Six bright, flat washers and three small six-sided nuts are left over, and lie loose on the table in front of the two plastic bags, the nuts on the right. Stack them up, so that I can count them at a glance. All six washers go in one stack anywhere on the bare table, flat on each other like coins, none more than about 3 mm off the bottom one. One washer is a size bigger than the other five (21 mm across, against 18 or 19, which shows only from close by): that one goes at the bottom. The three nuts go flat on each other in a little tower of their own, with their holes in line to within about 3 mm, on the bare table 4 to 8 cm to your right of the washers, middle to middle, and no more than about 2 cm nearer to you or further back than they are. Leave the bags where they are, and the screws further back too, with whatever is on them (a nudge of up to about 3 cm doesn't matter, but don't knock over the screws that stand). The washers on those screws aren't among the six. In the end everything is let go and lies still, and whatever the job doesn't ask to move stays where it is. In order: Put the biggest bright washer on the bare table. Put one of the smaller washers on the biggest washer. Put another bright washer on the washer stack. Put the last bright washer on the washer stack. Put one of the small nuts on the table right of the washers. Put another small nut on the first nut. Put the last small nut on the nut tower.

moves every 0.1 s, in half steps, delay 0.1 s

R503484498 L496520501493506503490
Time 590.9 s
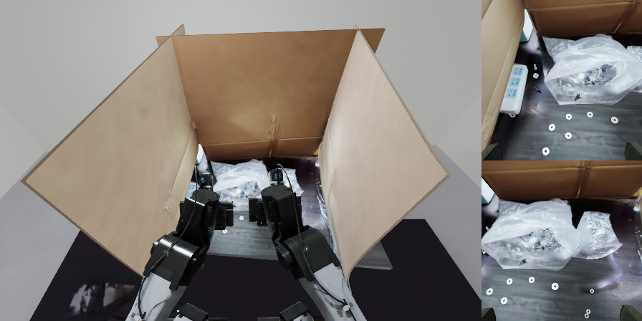C545 R520630340498554584600499502092 L474631337501555584600500499092

R507468497 L490538503485510507490
R514424492 L485568504472520512486
R519380492508500504500 L487586506464530516490
R524358491512500506500 L488608507457538517486
R522360490511498504500 L491620507455544518490
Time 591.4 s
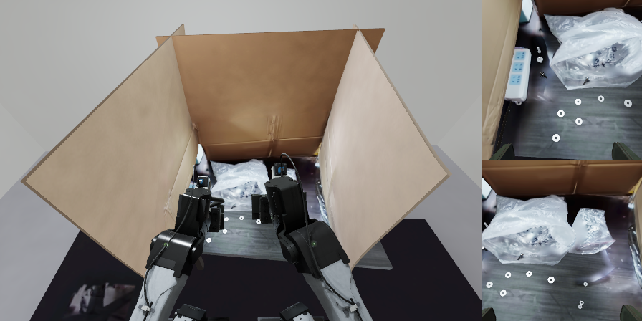C545 R522622338500558581600498502092 L469642338501567574600505494071

R517388492510496503500 L493624503455546518486
R509410495510496503500 L493626503455548518490
R505444496507496502500 L491622502457548517486
R500464500507496502500 L488622502457546517490
R502478499506498501500 L487620503458544515489
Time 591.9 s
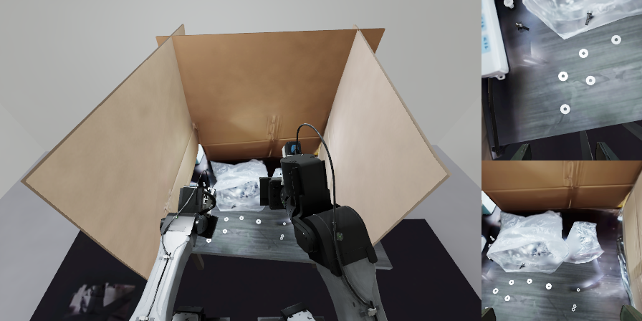C545 R526606337499556583600499502092 L465669340506589545594510468047

R500480497 L487618506461542516493
R503480498 L490606503461542516500
R502480499 L490596500460540517500
R500482497 L488572502467534516500
R502490499 L487550510477528516500
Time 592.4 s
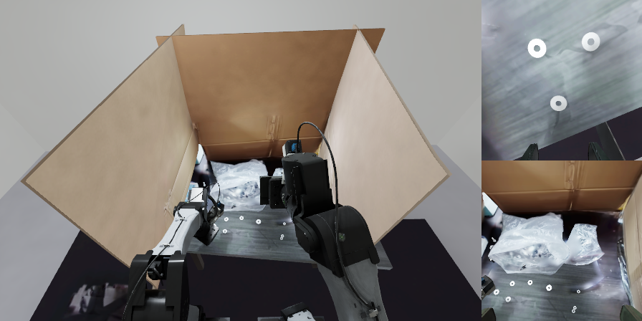C545 R526604337499555583600499502092 L464694338505599512583502444038

R502496499 L489526522493520511500
L493518523502512506500
L496506524505508503500
L497502515502506503500
L497500510
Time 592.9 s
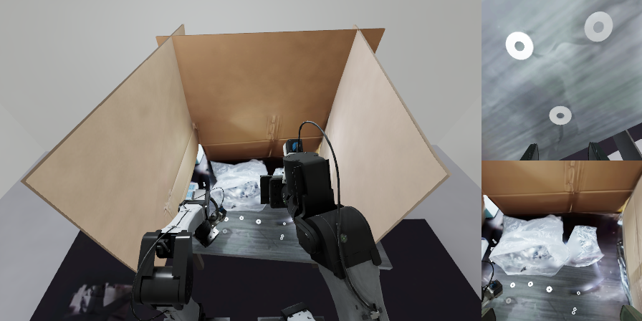C545 R526603337499554584600499502092 L462701339502600504578501437038

L496498511
L497498512
L497498512
L497496512
L499494511
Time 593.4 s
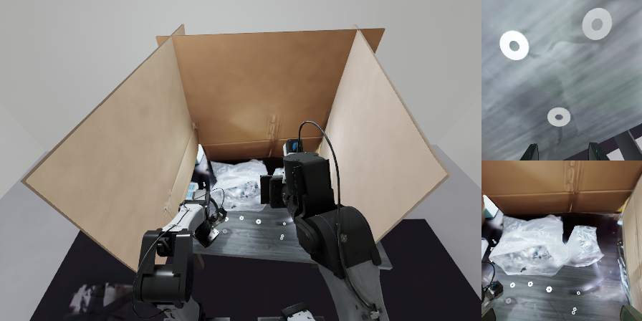C545 R526603337499554584600499502092 L462701338502600503577501436038

L499494511
L501496507
L502496506
hold
hold
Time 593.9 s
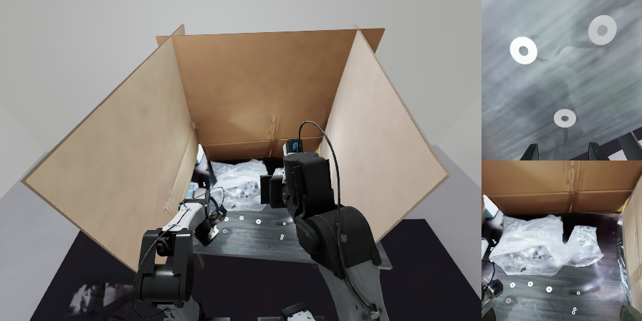C545 R526603337499554584600499502092 L462701340501600505576502436038

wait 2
L508506504
L515512509
L512512508
L505510503
L501510502
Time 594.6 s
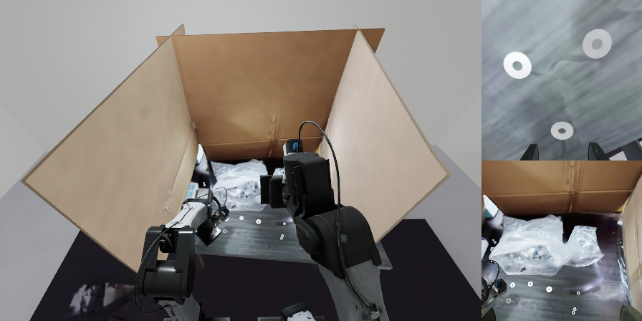C545 R526603337499554584600499502092 L464702341501600505575502434038

L500514500
L502518496496496501500
L501522492493496501500
L500524490492496499500
L499522493493496501500
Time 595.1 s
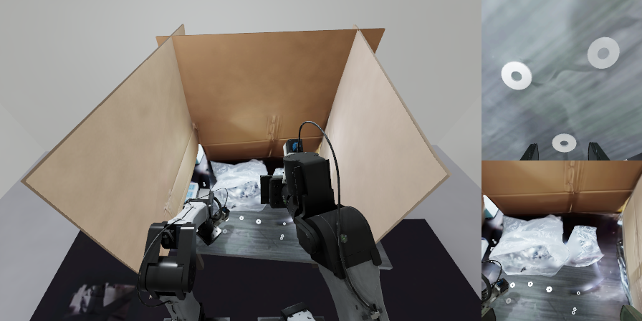C545 R526603337499554584600499502092 L464705342501600504575502434038

L499516493494496499500
L498510494
L499508496
L499508496
L498508494
L498508494
L498506494
L498506494
L498506494
L498508494
L498506494
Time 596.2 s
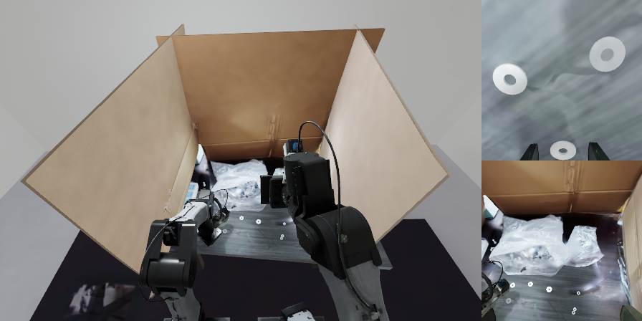C545 R526603337499554584600499502092 L464706342501600502575501434038

L498506494
L499506496
L499506496
L498508497498498501495
L497508500498498501495
L497508500498498501478
L496508498498498501480
L496508498498498501491
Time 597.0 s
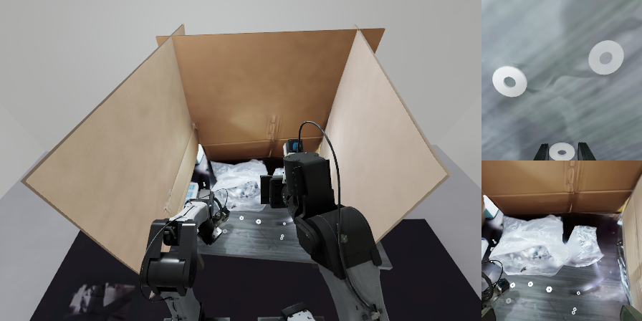C545 R526603337499554584600499502092 L464706342502600502576500435020

L495506497
L495508497
L495508497
L495494504497498502507
L496482511
L494462512
L496446508501500502500
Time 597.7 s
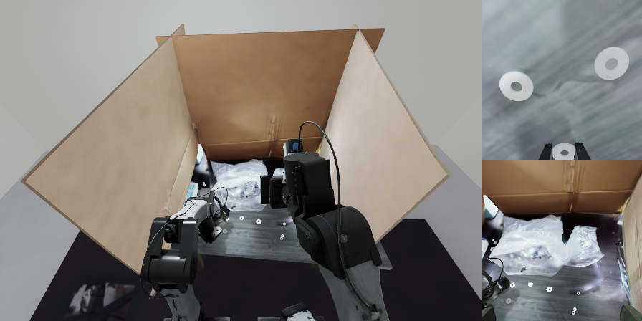C545 R526603337499554584600499502092 L464706343501600501576500435018

L505430509503508500500
L513416513506516501500
L553426532510522500500
L589442544512526498500
L617464547509526498500
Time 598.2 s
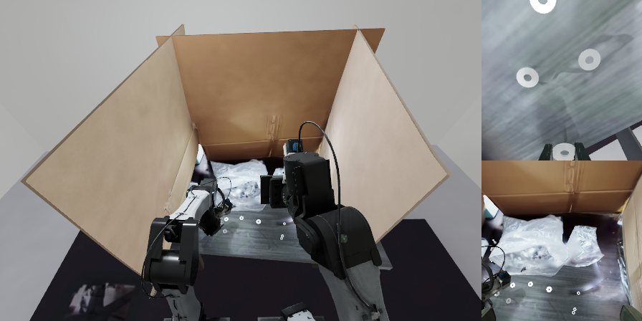C545 R526603337499554584600499502092 L468695346500600499571500430018

L623486542502522499500
L624496537497518500500
L624494539497518500500
L625490544499516498500
L626492545500516500500
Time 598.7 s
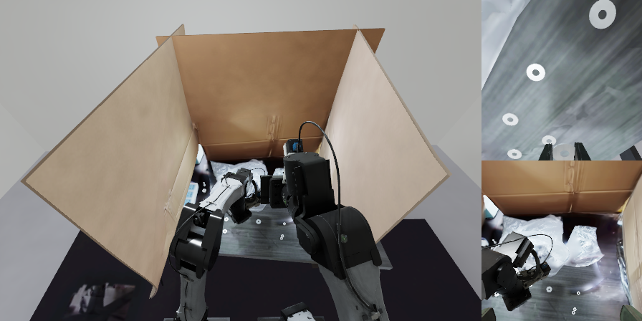C545 R526603337499554584600499502092 L495693356500600500557500418018

L603510536500518500500
L581530528499518498500
L539538510497514500500
L514538502497512500500
L505518496499508498500
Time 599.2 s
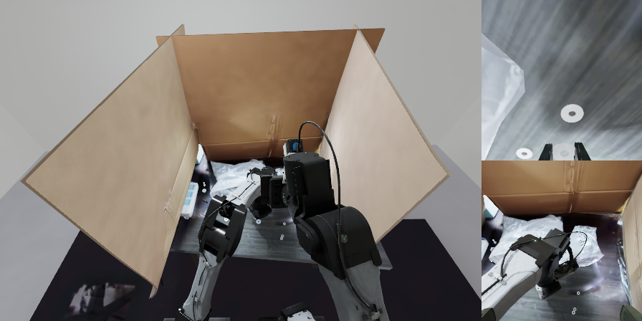C545 R526603337499554584600499502092 L513699363499600499548500412018

L500510490497508500500
L498508484496506501500
L498508484494506502500
L496508483494506502500
L496508483494504502500
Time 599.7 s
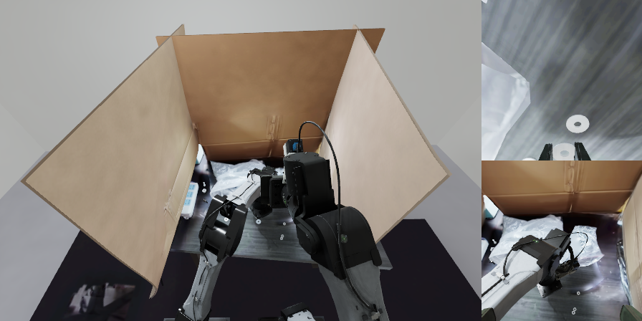C545 R526603337499554584600499502092 L514700365500600501546501411018

L496508483494504502500
L498504488
L501500494
hold
hold
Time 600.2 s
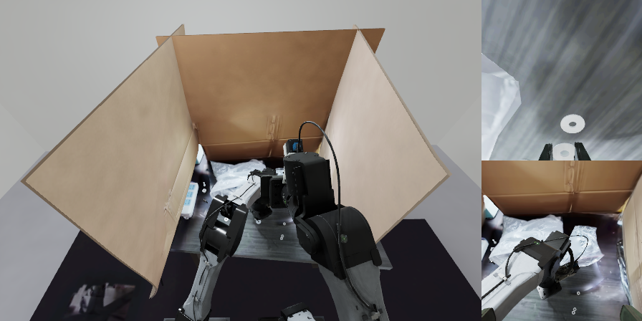C545 R526603337499554584600499502092 L514701363499600499545500411018

L506504498
L511510494
L512514493
L512516493
L510516500
L504520502
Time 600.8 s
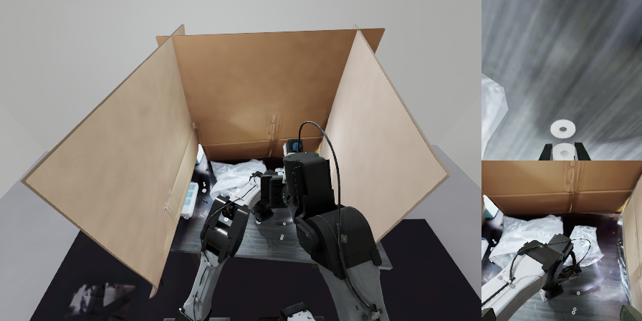C545 R526603337499554584600499502092 L515702361499600499543499410018

L501522502
L501518502
L501512502
L502508503
L502506503
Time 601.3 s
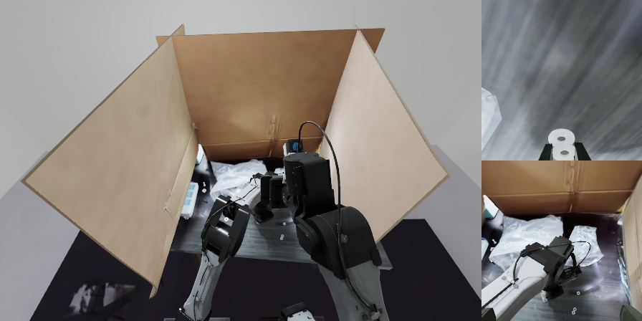C545 R526603337499554584600499502092 L515704361499600498543499410018

L502506503
L502506503
L502506503
L501504502
hold
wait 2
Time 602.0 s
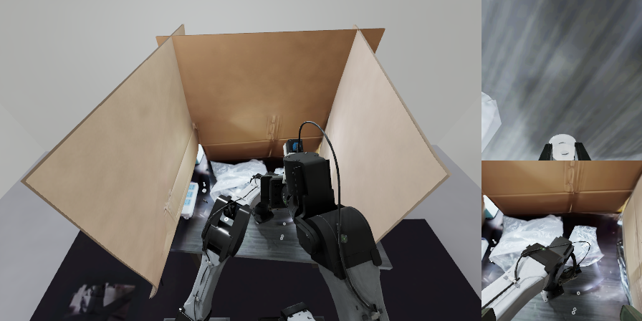C545 R526603337499554584600499502092 L516705361499600498544499410018

hold
hold
L501500504
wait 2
L501496504
L501496504
L501496504
L501496504
L501496504
L501496504
L501496504
L501496504
L501496504
L502496503
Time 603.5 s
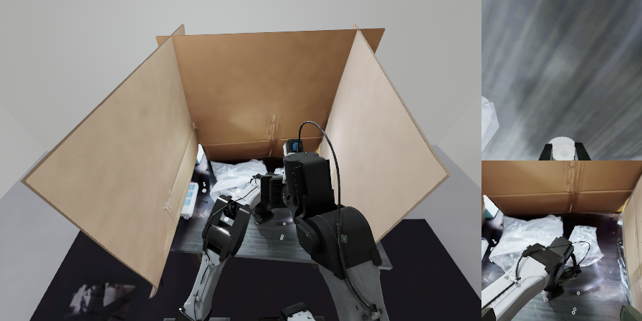C545 R526603337499554584600499502092 L516705361499600498544499410018

hold
hold
hold
hold
L500500500500500500514
hold
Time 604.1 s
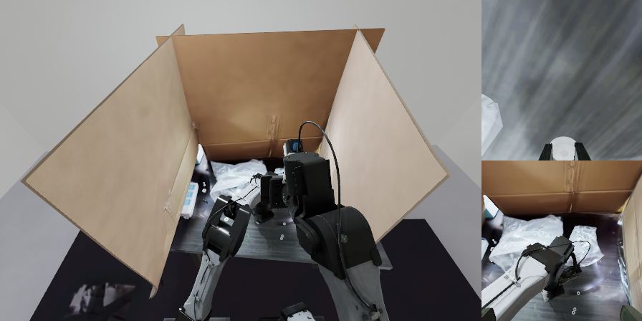C545 R526603337499554584600499502092 L516705362499600499544499410024

L500500500500500500496
L500500500500500500491
hold
hold
hold
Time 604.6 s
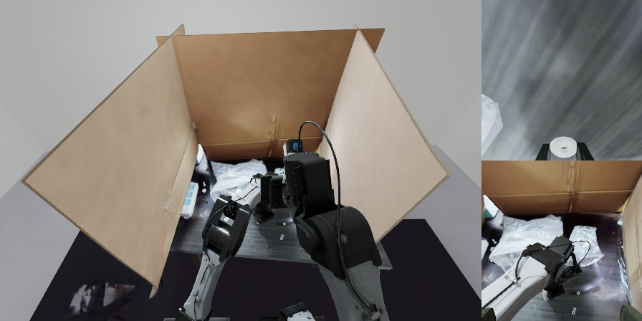C545 R526603337499554584600499502092 L516705362499600499544499410021

hold
L500496500500500500510
L501492502500500500510
L503482507500500500508
L505476509
L501468507
L497462502
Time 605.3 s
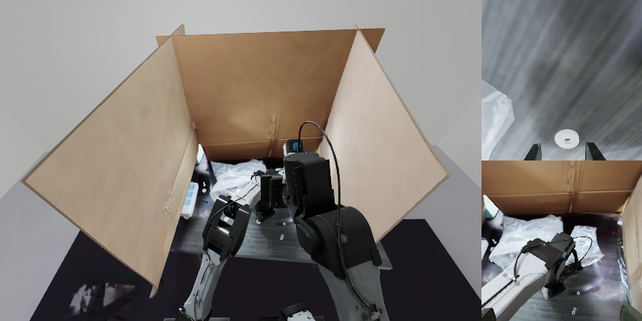C545 R526603337499554584600499502092 L517702363500600499544499410034

L473470498
L451476496
L424480492
L408476487
L420474490506504498500
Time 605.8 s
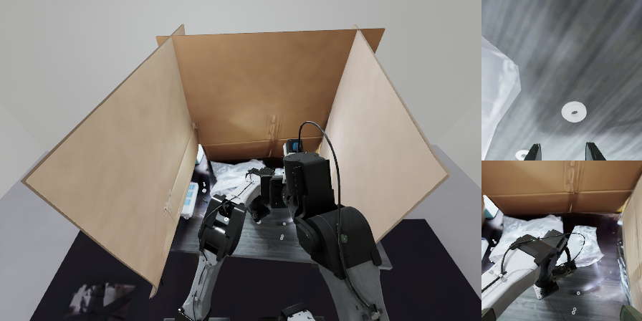C545 R526603337499554584600499502092 L509700362498600496546497411034

L422476486506506498500
L417480482504506499500
L410482480
L407482482
L409484483504506499500
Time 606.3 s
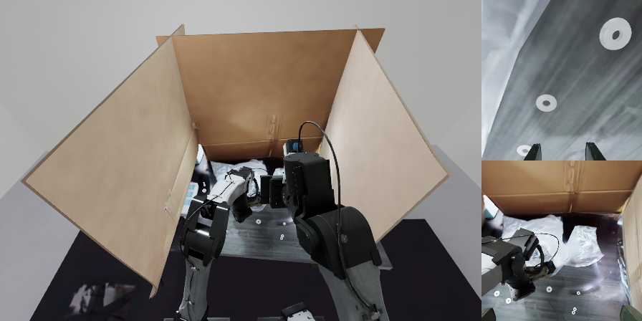C545 R526603337499554584600499502092 L493698361499600497546498411034

L411484482503506500500
L410488480502506499500
L413492480503506500500
L421496478504508499500
L445494480503508500500
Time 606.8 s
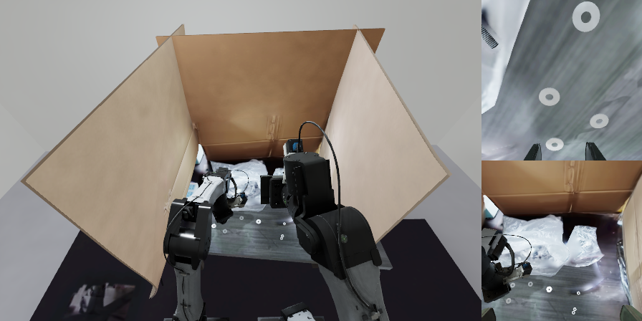C545 R526603337499554584600499502092 L475699359500600497547497412034

L465504482503508500500
L479514486503506500500
L481520482
L482520484
L483518482
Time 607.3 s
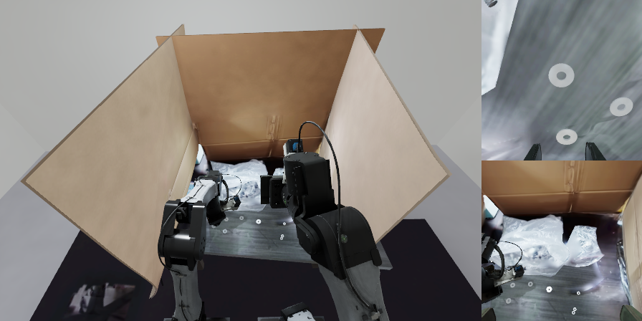C545 R526603337499554584600499502092 L469702359500600499545499411034

L486516483
L489520480
L491522482
L491524482
L492524481
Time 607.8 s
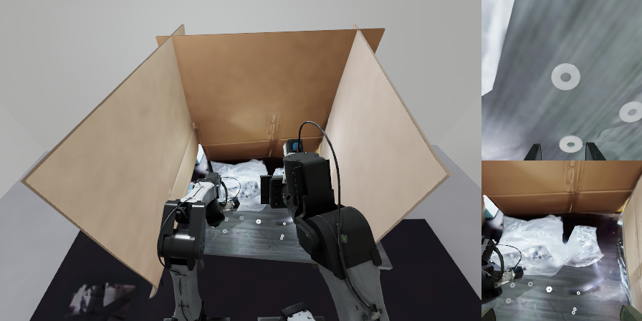C545 R526603337499554584600499502092 L468704359500600501544500410034

L490522478
L491520476493500501500
L490518478493500501500
L491516479493500501500
L491516479493500501500
L493516478
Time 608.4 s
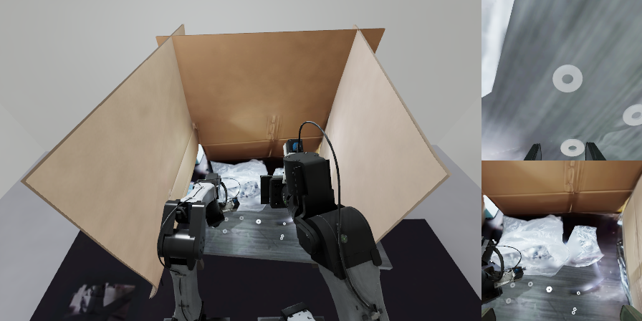C545 R526603337499554584600499502092 L468705359500600501544501410034

L493514482
L497508490
L498502497
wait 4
L499502498
hold
L499502498
hold
hold
L499506498
L500508500
L499506498500500500480
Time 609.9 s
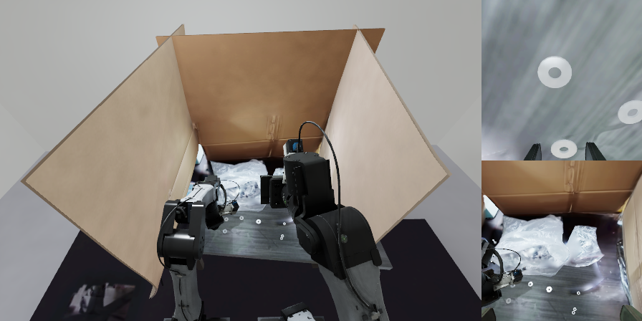C545 R526603337499554584600499502092 L467706357500600498544498410034

L499506498500500500480
L501506494497500500491
L502506493
L502506493
L502506493
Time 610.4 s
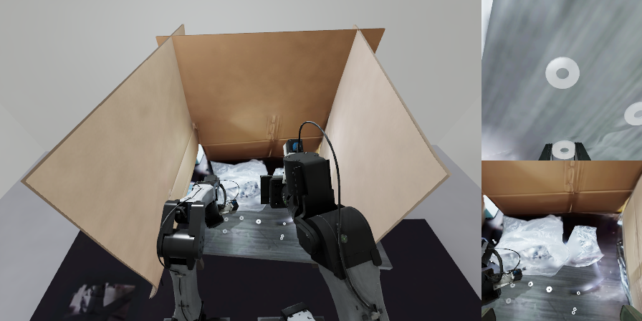C545 R526603337499554584600499502092 L467706358500600500544500410017

L503494500
L502480509
L503462513
L503446520
L508424529512500498500
L513408536514500499500
L550412540517500499500
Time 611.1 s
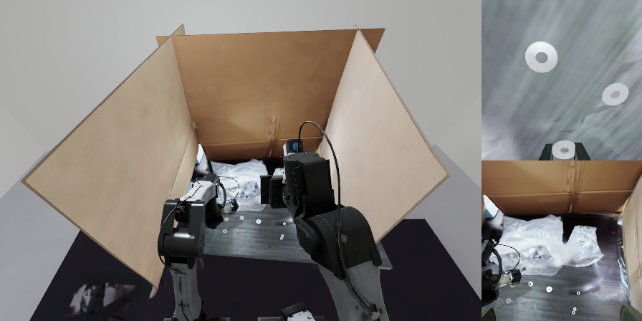C545 R526603337499554584600499502092 L467703355500600491544492411017

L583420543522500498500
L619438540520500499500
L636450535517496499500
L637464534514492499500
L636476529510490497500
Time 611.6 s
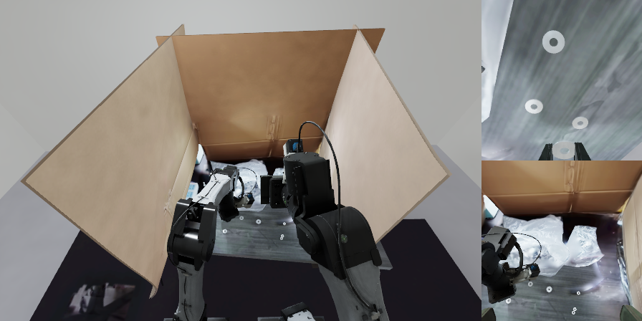C545 R526603337499554584600499502092 L485695358499600495540496408017

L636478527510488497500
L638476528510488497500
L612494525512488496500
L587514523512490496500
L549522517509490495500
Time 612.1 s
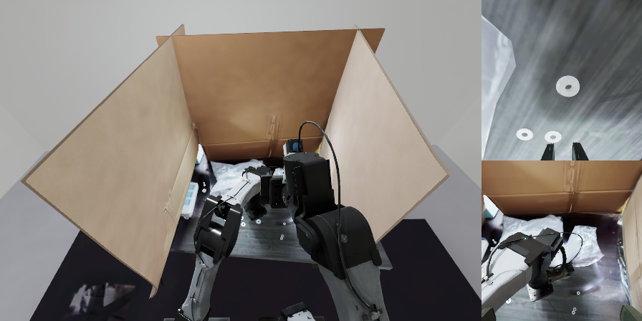C545 R526603337499554584600499502092 L509697360498600494541496409015

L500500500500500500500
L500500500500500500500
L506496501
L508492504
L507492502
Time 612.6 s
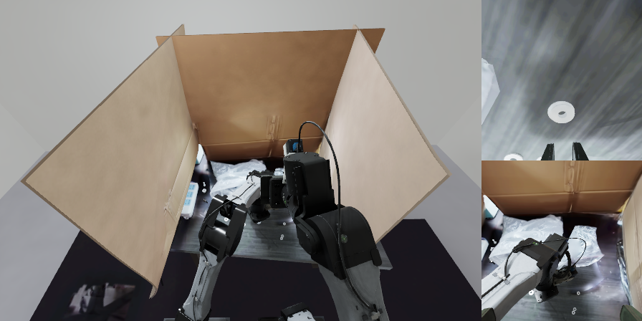C545 R526603337499554584600499502092 L511702359497600493542495409015

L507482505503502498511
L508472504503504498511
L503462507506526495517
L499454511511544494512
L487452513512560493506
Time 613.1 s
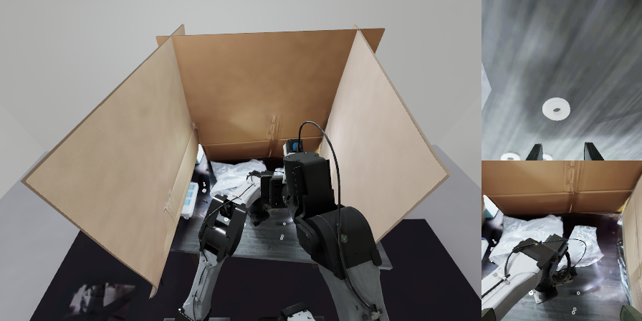C545 R526603337499554584600499502092 L511702358496600492537494407035

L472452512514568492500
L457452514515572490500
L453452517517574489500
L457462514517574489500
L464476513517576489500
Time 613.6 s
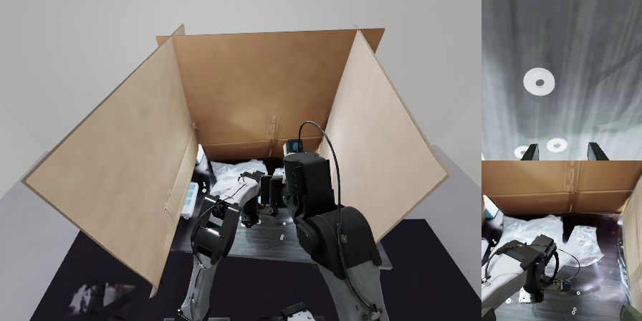C545 R526603337499554584600499502092 L503702357497600493498493400038

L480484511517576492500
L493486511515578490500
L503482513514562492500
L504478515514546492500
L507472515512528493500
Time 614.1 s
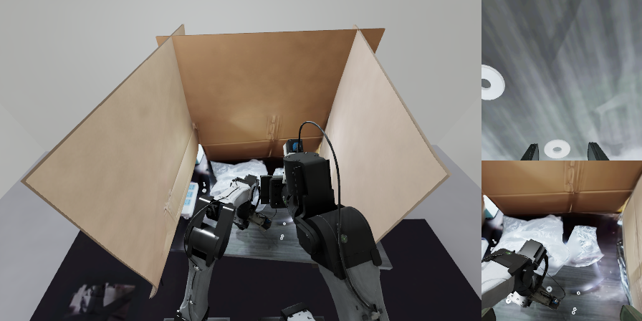C545 R526603337499554584600499502092 L498706357499600496457496410038

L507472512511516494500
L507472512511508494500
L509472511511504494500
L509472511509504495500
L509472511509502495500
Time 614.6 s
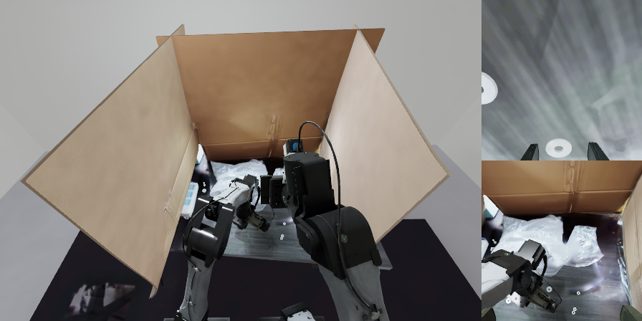C545 R526603337499554584600499502092 L498706358499600497449497414038

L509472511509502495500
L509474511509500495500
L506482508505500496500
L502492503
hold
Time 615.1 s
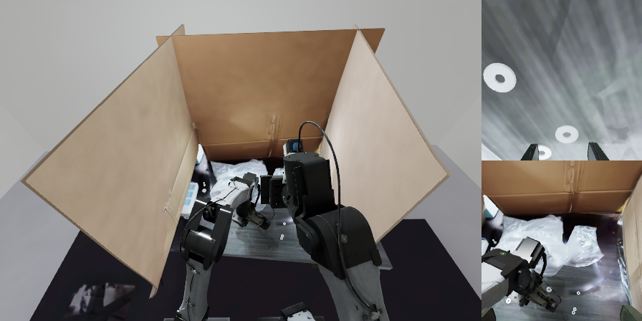C545 R526603337499554584600499502092 L499703359502600501448502414038

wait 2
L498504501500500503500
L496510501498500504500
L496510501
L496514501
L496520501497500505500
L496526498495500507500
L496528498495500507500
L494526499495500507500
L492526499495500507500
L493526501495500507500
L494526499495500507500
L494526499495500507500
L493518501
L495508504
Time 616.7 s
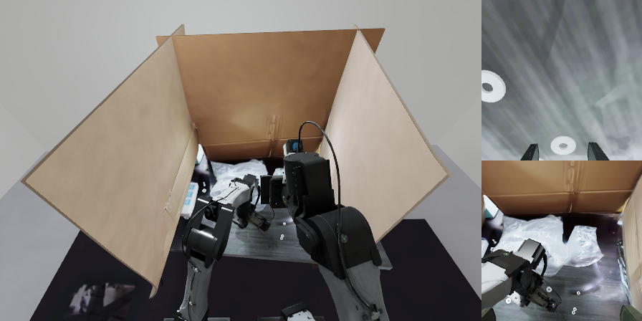C545 R526603337499554584600499502092 L499706358500600498448499414038

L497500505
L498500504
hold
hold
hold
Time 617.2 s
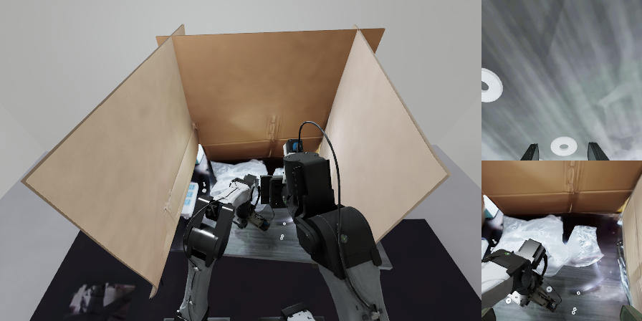C545 R526603337499554584600499502092 L498706359499600499448498414038

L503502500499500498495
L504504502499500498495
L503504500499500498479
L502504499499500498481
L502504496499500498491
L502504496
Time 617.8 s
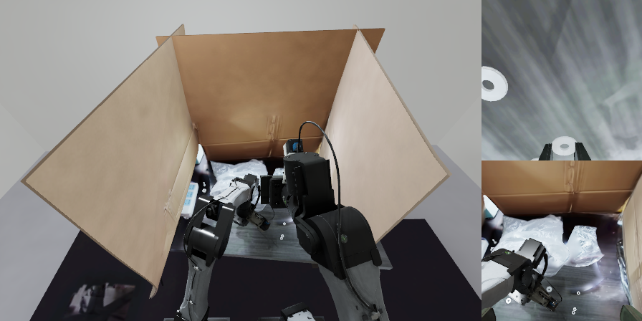C545 R526603337499554584600499502092 L498706359499600499448499414018

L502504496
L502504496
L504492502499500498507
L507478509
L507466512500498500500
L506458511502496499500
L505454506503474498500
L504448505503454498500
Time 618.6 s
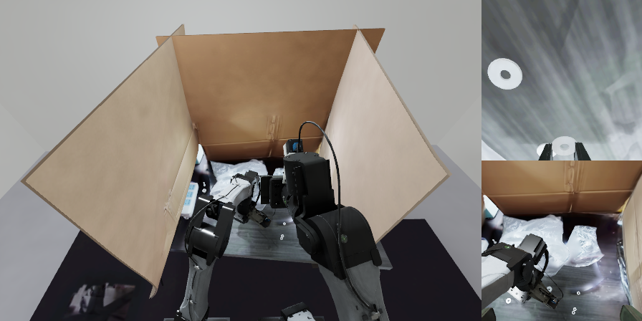C545 R526603337499554584600499502092 L499703360499600498449497414018

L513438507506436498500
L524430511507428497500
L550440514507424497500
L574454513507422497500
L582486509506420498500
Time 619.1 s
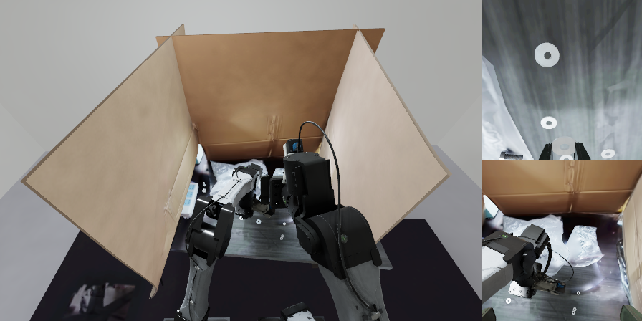C545 R526603337499554584600499502092 L502693362499600498482498402018

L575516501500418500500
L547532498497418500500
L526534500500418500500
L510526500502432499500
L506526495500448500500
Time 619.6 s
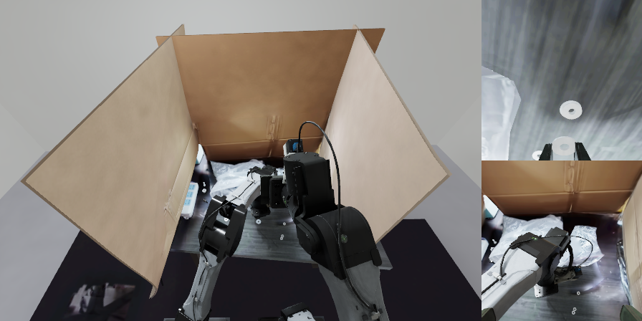C545 R526603337499554584600499502092 L514697364500600500527500404018

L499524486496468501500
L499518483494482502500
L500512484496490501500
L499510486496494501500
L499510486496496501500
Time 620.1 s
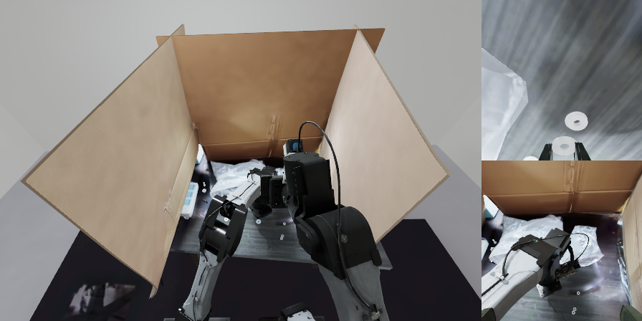C545 R526603337499554584600499502092 L514699364500600501543501410018

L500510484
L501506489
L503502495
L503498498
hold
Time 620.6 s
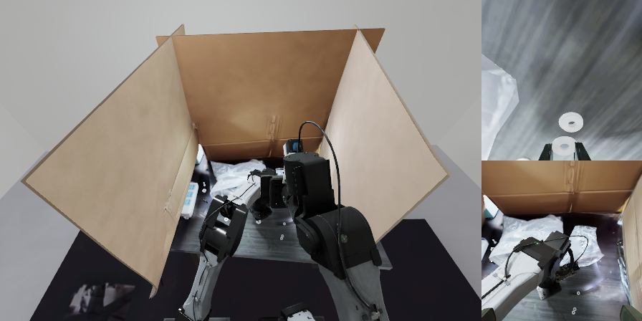C545 R526603337499554584600499502092 L514701363499600499544499410018

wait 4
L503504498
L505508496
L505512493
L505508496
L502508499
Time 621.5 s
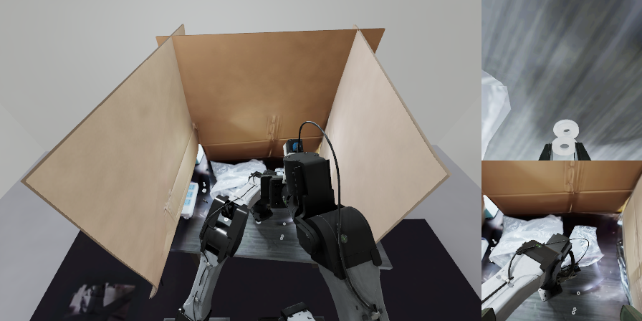C545 R526603337499554584600499502092 L514702362500600499544499410018

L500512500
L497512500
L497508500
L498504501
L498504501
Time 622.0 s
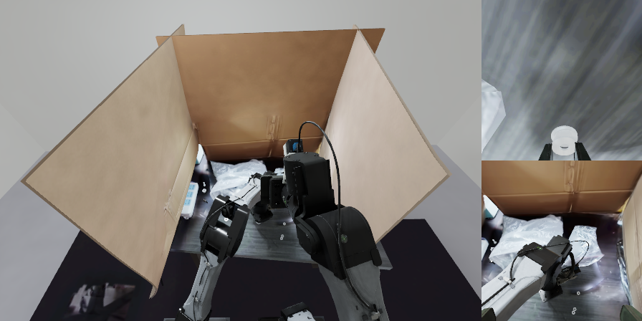C545 R526603337499554584600499502092 L515704362500600499544499410018

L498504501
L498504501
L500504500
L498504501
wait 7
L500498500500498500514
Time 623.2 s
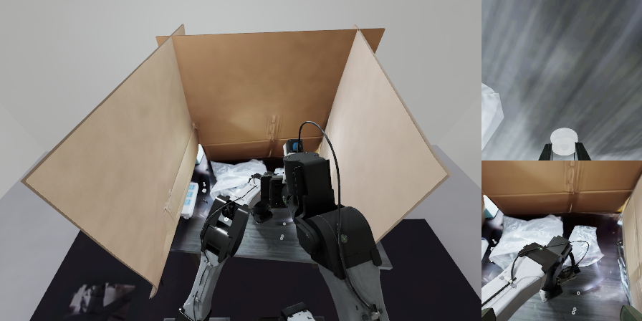C545 R526603337499554584600499502092 L515704361500600499544499410018

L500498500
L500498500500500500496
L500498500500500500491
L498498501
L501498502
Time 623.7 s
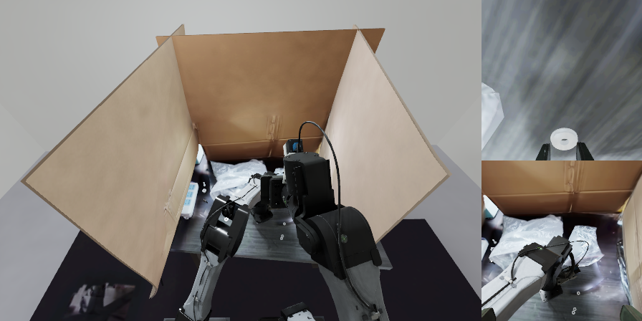C545 R526603337499554584600499502092 L515704361500600499544499410021

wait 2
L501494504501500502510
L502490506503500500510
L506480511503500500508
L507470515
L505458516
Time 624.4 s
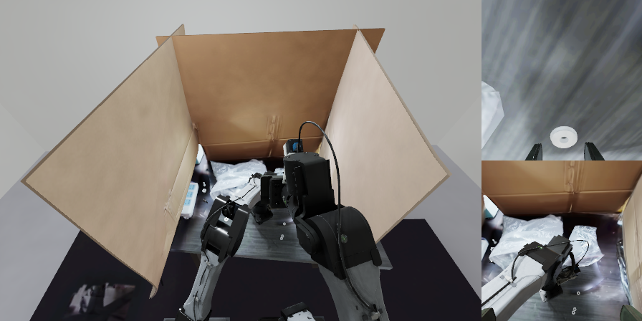C545 R526603337499554584600499502092 L515703362499600498544498410033

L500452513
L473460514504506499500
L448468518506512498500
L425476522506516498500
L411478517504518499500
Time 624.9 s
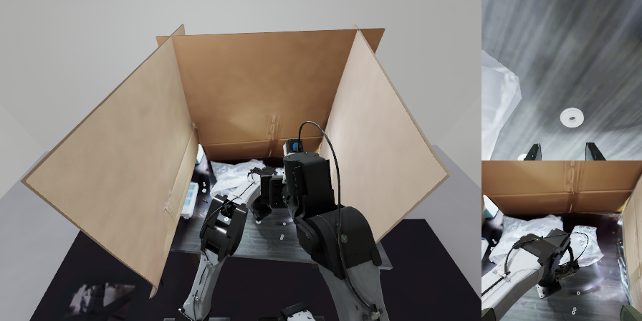C545 R526603337499554584600499502092 L511700363499600496543497410034

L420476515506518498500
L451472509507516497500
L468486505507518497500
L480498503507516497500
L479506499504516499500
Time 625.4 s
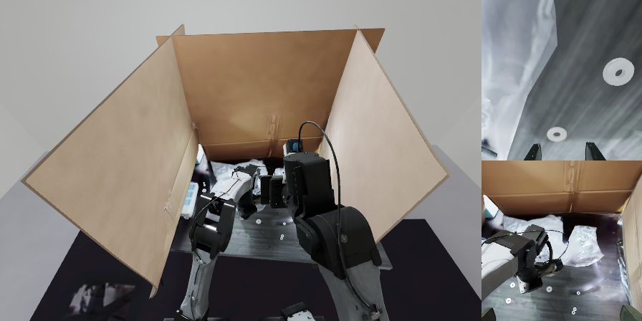C545 R526603337499554584600499502092 L500701366499600497537497407034

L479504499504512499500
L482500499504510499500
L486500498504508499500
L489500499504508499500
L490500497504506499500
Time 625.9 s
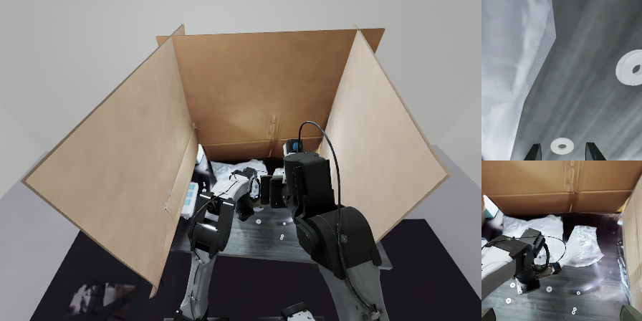C545 R526603337499554584600499502092 L498705366499600497532498405034

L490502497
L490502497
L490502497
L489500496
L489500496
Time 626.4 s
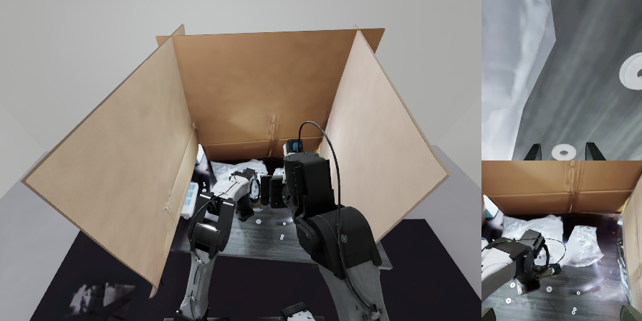C545 R526603337499554584600499502092 L498706366500600498531499405034

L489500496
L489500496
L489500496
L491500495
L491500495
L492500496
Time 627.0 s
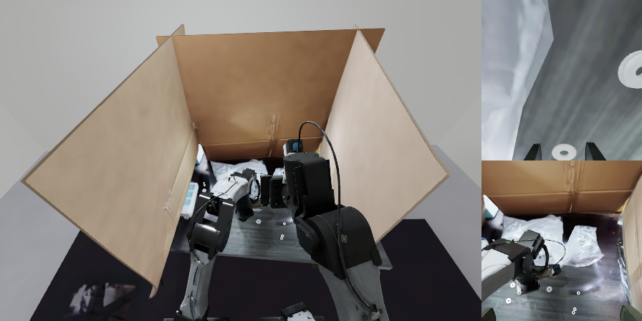C545 R526603337499554584600499502092 L498706366501600500529500404034

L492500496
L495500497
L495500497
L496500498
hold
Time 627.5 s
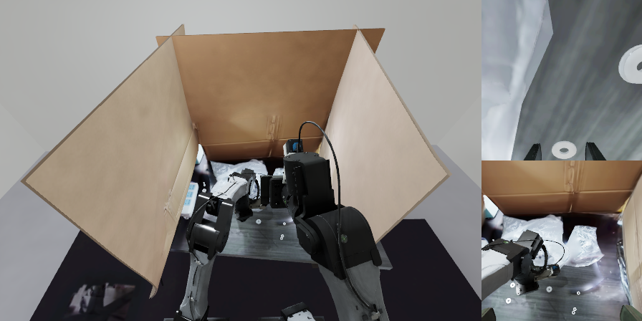C545 R526603337499554584600499502092 L497706366501600499529499404034

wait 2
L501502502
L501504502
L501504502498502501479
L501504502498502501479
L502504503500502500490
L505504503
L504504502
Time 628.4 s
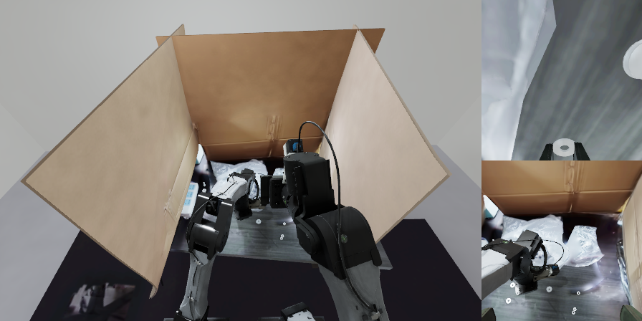C545 R526603337499554584600499502092 L496706366500600500530500404017

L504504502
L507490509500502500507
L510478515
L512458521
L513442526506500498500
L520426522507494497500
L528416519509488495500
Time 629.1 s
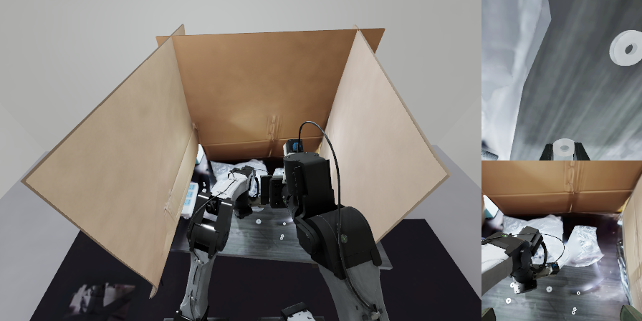C545 R526603337499554584600499502092 L496702365498600495530496405017

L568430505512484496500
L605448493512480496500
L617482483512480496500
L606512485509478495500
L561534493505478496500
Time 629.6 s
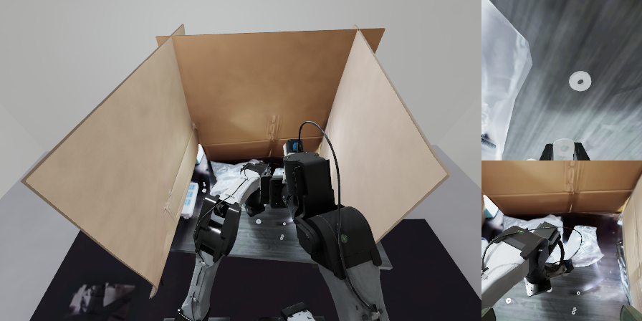C545 R526603337499554584600499502092 L509694363498600497535498406017

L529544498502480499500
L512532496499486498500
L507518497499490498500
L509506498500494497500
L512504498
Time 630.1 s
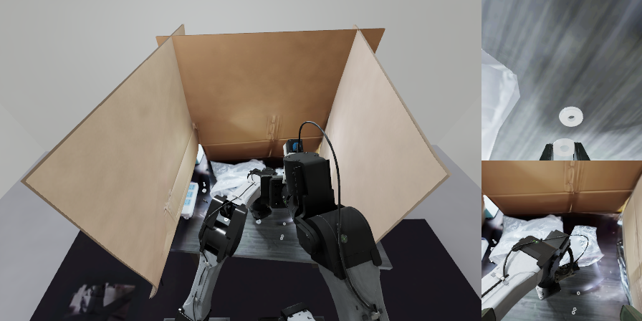C545 R526603337499554584600499502092 L513700362499600499543499410017

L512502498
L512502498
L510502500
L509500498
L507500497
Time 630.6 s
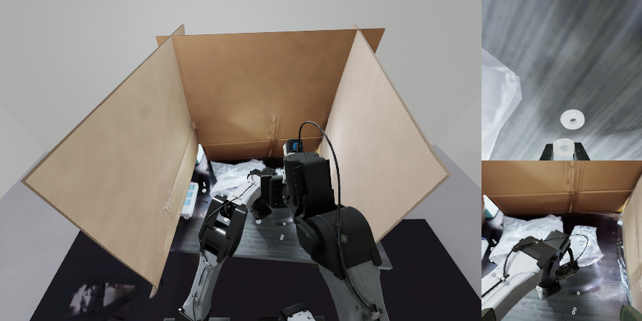C545 R526603337499554584600499502092 L513700363499600499544500410017

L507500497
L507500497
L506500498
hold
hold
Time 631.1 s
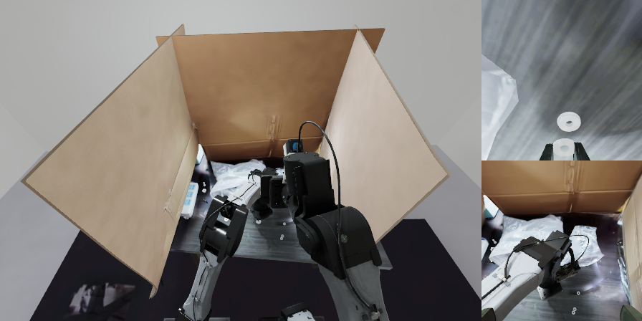C545 R526603337499554584600499502092 L514700362500600499544499410017

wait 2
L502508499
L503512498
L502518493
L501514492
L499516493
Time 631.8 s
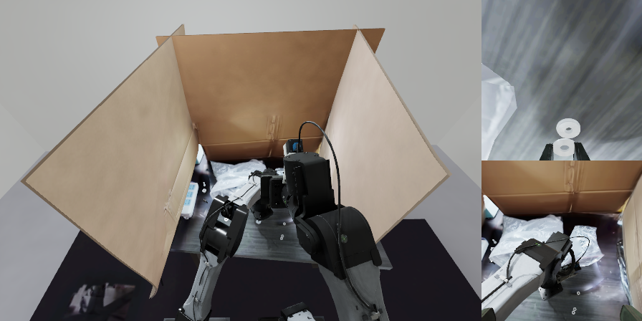C545 R526603337499554584600499502092 L515701362500600500544500410017

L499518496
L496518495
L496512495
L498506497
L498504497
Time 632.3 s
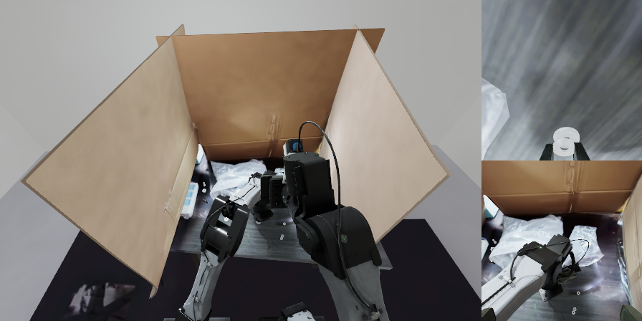C545 R526603337499554584600499502092 L515703362500600499544499410017

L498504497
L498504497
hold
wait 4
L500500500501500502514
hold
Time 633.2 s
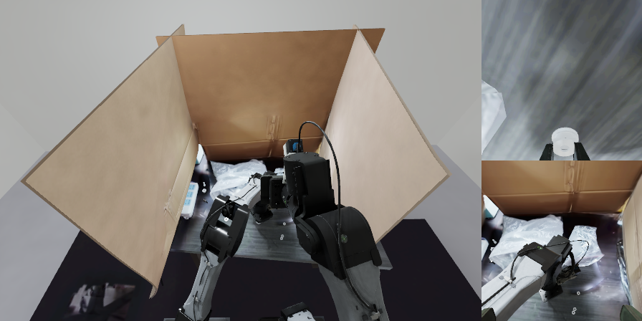C545 R526603337499554584600499502092 L515704362500600499544499410019

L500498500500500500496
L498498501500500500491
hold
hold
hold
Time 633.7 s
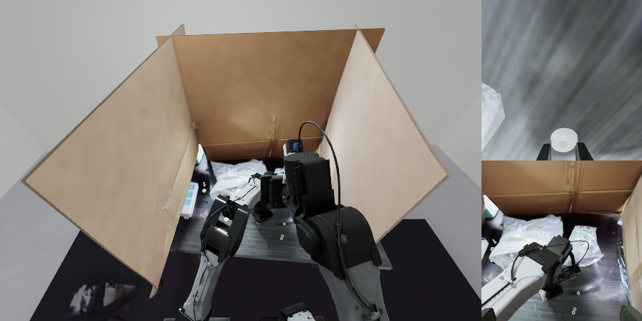C545 R526603337499554584600499502092 L515704362500600499544499410020

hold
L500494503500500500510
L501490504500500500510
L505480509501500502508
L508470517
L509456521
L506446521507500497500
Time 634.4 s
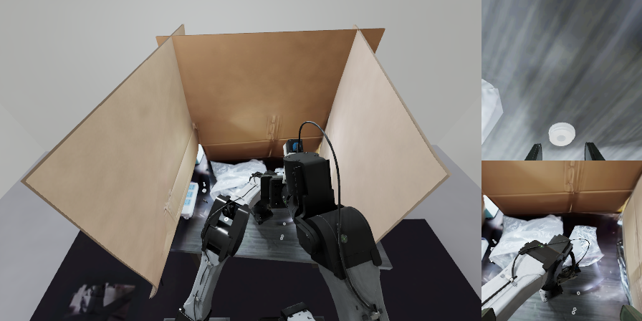C545 R526603337499554584600499502092 L515703361499600497544498410033

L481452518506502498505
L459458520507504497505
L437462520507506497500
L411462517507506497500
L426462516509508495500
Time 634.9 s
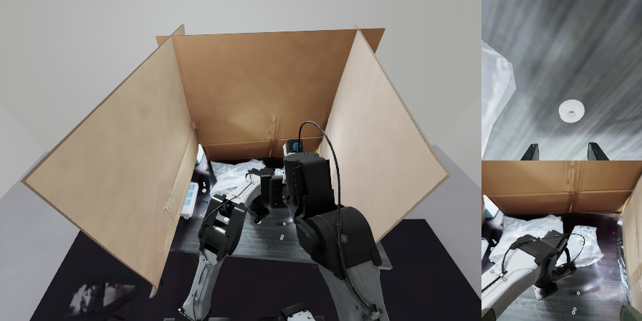C545 R526603337499554584600499502092 L509700362498600494544496410038

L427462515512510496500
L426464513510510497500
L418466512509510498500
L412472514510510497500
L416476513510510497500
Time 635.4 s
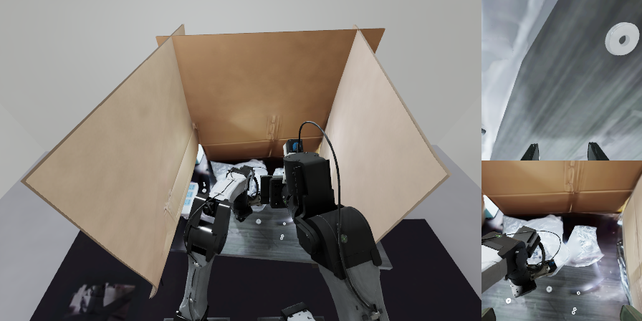C545 R526603337499554584600499502092 L493700363499600494543496410038

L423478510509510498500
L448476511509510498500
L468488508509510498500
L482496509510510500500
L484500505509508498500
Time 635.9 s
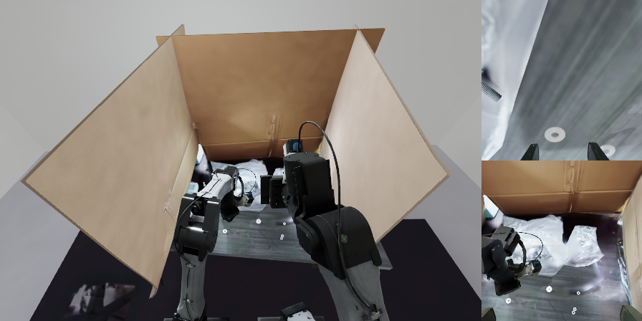C545 R526603337499554584600499502092 L482702364499600495540496408038

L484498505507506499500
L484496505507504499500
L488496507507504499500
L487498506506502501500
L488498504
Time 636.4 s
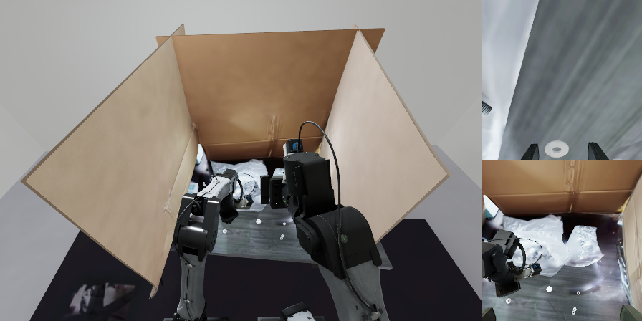C545 R526603337499554584600499502092 L481706364500600497538497407038

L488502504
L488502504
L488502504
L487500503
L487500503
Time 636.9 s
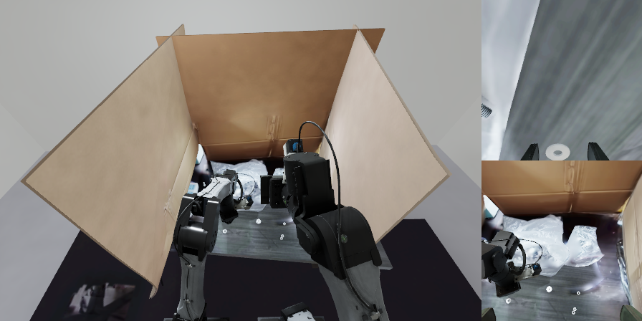C545 R526603337499554584600499502092 L481706364500600497537498407038

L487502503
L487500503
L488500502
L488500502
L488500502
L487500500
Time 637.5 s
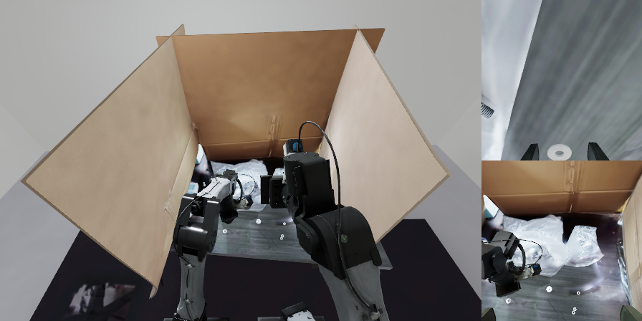C545 R526603337499554584600499502092 L481706364500600498537498407038

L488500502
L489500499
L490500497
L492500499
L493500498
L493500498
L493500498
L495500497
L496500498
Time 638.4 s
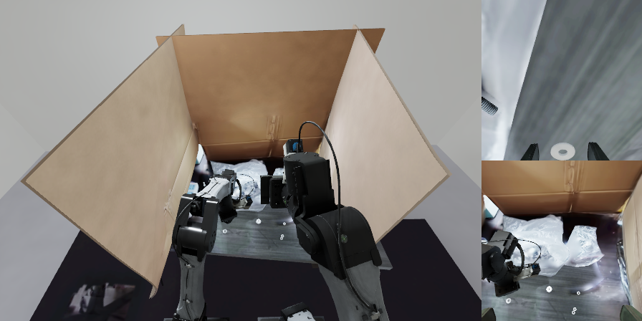C545 R526603337499554584600499502092 L481706365501600499537499407038

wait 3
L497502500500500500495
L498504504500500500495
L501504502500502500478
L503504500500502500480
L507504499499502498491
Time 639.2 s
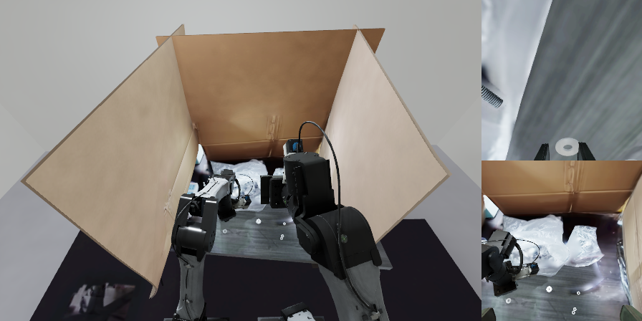C545 R526603337499554584600499502092 L479706365500600499538500407020

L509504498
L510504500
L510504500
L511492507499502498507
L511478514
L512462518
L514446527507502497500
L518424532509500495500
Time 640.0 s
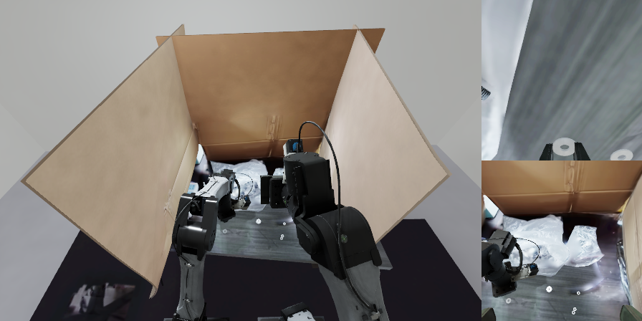C545 R526603337499554584600499502092 L479705363498600495538496407017

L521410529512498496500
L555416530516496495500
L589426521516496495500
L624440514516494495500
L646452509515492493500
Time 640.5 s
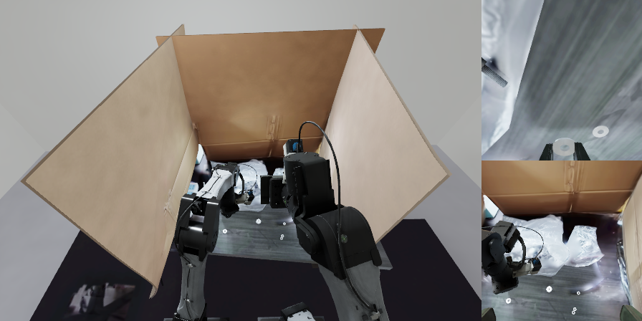C545 R526603337499554584600499502092 L484696364497600494538495407017

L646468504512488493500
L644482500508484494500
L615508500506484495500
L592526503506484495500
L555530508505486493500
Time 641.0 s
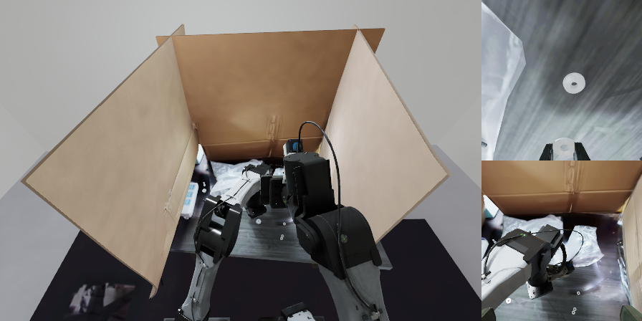C545 R526603337499554584600499502092 L510696361497600496539498408017

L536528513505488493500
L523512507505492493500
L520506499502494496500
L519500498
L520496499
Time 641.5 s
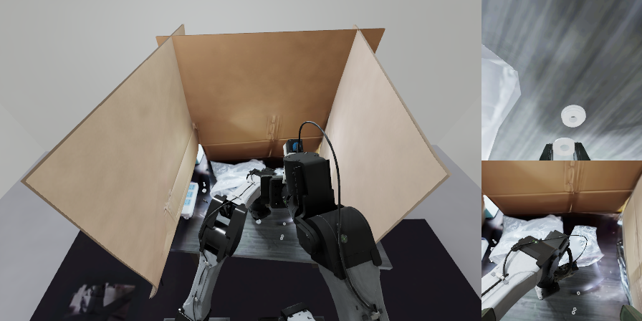C545 R526603337499554584600499502092 L512700362498600498543499410017

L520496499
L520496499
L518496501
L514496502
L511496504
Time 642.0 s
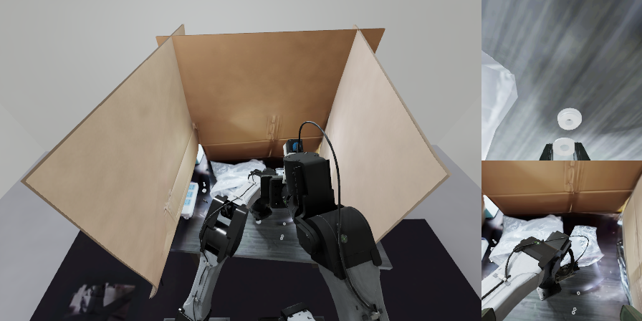C545 R526603337499554584600499502092 L513700362498600498544500410017

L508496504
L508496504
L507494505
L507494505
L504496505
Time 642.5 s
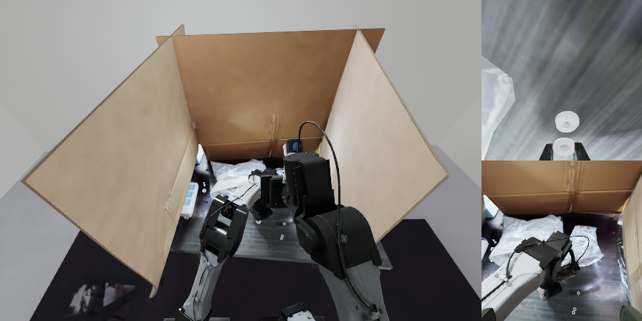C545 R526603337499554584600499502092 L514700362499600498545499411017

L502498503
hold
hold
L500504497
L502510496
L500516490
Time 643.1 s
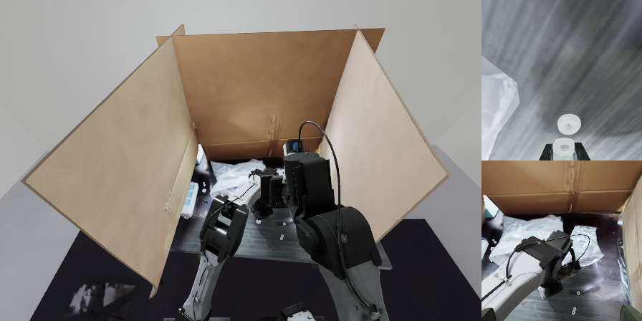C545 R526603337499554584600499502092 L515700363500600500545500411017

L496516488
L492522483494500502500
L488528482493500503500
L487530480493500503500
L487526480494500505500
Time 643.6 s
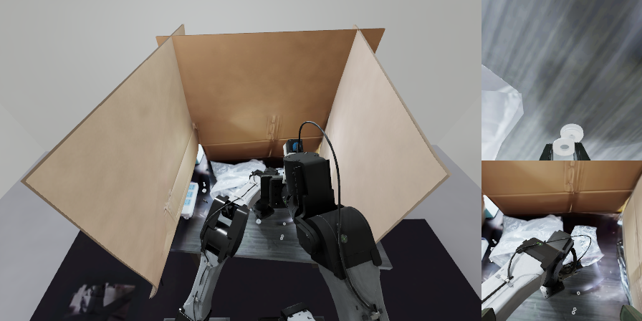C545 R526603337499554584600499502092 L516701364502600502544501410017

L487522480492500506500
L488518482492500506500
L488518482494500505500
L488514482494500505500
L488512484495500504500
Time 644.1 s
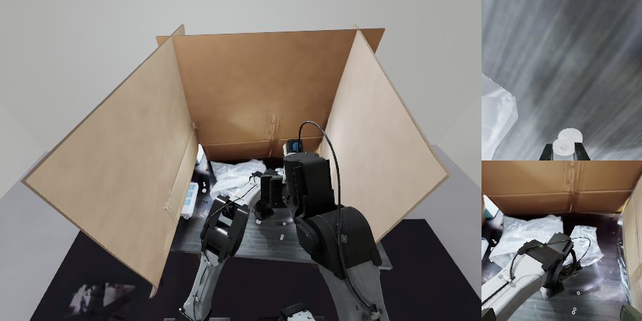C545 R526603337499554584600499502092 L516703363501600501544500410017

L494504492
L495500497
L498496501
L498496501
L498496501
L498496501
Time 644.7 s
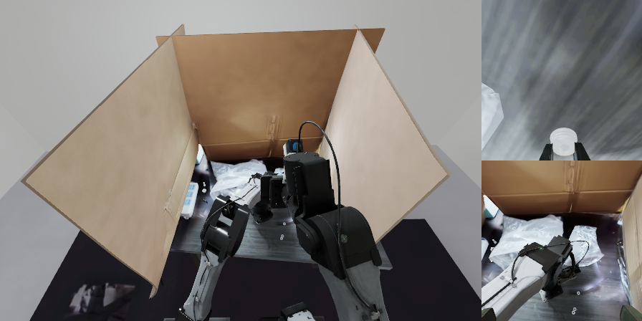C545 R526603337499554584600499502092 L515704361499600498544499410017

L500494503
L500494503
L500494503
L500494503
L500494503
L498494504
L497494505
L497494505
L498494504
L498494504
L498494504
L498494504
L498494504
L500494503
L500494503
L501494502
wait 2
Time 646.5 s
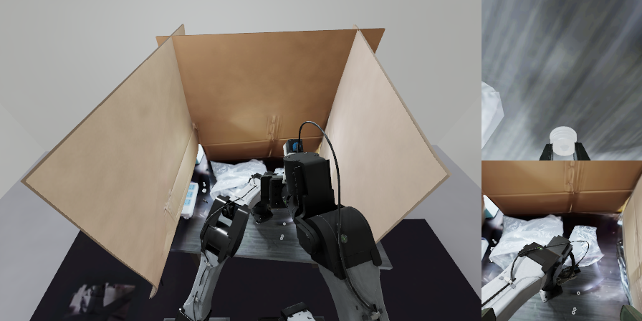C545 R526603337499554584600499502092 L515704361500600499544499410017

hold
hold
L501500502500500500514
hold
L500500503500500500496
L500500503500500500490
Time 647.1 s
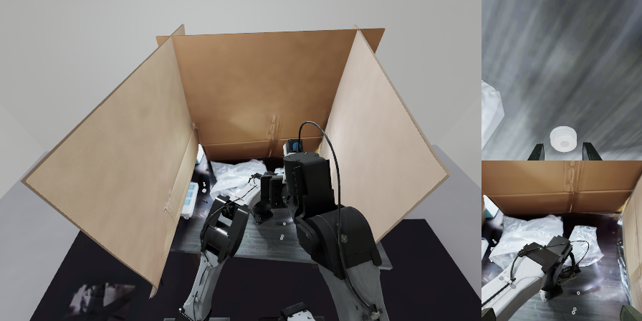C545 R526603337499554584600499502092 L515704361500600499544499410027

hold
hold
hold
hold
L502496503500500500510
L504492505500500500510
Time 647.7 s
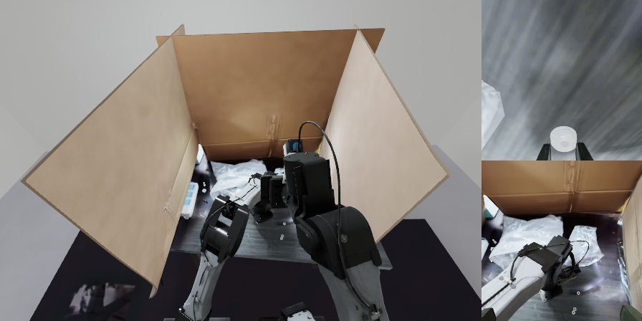C545 R526603337499554584600499502092 L515704362500600499544499410023

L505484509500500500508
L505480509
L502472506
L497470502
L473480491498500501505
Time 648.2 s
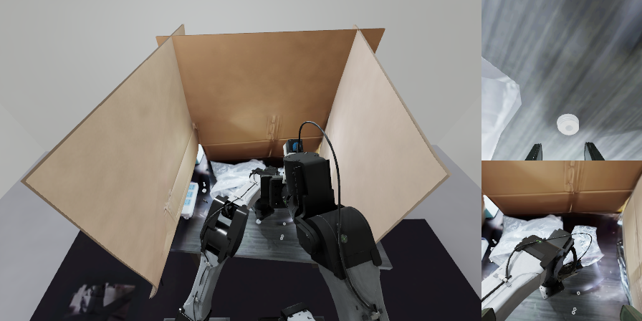C545 R526603337499554584600499502092 L516698363500600500544500410033

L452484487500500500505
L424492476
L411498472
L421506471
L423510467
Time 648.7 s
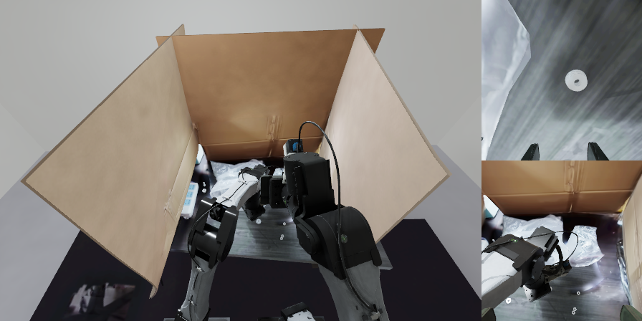C545 R526603337499554584600499502092 L505694360500600500545500411037

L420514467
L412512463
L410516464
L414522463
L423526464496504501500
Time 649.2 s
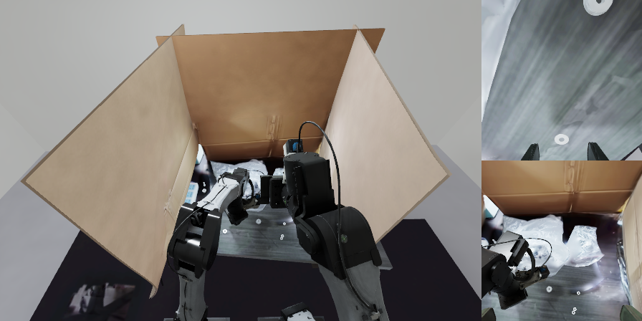C545 R526603337499554584600499502092 L489694356500600501545501411037

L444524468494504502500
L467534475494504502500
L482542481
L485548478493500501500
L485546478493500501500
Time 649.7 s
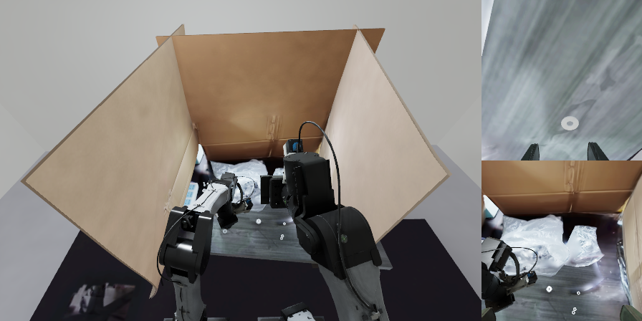C545 R526603337499554584600499502092 L481697354500600502544502410037

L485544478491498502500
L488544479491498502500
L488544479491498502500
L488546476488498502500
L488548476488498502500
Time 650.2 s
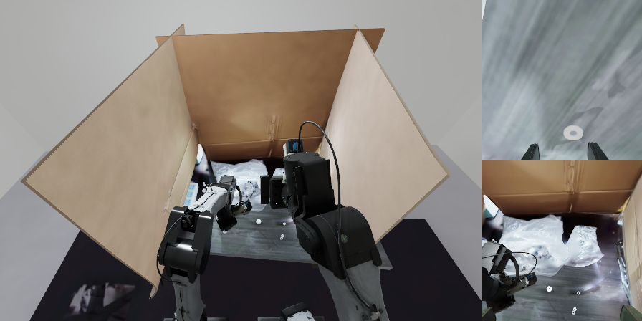C545 R526603337499554584600499502092 L480700354501600504543503410037

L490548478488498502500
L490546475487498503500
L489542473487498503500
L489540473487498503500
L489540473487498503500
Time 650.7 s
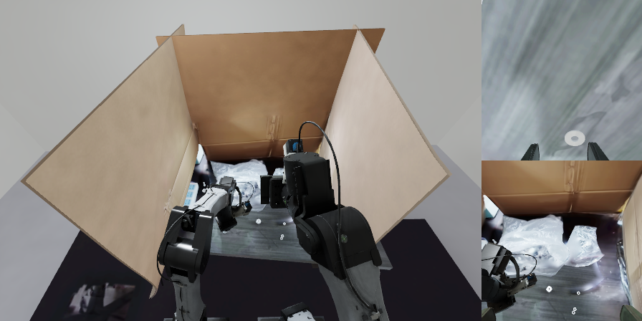C545 R526603337499554584600499502092 L480702354501600505543504410037

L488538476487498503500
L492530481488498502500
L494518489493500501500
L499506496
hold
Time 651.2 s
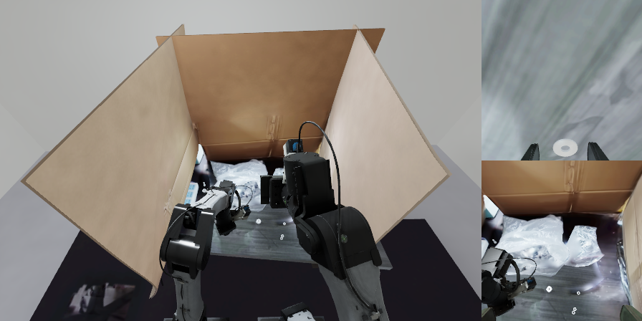C545 R526603337499554584600499502092 L479706351500600499544500410037

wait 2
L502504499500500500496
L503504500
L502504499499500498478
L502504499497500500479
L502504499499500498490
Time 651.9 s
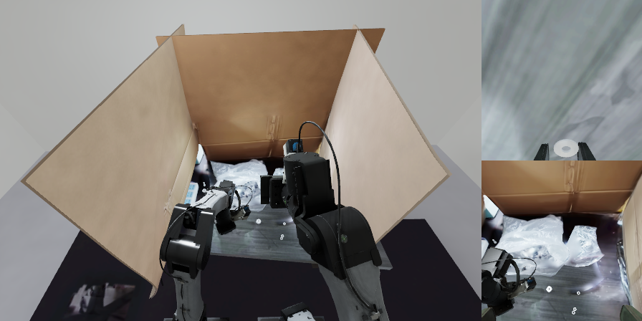C545 R526603337499554584600499502092 L479706351500600499544500410020

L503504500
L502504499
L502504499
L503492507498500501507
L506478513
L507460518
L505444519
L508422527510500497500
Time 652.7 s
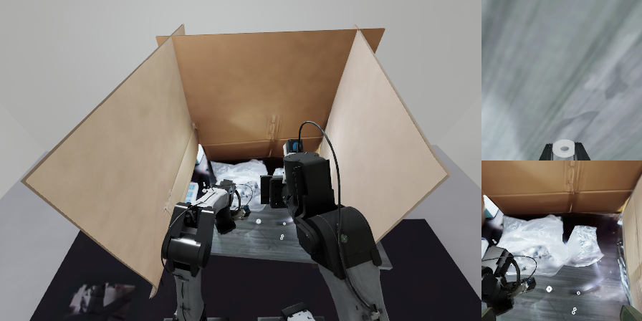C545 R526603337499554584600499502092 L479705350499600495544496410017

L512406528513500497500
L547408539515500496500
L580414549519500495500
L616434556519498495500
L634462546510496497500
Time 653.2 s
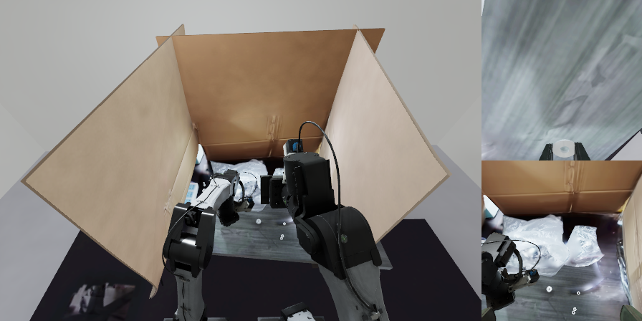C545 R526603337499554584600499502092 L485694354499600496542497409017

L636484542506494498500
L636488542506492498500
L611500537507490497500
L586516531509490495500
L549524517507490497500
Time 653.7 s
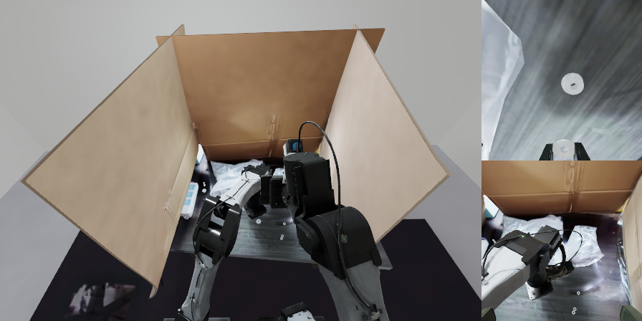C545 R526603337499554584600499502092 L509695361498600496541497409017

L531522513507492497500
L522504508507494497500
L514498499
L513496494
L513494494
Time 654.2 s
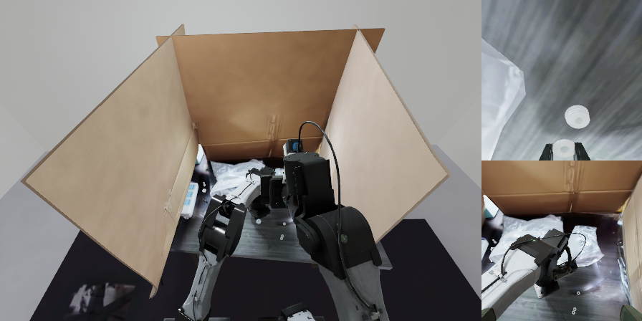C545 R526603337499554584600499502092 L512700363499600498544499410017

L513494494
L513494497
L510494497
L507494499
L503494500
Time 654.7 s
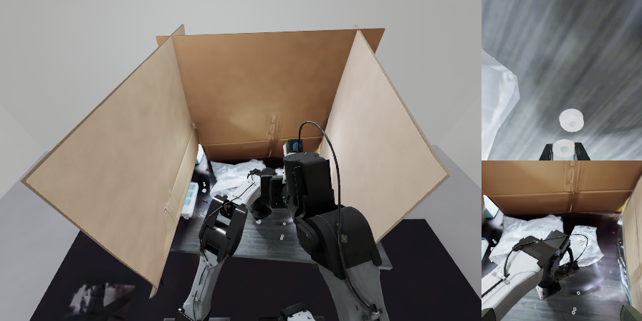C545 R526603337499554584600499502092 L513700362499600498544499410017

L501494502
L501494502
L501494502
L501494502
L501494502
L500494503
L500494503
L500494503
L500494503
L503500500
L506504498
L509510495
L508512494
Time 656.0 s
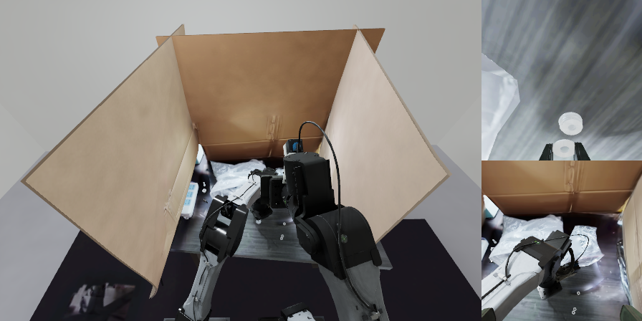C545 R526603337499554584600499502092 L515700363500600499544500410017

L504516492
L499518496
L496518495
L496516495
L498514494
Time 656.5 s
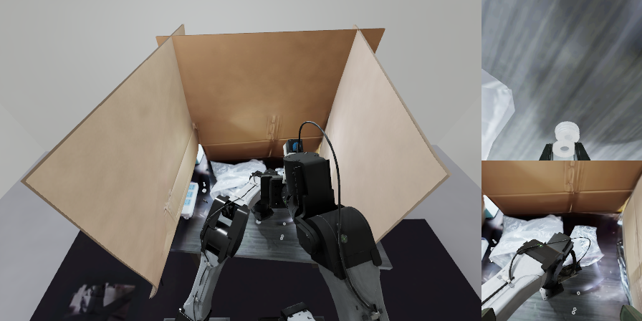C545 R526603337499554584600499502092 L515702363500600500544500410017

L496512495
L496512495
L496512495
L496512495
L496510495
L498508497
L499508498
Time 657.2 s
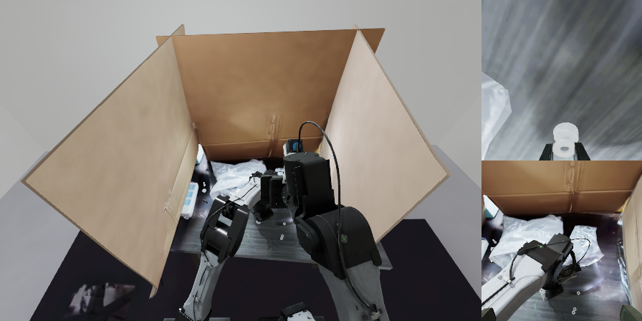C545 R526603337499554584600499502092 L515702362500600500545500410017

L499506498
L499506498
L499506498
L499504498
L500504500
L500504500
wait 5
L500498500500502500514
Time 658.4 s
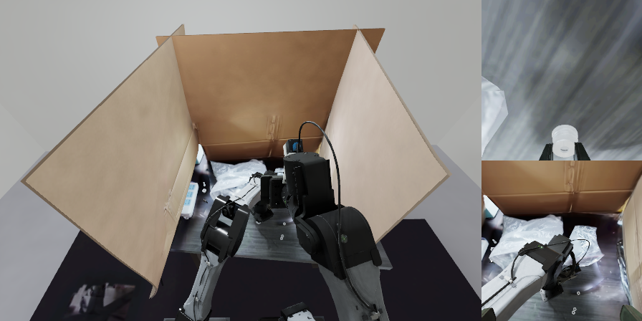C545 R526603337499554584600499502092 L515703362499600499545499411017

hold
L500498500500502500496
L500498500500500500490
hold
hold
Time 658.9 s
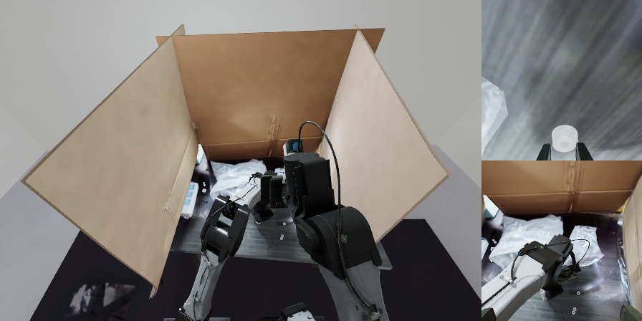C545 R526603337499554584600499502092 L515703362499600499545499411020

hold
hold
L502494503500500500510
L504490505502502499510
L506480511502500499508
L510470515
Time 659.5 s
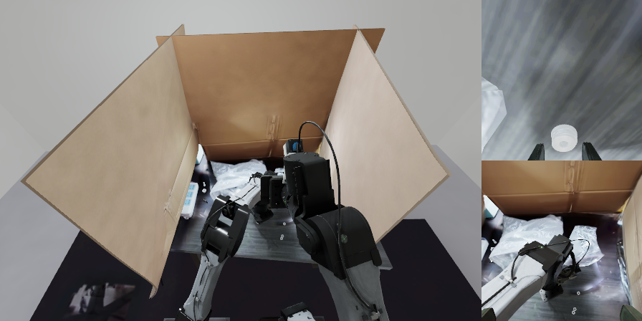C545 R526603337499554584600499502092 L515703361499600498545499411030

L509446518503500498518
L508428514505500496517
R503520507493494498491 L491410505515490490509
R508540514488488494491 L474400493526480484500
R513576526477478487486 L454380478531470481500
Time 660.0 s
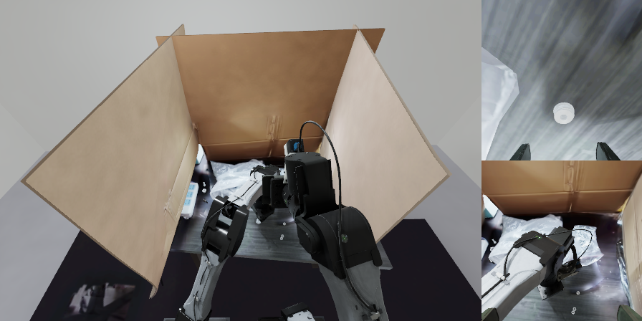C545 R527605337499556583600498502084 L514694361499600499546500411050

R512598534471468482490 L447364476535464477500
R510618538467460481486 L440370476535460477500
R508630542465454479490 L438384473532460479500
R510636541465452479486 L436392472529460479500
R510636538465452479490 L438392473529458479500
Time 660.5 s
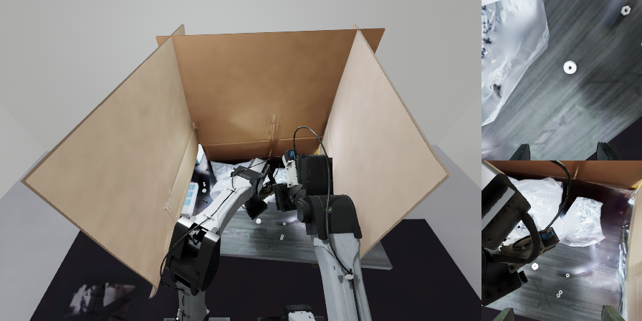C545 R533625344494572569598491518062 L506672355510597520562509422050

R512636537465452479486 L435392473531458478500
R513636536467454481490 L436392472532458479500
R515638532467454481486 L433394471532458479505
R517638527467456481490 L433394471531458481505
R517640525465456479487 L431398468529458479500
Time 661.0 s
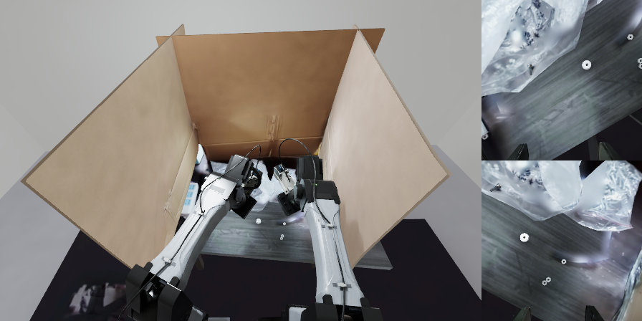C545 R536653351489588547588487545039 L496650349516589542579514441054

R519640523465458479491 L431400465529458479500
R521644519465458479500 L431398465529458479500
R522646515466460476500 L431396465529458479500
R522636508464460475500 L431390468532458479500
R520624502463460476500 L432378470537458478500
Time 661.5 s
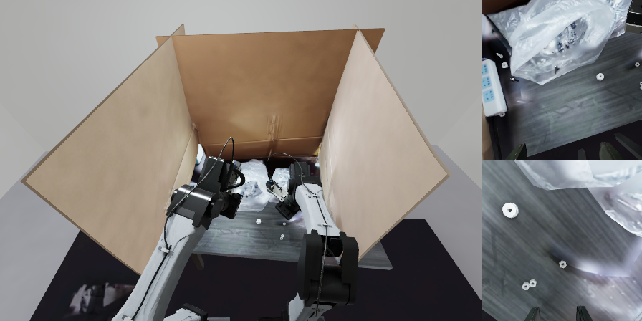C545 R539681357491597522572491569028 L485633343514579560592512463055

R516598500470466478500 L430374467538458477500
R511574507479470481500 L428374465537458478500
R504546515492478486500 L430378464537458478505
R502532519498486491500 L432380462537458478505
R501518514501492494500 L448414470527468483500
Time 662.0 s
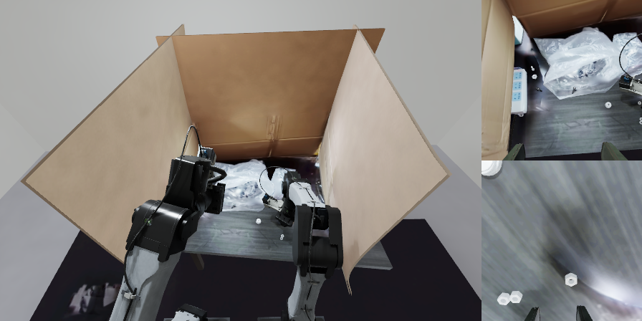C545 R542699356499600503560499580028 L474611337507563577599505487059

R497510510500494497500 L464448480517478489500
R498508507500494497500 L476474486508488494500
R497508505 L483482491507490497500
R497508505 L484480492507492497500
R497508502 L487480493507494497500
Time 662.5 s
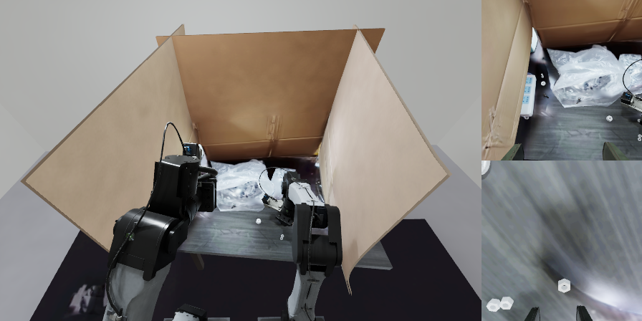C545 R543700357500600504558497581028 L470605335503558581600501496060

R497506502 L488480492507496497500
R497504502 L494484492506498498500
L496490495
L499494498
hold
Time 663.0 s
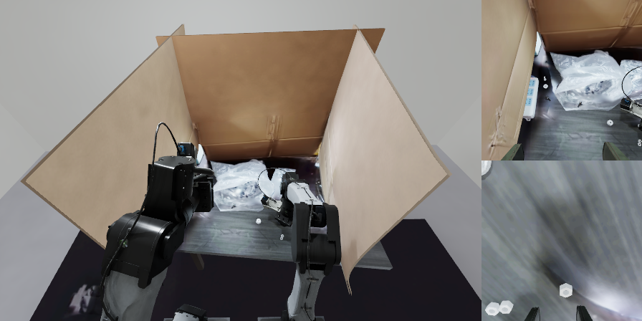C545 R542701357500600503557497582028 L468603334501555583600500499060

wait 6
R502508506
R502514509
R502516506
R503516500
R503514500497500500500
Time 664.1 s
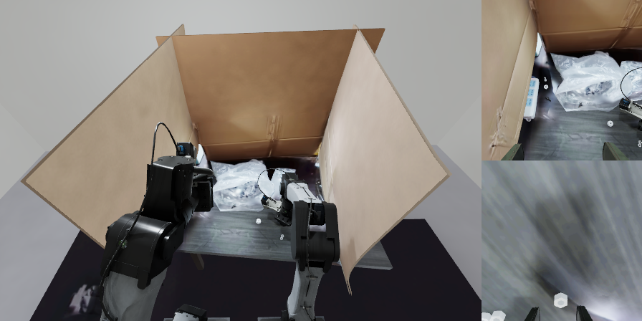C545 R542703359500600503557497582028 L468603334501555583600500499060

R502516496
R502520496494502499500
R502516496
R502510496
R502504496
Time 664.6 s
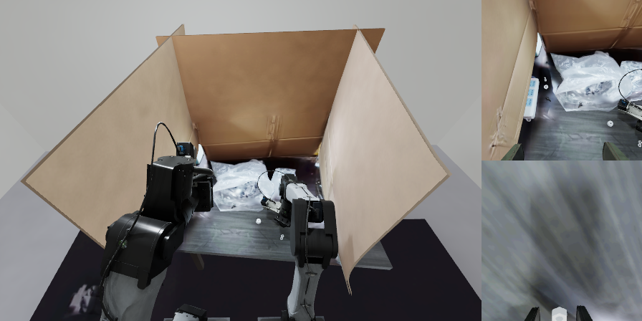C545 R542706359501600502557498582028 L468603334501555583600500499060

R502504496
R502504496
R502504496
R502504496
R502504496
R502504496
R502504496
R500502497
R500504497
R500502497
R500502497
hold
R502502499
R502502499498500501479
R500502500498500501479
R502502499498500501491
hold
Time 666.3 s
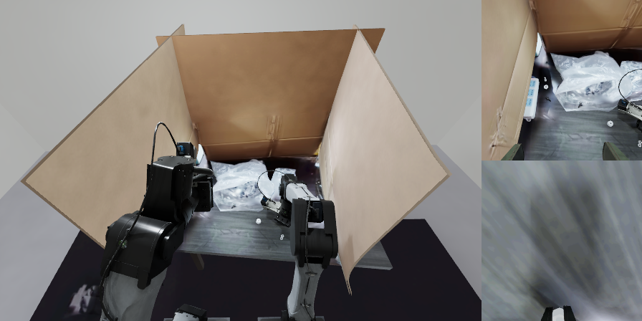C545 R542707359500600501557499582009 L468603334501555583600500499060

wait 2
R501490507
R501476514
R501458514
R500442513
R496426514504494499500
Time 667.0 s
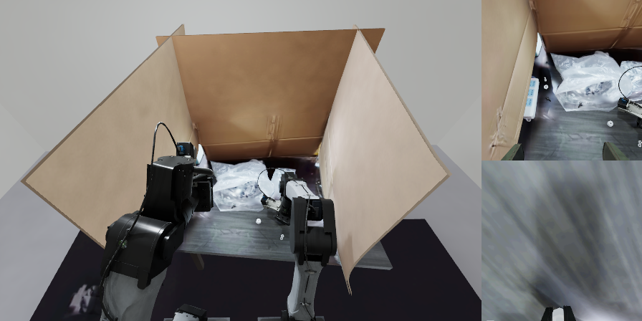C545 R542705359500600499557501582009 L468603334501555583600500499060

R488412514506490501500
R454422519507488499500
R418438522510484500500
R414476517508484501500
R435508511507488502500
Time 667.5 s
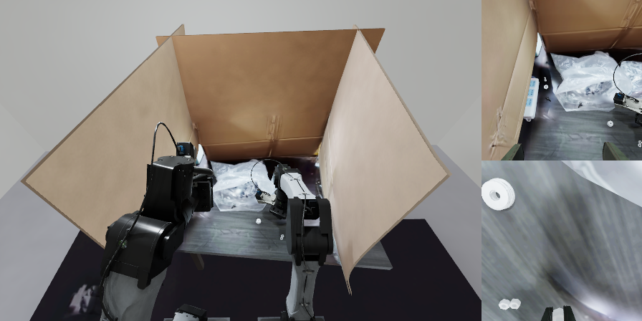C545 R535697361501600496551503586009 L468603334501555583600500499060

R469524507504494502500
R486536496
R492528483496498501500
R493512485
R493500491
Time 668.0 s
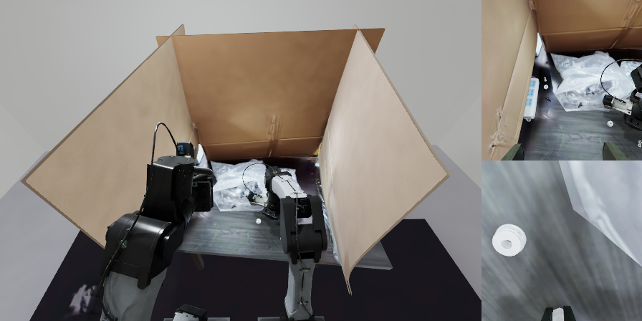C545 R530702363501600499548500588009 L468603334501555583600500499060

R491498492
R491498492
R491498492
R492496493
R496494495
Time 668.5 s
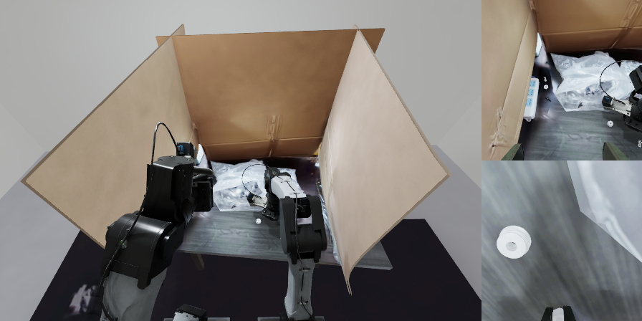C545 R529702362501600498547501588009 L468603334501555583600500499060

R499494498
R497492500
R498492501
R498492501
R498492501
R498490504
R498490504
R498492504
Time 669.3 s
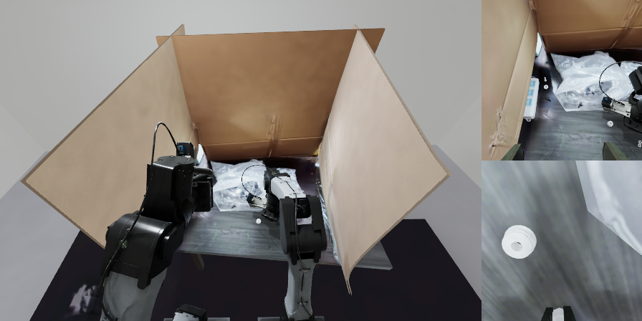C545 R529702361501600498547502588009 L468603334501555583600500499060

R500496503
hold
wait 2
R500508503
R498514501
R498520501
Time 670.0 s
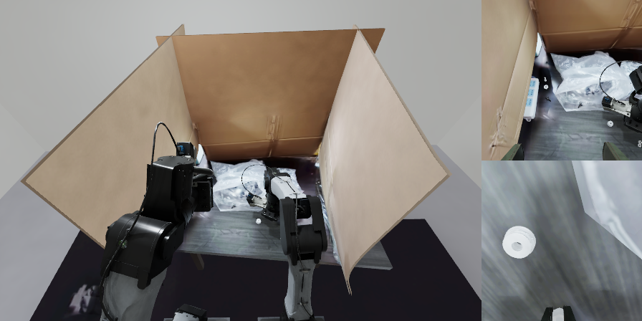C545 R529702362500600499547500588009 L468603334501555583600500499060

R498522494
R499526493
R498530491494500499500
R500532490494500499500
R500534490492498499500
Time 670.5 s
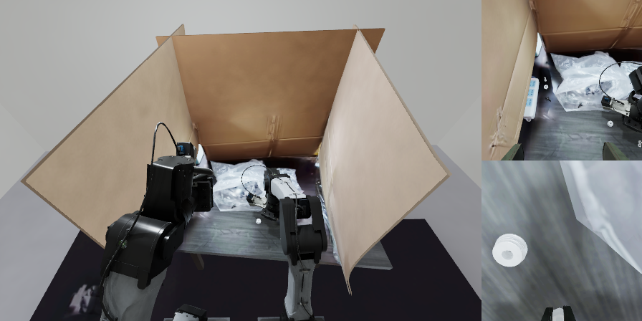C545 R529703363500600502547498588009 L468603334501555583600500499060

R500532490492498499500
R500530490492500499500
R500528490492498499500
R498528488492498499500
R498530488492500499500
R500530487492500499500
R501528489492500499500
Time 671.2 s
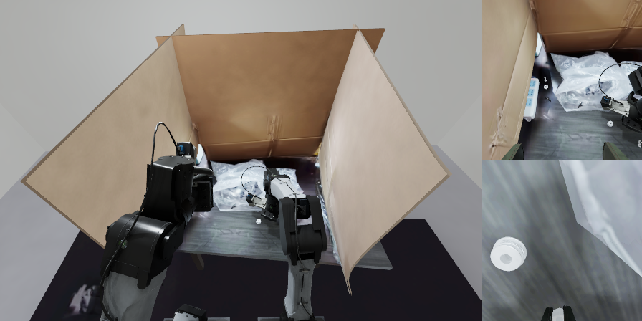C545 R529704363500600502547498588009 L468603334501555583600500499060

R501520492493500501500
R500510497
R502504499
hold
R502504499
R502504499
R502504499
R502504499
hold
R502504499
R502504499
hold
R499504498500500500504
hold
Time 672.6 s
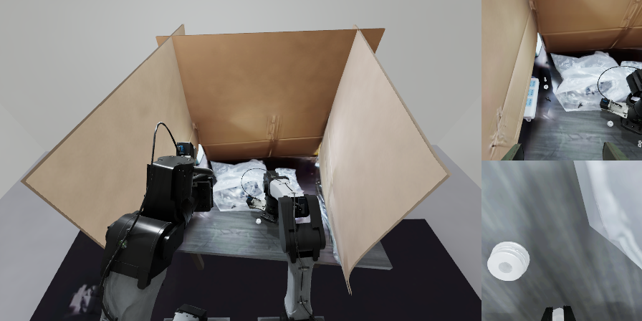C545 R529707362500600499547501588009 L468603334501555583600500499060

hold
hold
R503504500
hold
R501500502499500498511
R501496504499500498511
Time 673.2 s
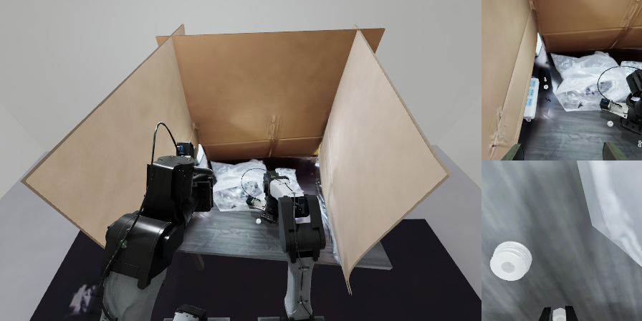C545 R528706362500600498547502588014 L468603334501555583600500499060

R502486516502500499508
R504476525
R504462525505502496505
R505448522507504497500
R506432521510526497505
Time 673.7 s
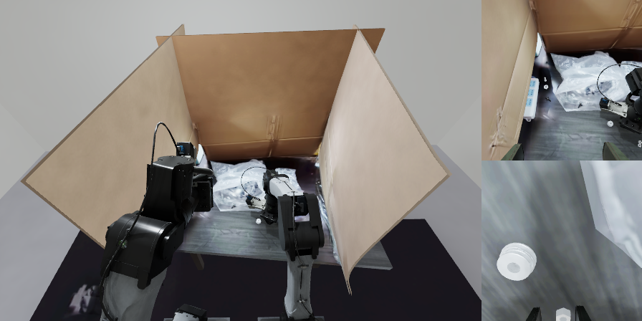C545 R528706362499600495547505588027 L468603334501555583600500499060

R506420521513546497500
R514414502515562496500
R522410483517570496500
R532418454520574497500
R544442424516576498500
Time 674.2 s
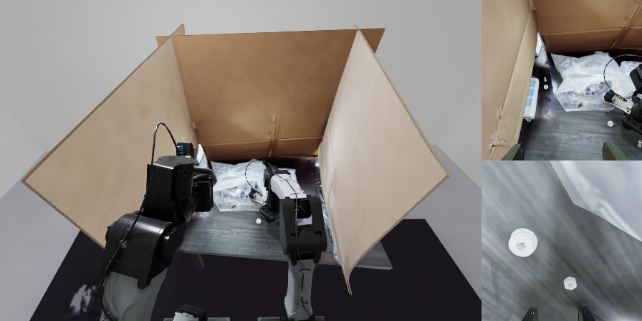C545 R529697357499600496572504570031 L468603334501555583600500499060

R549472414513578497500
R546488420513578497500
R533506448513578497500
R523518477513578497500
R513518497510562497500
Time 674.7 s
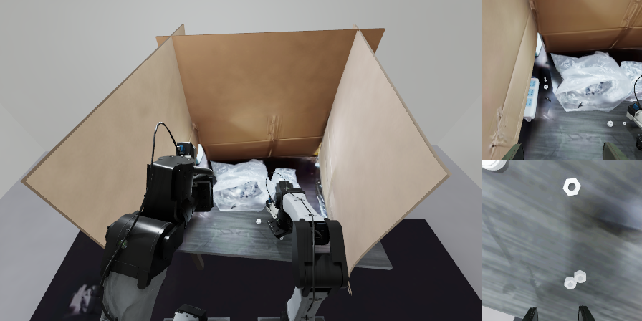C545 R535699342498600499594502535031 L468603334501555583600500499060

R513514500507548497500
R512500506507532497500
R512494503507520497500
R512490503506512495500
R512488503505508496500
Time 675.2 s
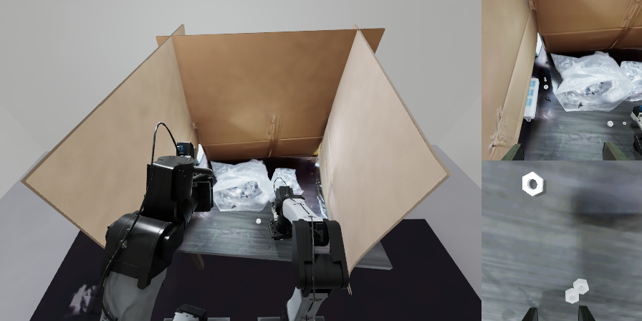C545 R535703341499600501599501513031 L468603334501555583600500499060

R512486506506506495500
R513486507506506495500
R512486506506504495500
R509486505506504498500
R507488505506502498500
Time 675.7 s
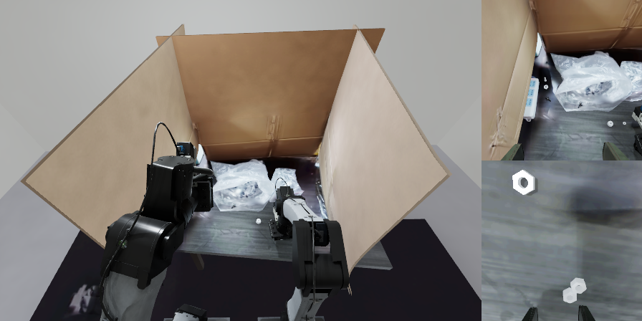C545 R536703341499600502600501510031 L468603334501555583600500499060

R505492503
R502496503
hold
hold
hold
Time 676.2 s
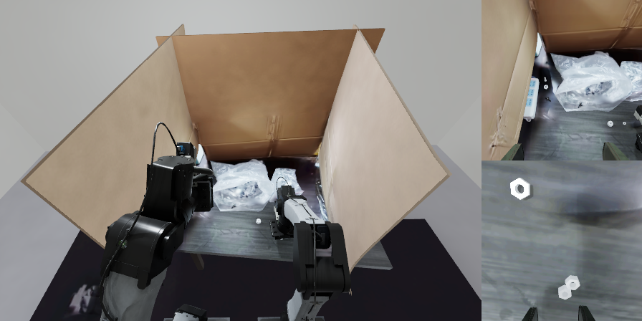C545 R537702342500600504600500509031 L468603334501555583600500499060

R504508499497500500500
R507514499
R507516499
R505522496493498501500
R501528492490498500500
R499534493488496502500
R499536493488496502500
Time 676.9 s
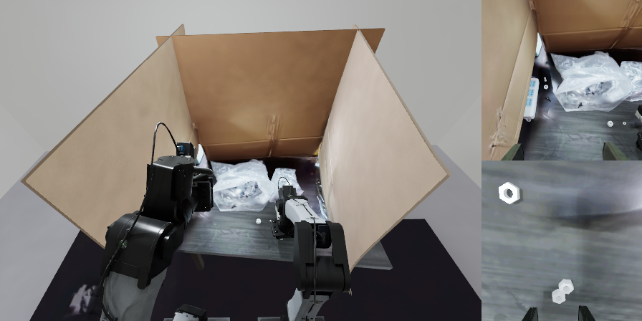C545 R538703343500600504600500508031 L468603334501555583600500499060

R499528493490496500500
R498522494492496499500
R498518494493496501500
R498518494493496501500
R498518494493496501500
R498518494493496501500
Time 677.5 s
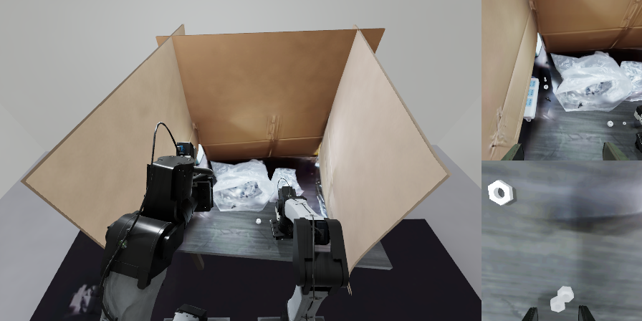C545 R538705342500600502600500508031 L468603334501555583600500499060

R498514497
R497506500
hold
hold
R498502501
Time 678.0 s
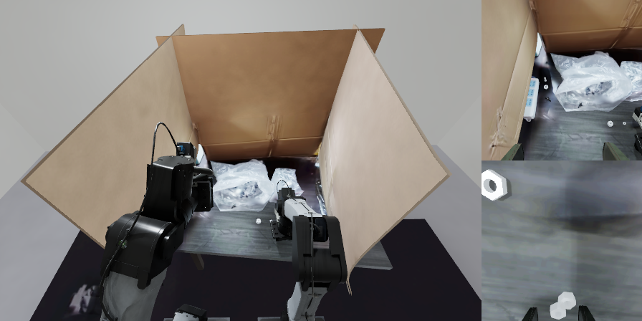C545 R538707342500600499600500509031 L468603334501555583600500499060

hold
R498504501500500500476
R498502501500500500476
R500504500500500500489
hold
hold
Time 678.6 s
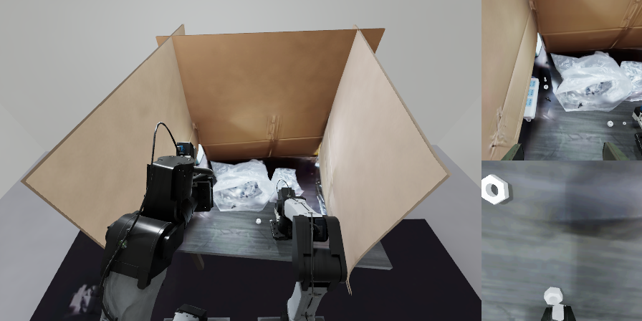C545 R538707342500600500600500509009 L468603334501555583600500499060

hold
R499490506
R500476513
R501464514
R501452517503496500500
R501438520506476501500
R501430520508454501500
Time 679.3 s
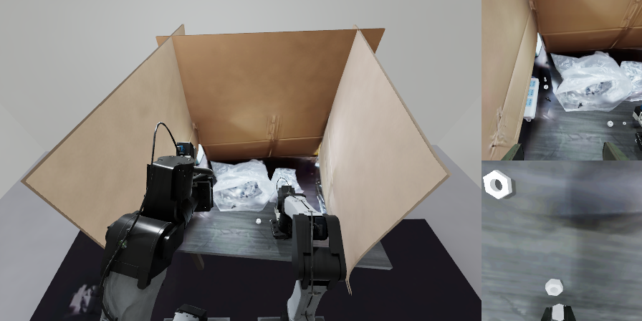C545 R538704341500600496599501511009 L468603334501555583600500499060

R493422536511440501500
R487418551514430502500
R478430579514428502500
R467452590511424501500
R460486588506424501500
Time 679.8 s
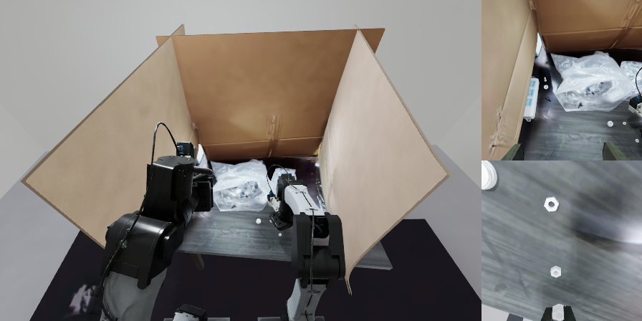C545 R537694349500600498589501545009 L468603334501555583600500499060

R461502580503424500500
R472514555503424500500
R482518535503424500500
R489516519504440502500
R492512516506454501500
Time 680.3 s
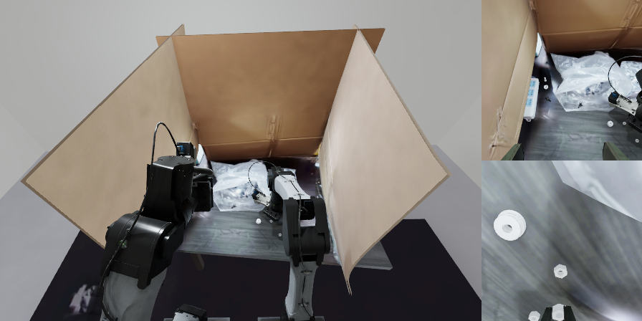C545 R532700360500600496561503579009 L468603334501555583600500499060

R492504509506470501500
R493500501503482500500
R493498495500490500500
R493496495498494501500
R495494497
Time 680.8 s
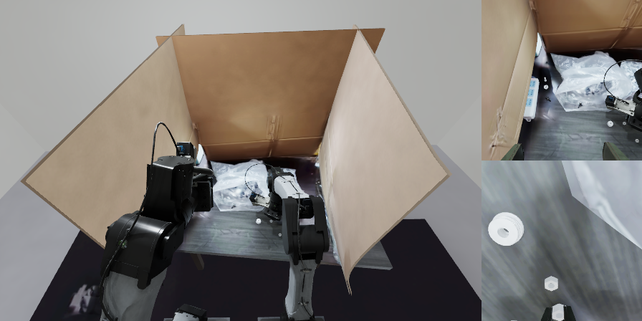C545 R532701362500600499548501588009 L468603334501555583600500499060

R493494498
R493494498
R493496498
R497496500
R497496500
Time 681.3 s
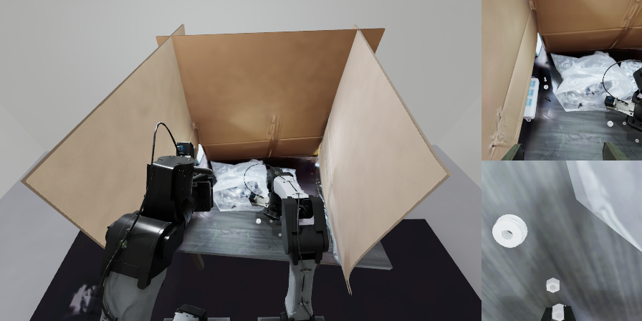C545 R531701362500600499547501588009 L468603334501555583600500499060

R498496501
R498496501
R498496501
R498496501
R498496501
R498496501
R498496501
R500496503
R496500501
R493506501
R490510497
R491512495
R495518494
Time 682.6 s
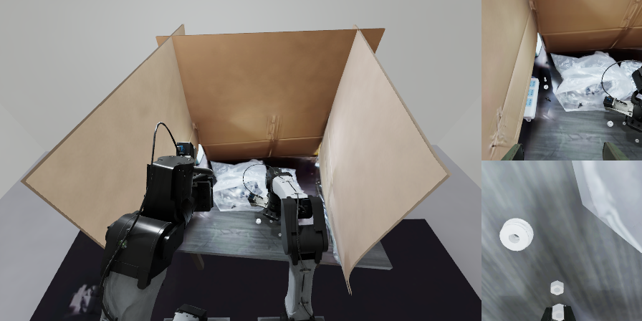C545 R530702362500600498546502589009 L468603334501555583600500499060

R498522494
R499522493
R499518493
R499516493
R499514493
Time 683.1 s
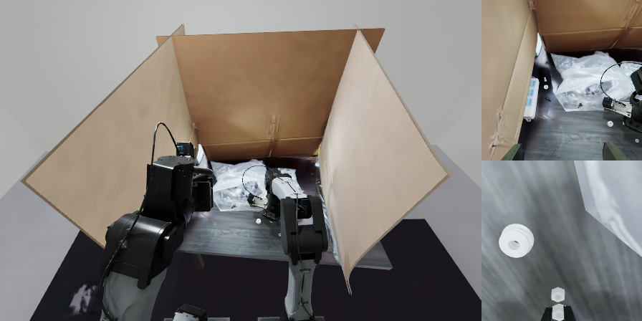C545 R530703362500600499545501589009 L468603334501555583600500499060

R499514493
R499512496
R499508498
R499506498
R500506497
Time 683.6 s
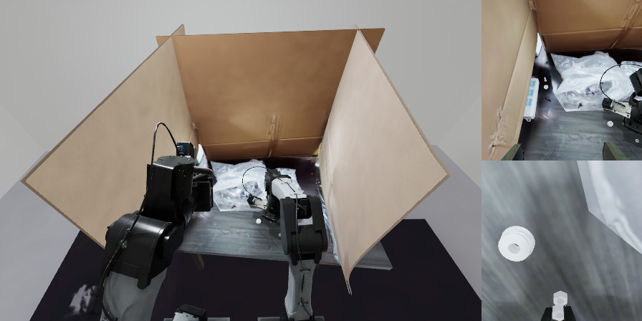C545 R530704361500600499546501589009 L468603334501555583600500499060

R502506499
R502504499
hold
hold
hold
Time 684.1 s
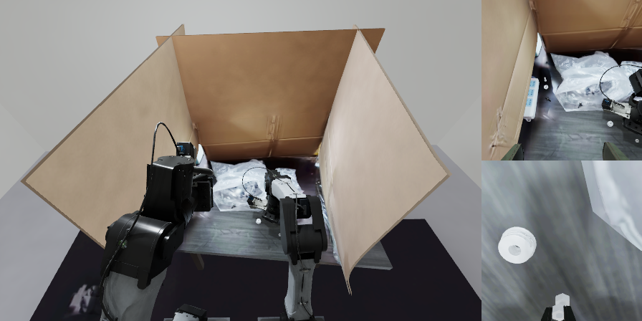C545 R529704361500600498547502588009 L468603334501555583600500499060

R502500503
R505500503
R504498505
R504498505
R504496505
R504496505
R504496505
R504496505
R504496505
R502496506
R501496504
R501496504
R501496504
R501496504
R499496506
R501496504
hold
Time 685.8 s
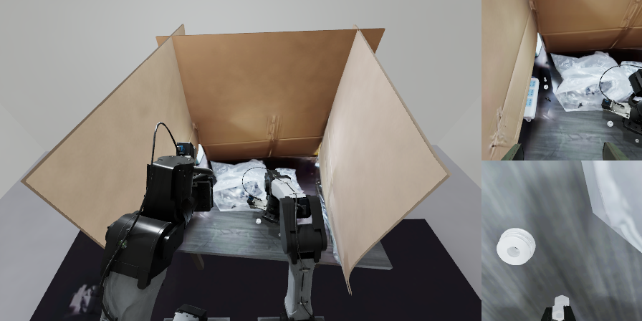C545 R529705361500600498546502589009 L468603334501555583600500499060

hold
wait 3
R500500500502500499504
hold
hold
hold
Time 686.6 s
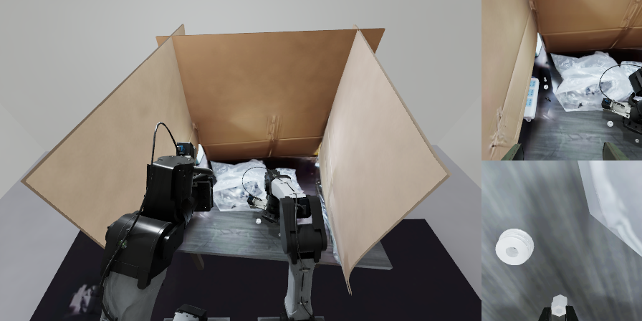C545 R529704361500600498546501589012 L468603334501555583600500499060

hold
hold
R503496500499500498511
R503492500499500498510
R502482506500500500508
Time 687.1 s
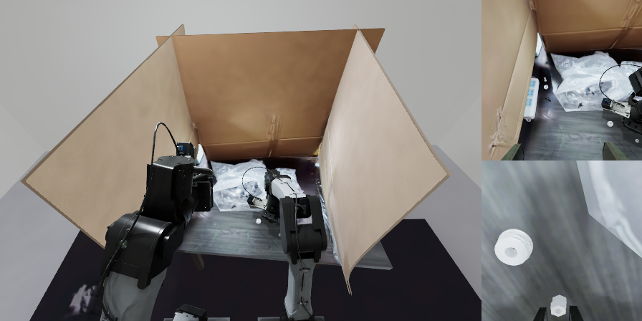C545 R529704362500600499546501589020 L468603334501555583600500499060

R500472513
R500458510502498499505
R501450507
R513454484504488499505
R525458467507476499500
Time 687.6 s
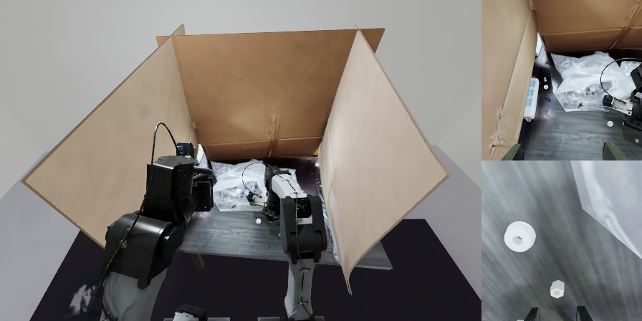C545 R530700362500600497545502589029 L468603334501555583600500499060

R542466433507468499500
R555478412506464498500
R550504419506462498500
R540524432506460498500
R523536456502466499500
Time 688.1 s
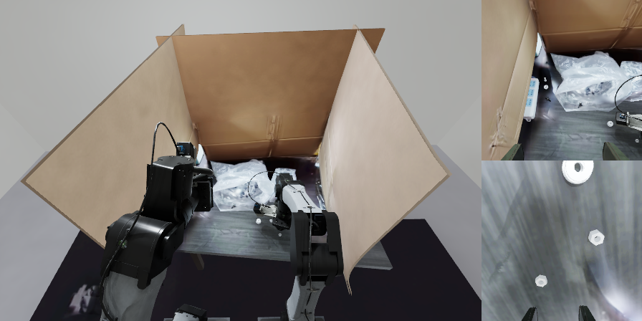C545 R537697350500600502529498596032 L468603334501555583600500499060

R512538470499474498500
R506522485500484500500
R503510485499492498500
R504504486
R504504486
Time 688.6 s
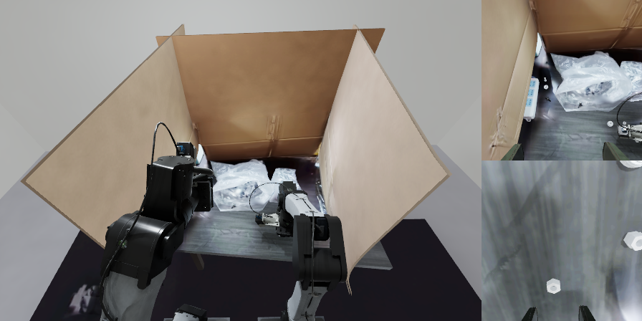C545 R539702347500600503516497599032 L468603334501555583600500499060

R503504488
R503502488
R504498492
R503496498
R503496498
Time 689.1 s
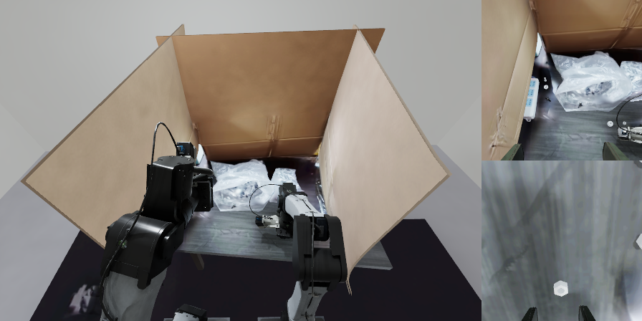C545 R539703345501600502515498599032 L468603334501555583600500499060

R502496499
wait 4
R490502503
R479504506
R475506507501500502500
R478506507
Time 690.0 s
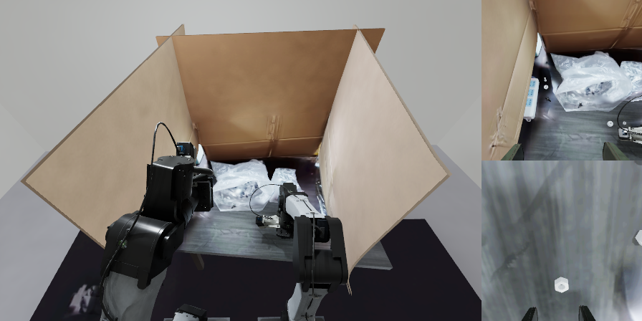C545 R539702345501600503516497599032 L468603334501555583600500499060

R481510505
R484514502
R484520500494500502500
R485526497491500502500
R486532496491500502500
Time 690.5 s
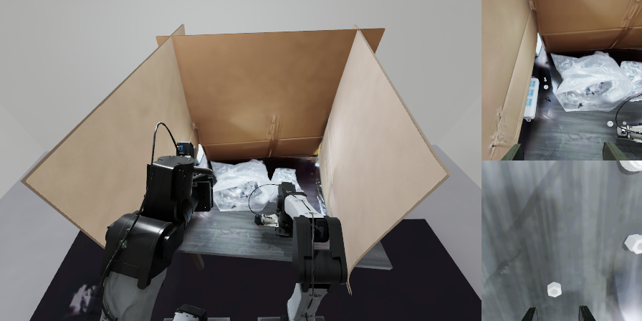C545 R538703347501600505516495599032 L468603334501555583600500499060

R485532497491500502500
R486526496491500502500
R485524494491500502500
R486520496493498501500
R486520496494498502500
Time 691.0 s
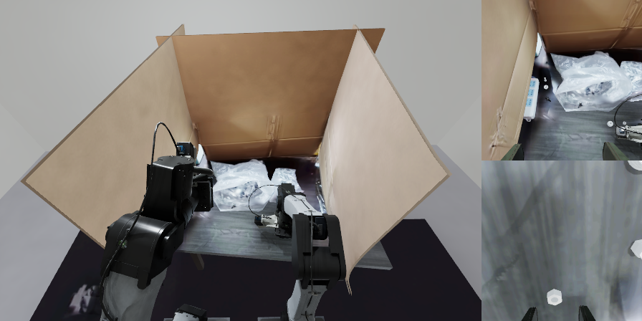C545 R538704347501600504517496599032 L468603334501555583600500499060

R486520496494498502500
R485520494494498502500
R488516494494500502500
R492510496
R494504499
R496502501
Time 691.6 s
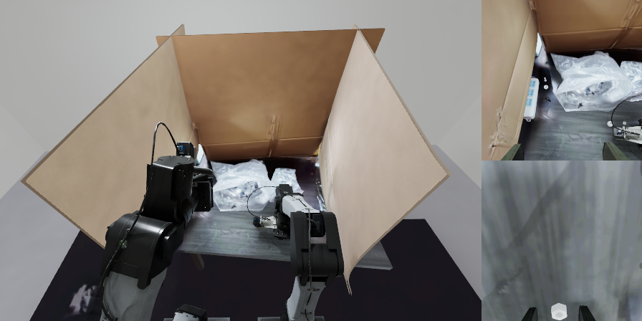C545 R537706346501600501516499599032 L468603334501555583600500499060

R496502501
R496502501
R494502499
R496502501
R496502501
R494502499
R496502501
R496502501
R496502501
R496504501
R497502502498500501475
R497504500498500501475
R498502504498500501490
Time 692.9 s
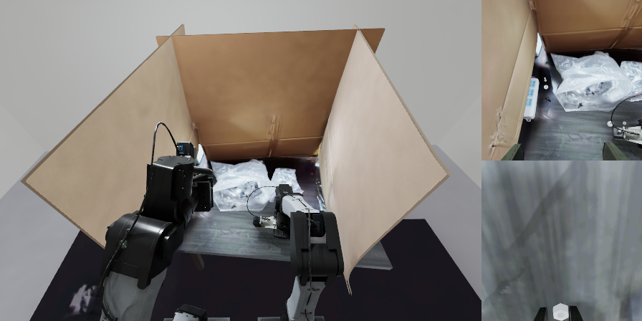C545 R537707346501600500516499599009 L468603334501555583600500499060

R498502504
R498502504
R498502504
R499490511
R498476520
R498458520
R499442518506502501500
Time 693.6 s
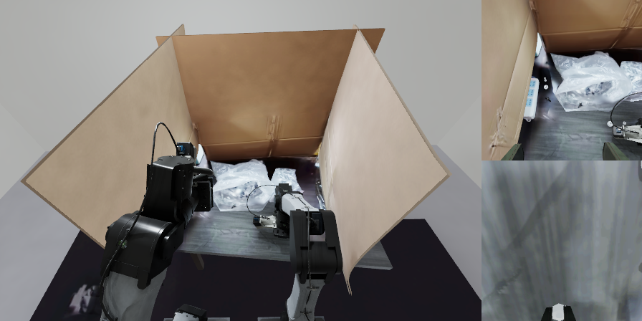C545 R537706346501600499516501599009 L468603334501555583600500499060

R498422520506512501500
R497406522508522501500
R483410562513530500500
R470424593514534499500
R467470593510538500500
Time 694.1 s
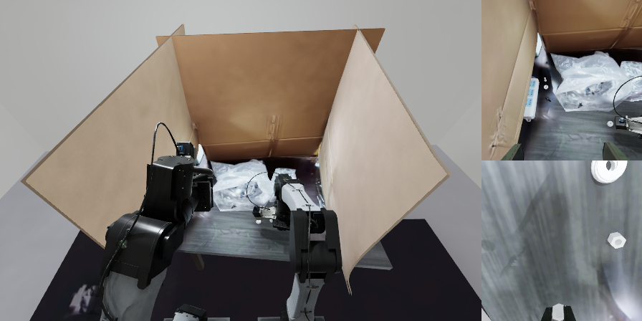C545 R535695351500600497526503597009 L468603334501555583600500499060

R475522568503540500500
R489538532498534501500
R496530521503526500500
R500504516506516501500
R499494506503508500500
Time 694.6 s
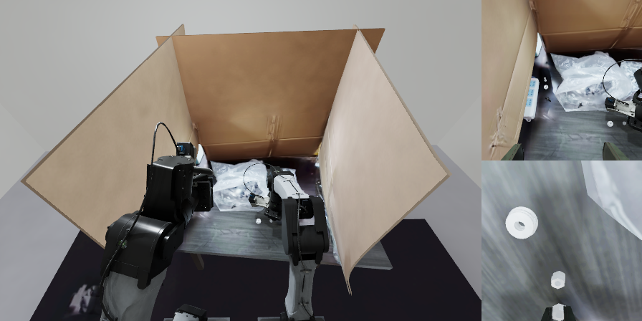C545 R531700361501600497544502590009 L468603334501555583600500499060

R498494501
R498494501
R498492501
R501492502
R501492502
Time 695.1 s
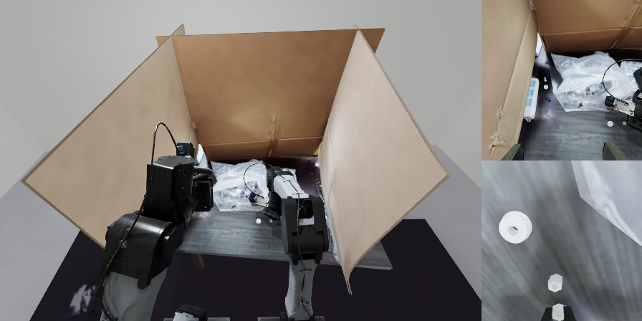C545 R531700362500600497546502589009 L468603334501555583600500499060

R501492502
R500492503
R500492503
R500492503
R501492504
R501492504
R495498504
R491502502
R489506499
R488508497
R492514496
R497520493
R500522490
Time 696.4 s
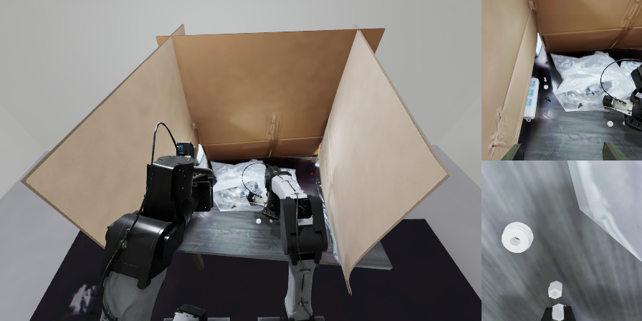C545 R530701363500600499546500589009 L468603334501555583600500499060

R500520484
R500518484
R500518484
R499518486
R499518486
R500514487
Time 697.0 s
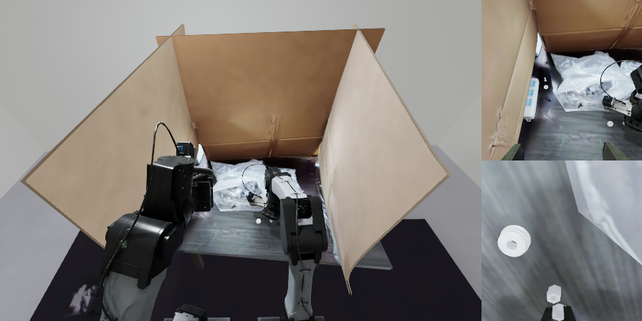C545 R530702362500600499546500589009 L468603334501555583600500499060

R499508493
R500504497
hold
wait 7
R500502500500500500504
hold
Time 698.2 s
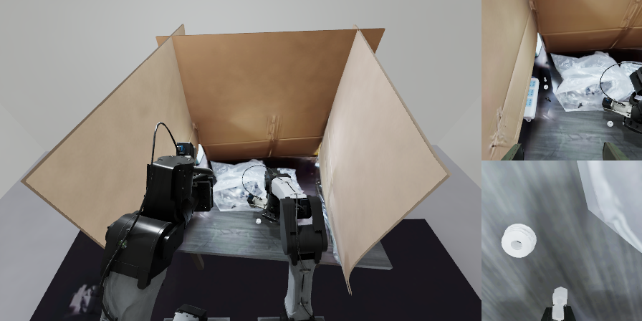C545 R530703361500600498546501589010 L468603334501555583600500499060

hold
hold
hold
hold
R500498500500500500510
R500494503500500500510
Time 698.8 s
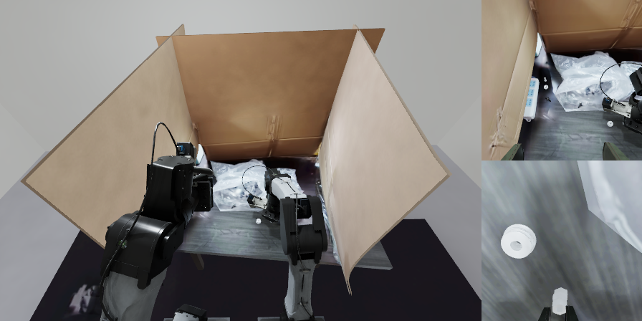C545 R530703361500600498546501589015 L468603334501555583600500499060

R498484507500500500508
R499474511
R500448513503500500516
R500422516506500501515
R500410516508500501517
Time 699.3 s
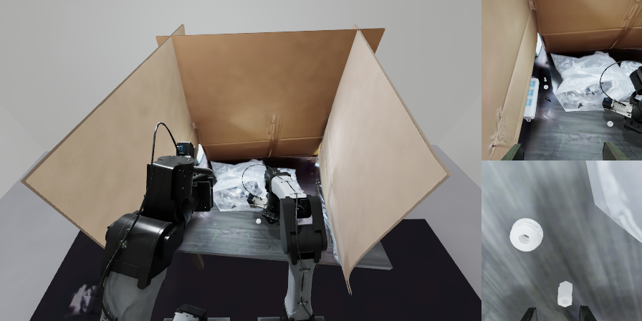C545 R530701360501600494546505588036 L468603334501555583600500499060

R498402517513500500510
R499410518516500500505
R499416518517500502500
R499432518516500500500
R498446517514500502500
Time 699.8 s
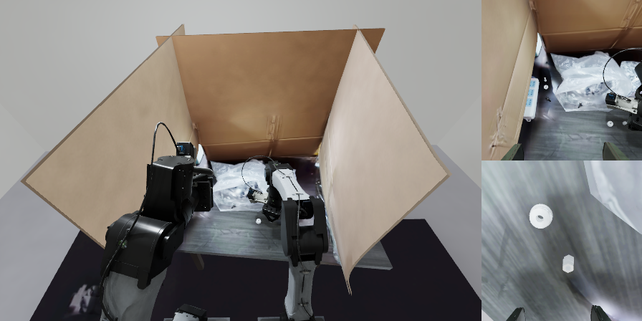C545 R530692360501600493546506588049 L468603334501555583600500499060

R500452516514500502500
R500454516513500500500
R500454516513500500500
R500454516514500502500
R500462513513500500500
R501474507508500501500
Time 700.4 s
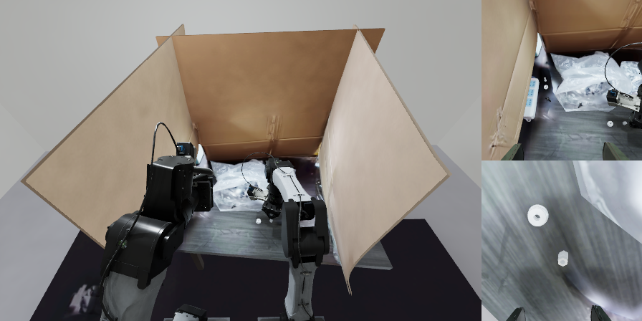C545 R529688361500600497546503589049 L468603334501555583600500499060

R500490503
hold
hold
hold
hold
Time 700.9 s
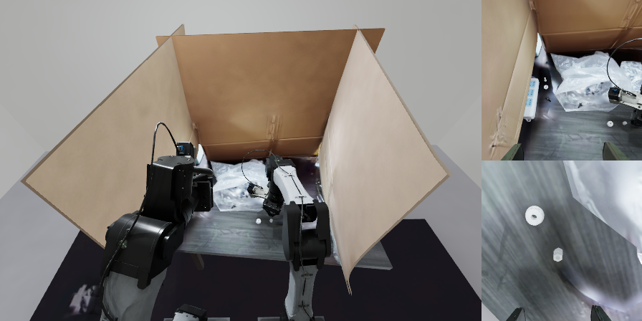C545 R529685362500600500546500589049 L468603334501555583600500499060

hold
hold
hold
hold
hold
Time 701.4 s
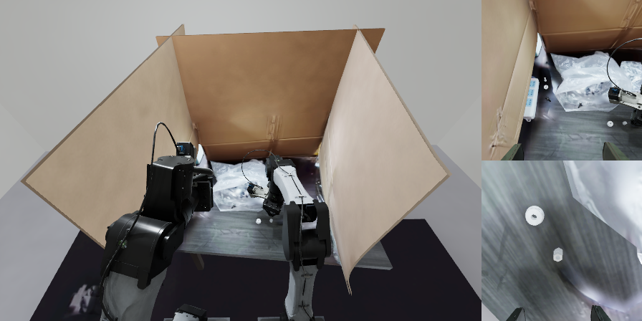C545 R529685362500600500546500589049 L468603334501555583600500499060

hold
hold
hold
hold
hold
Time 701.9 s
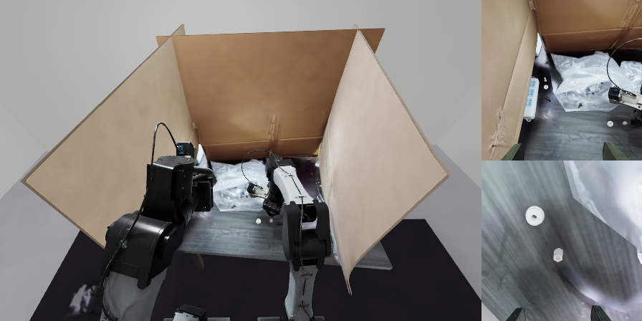C545 R529685362500600500546500589049 L468603334501555583600500499060

done
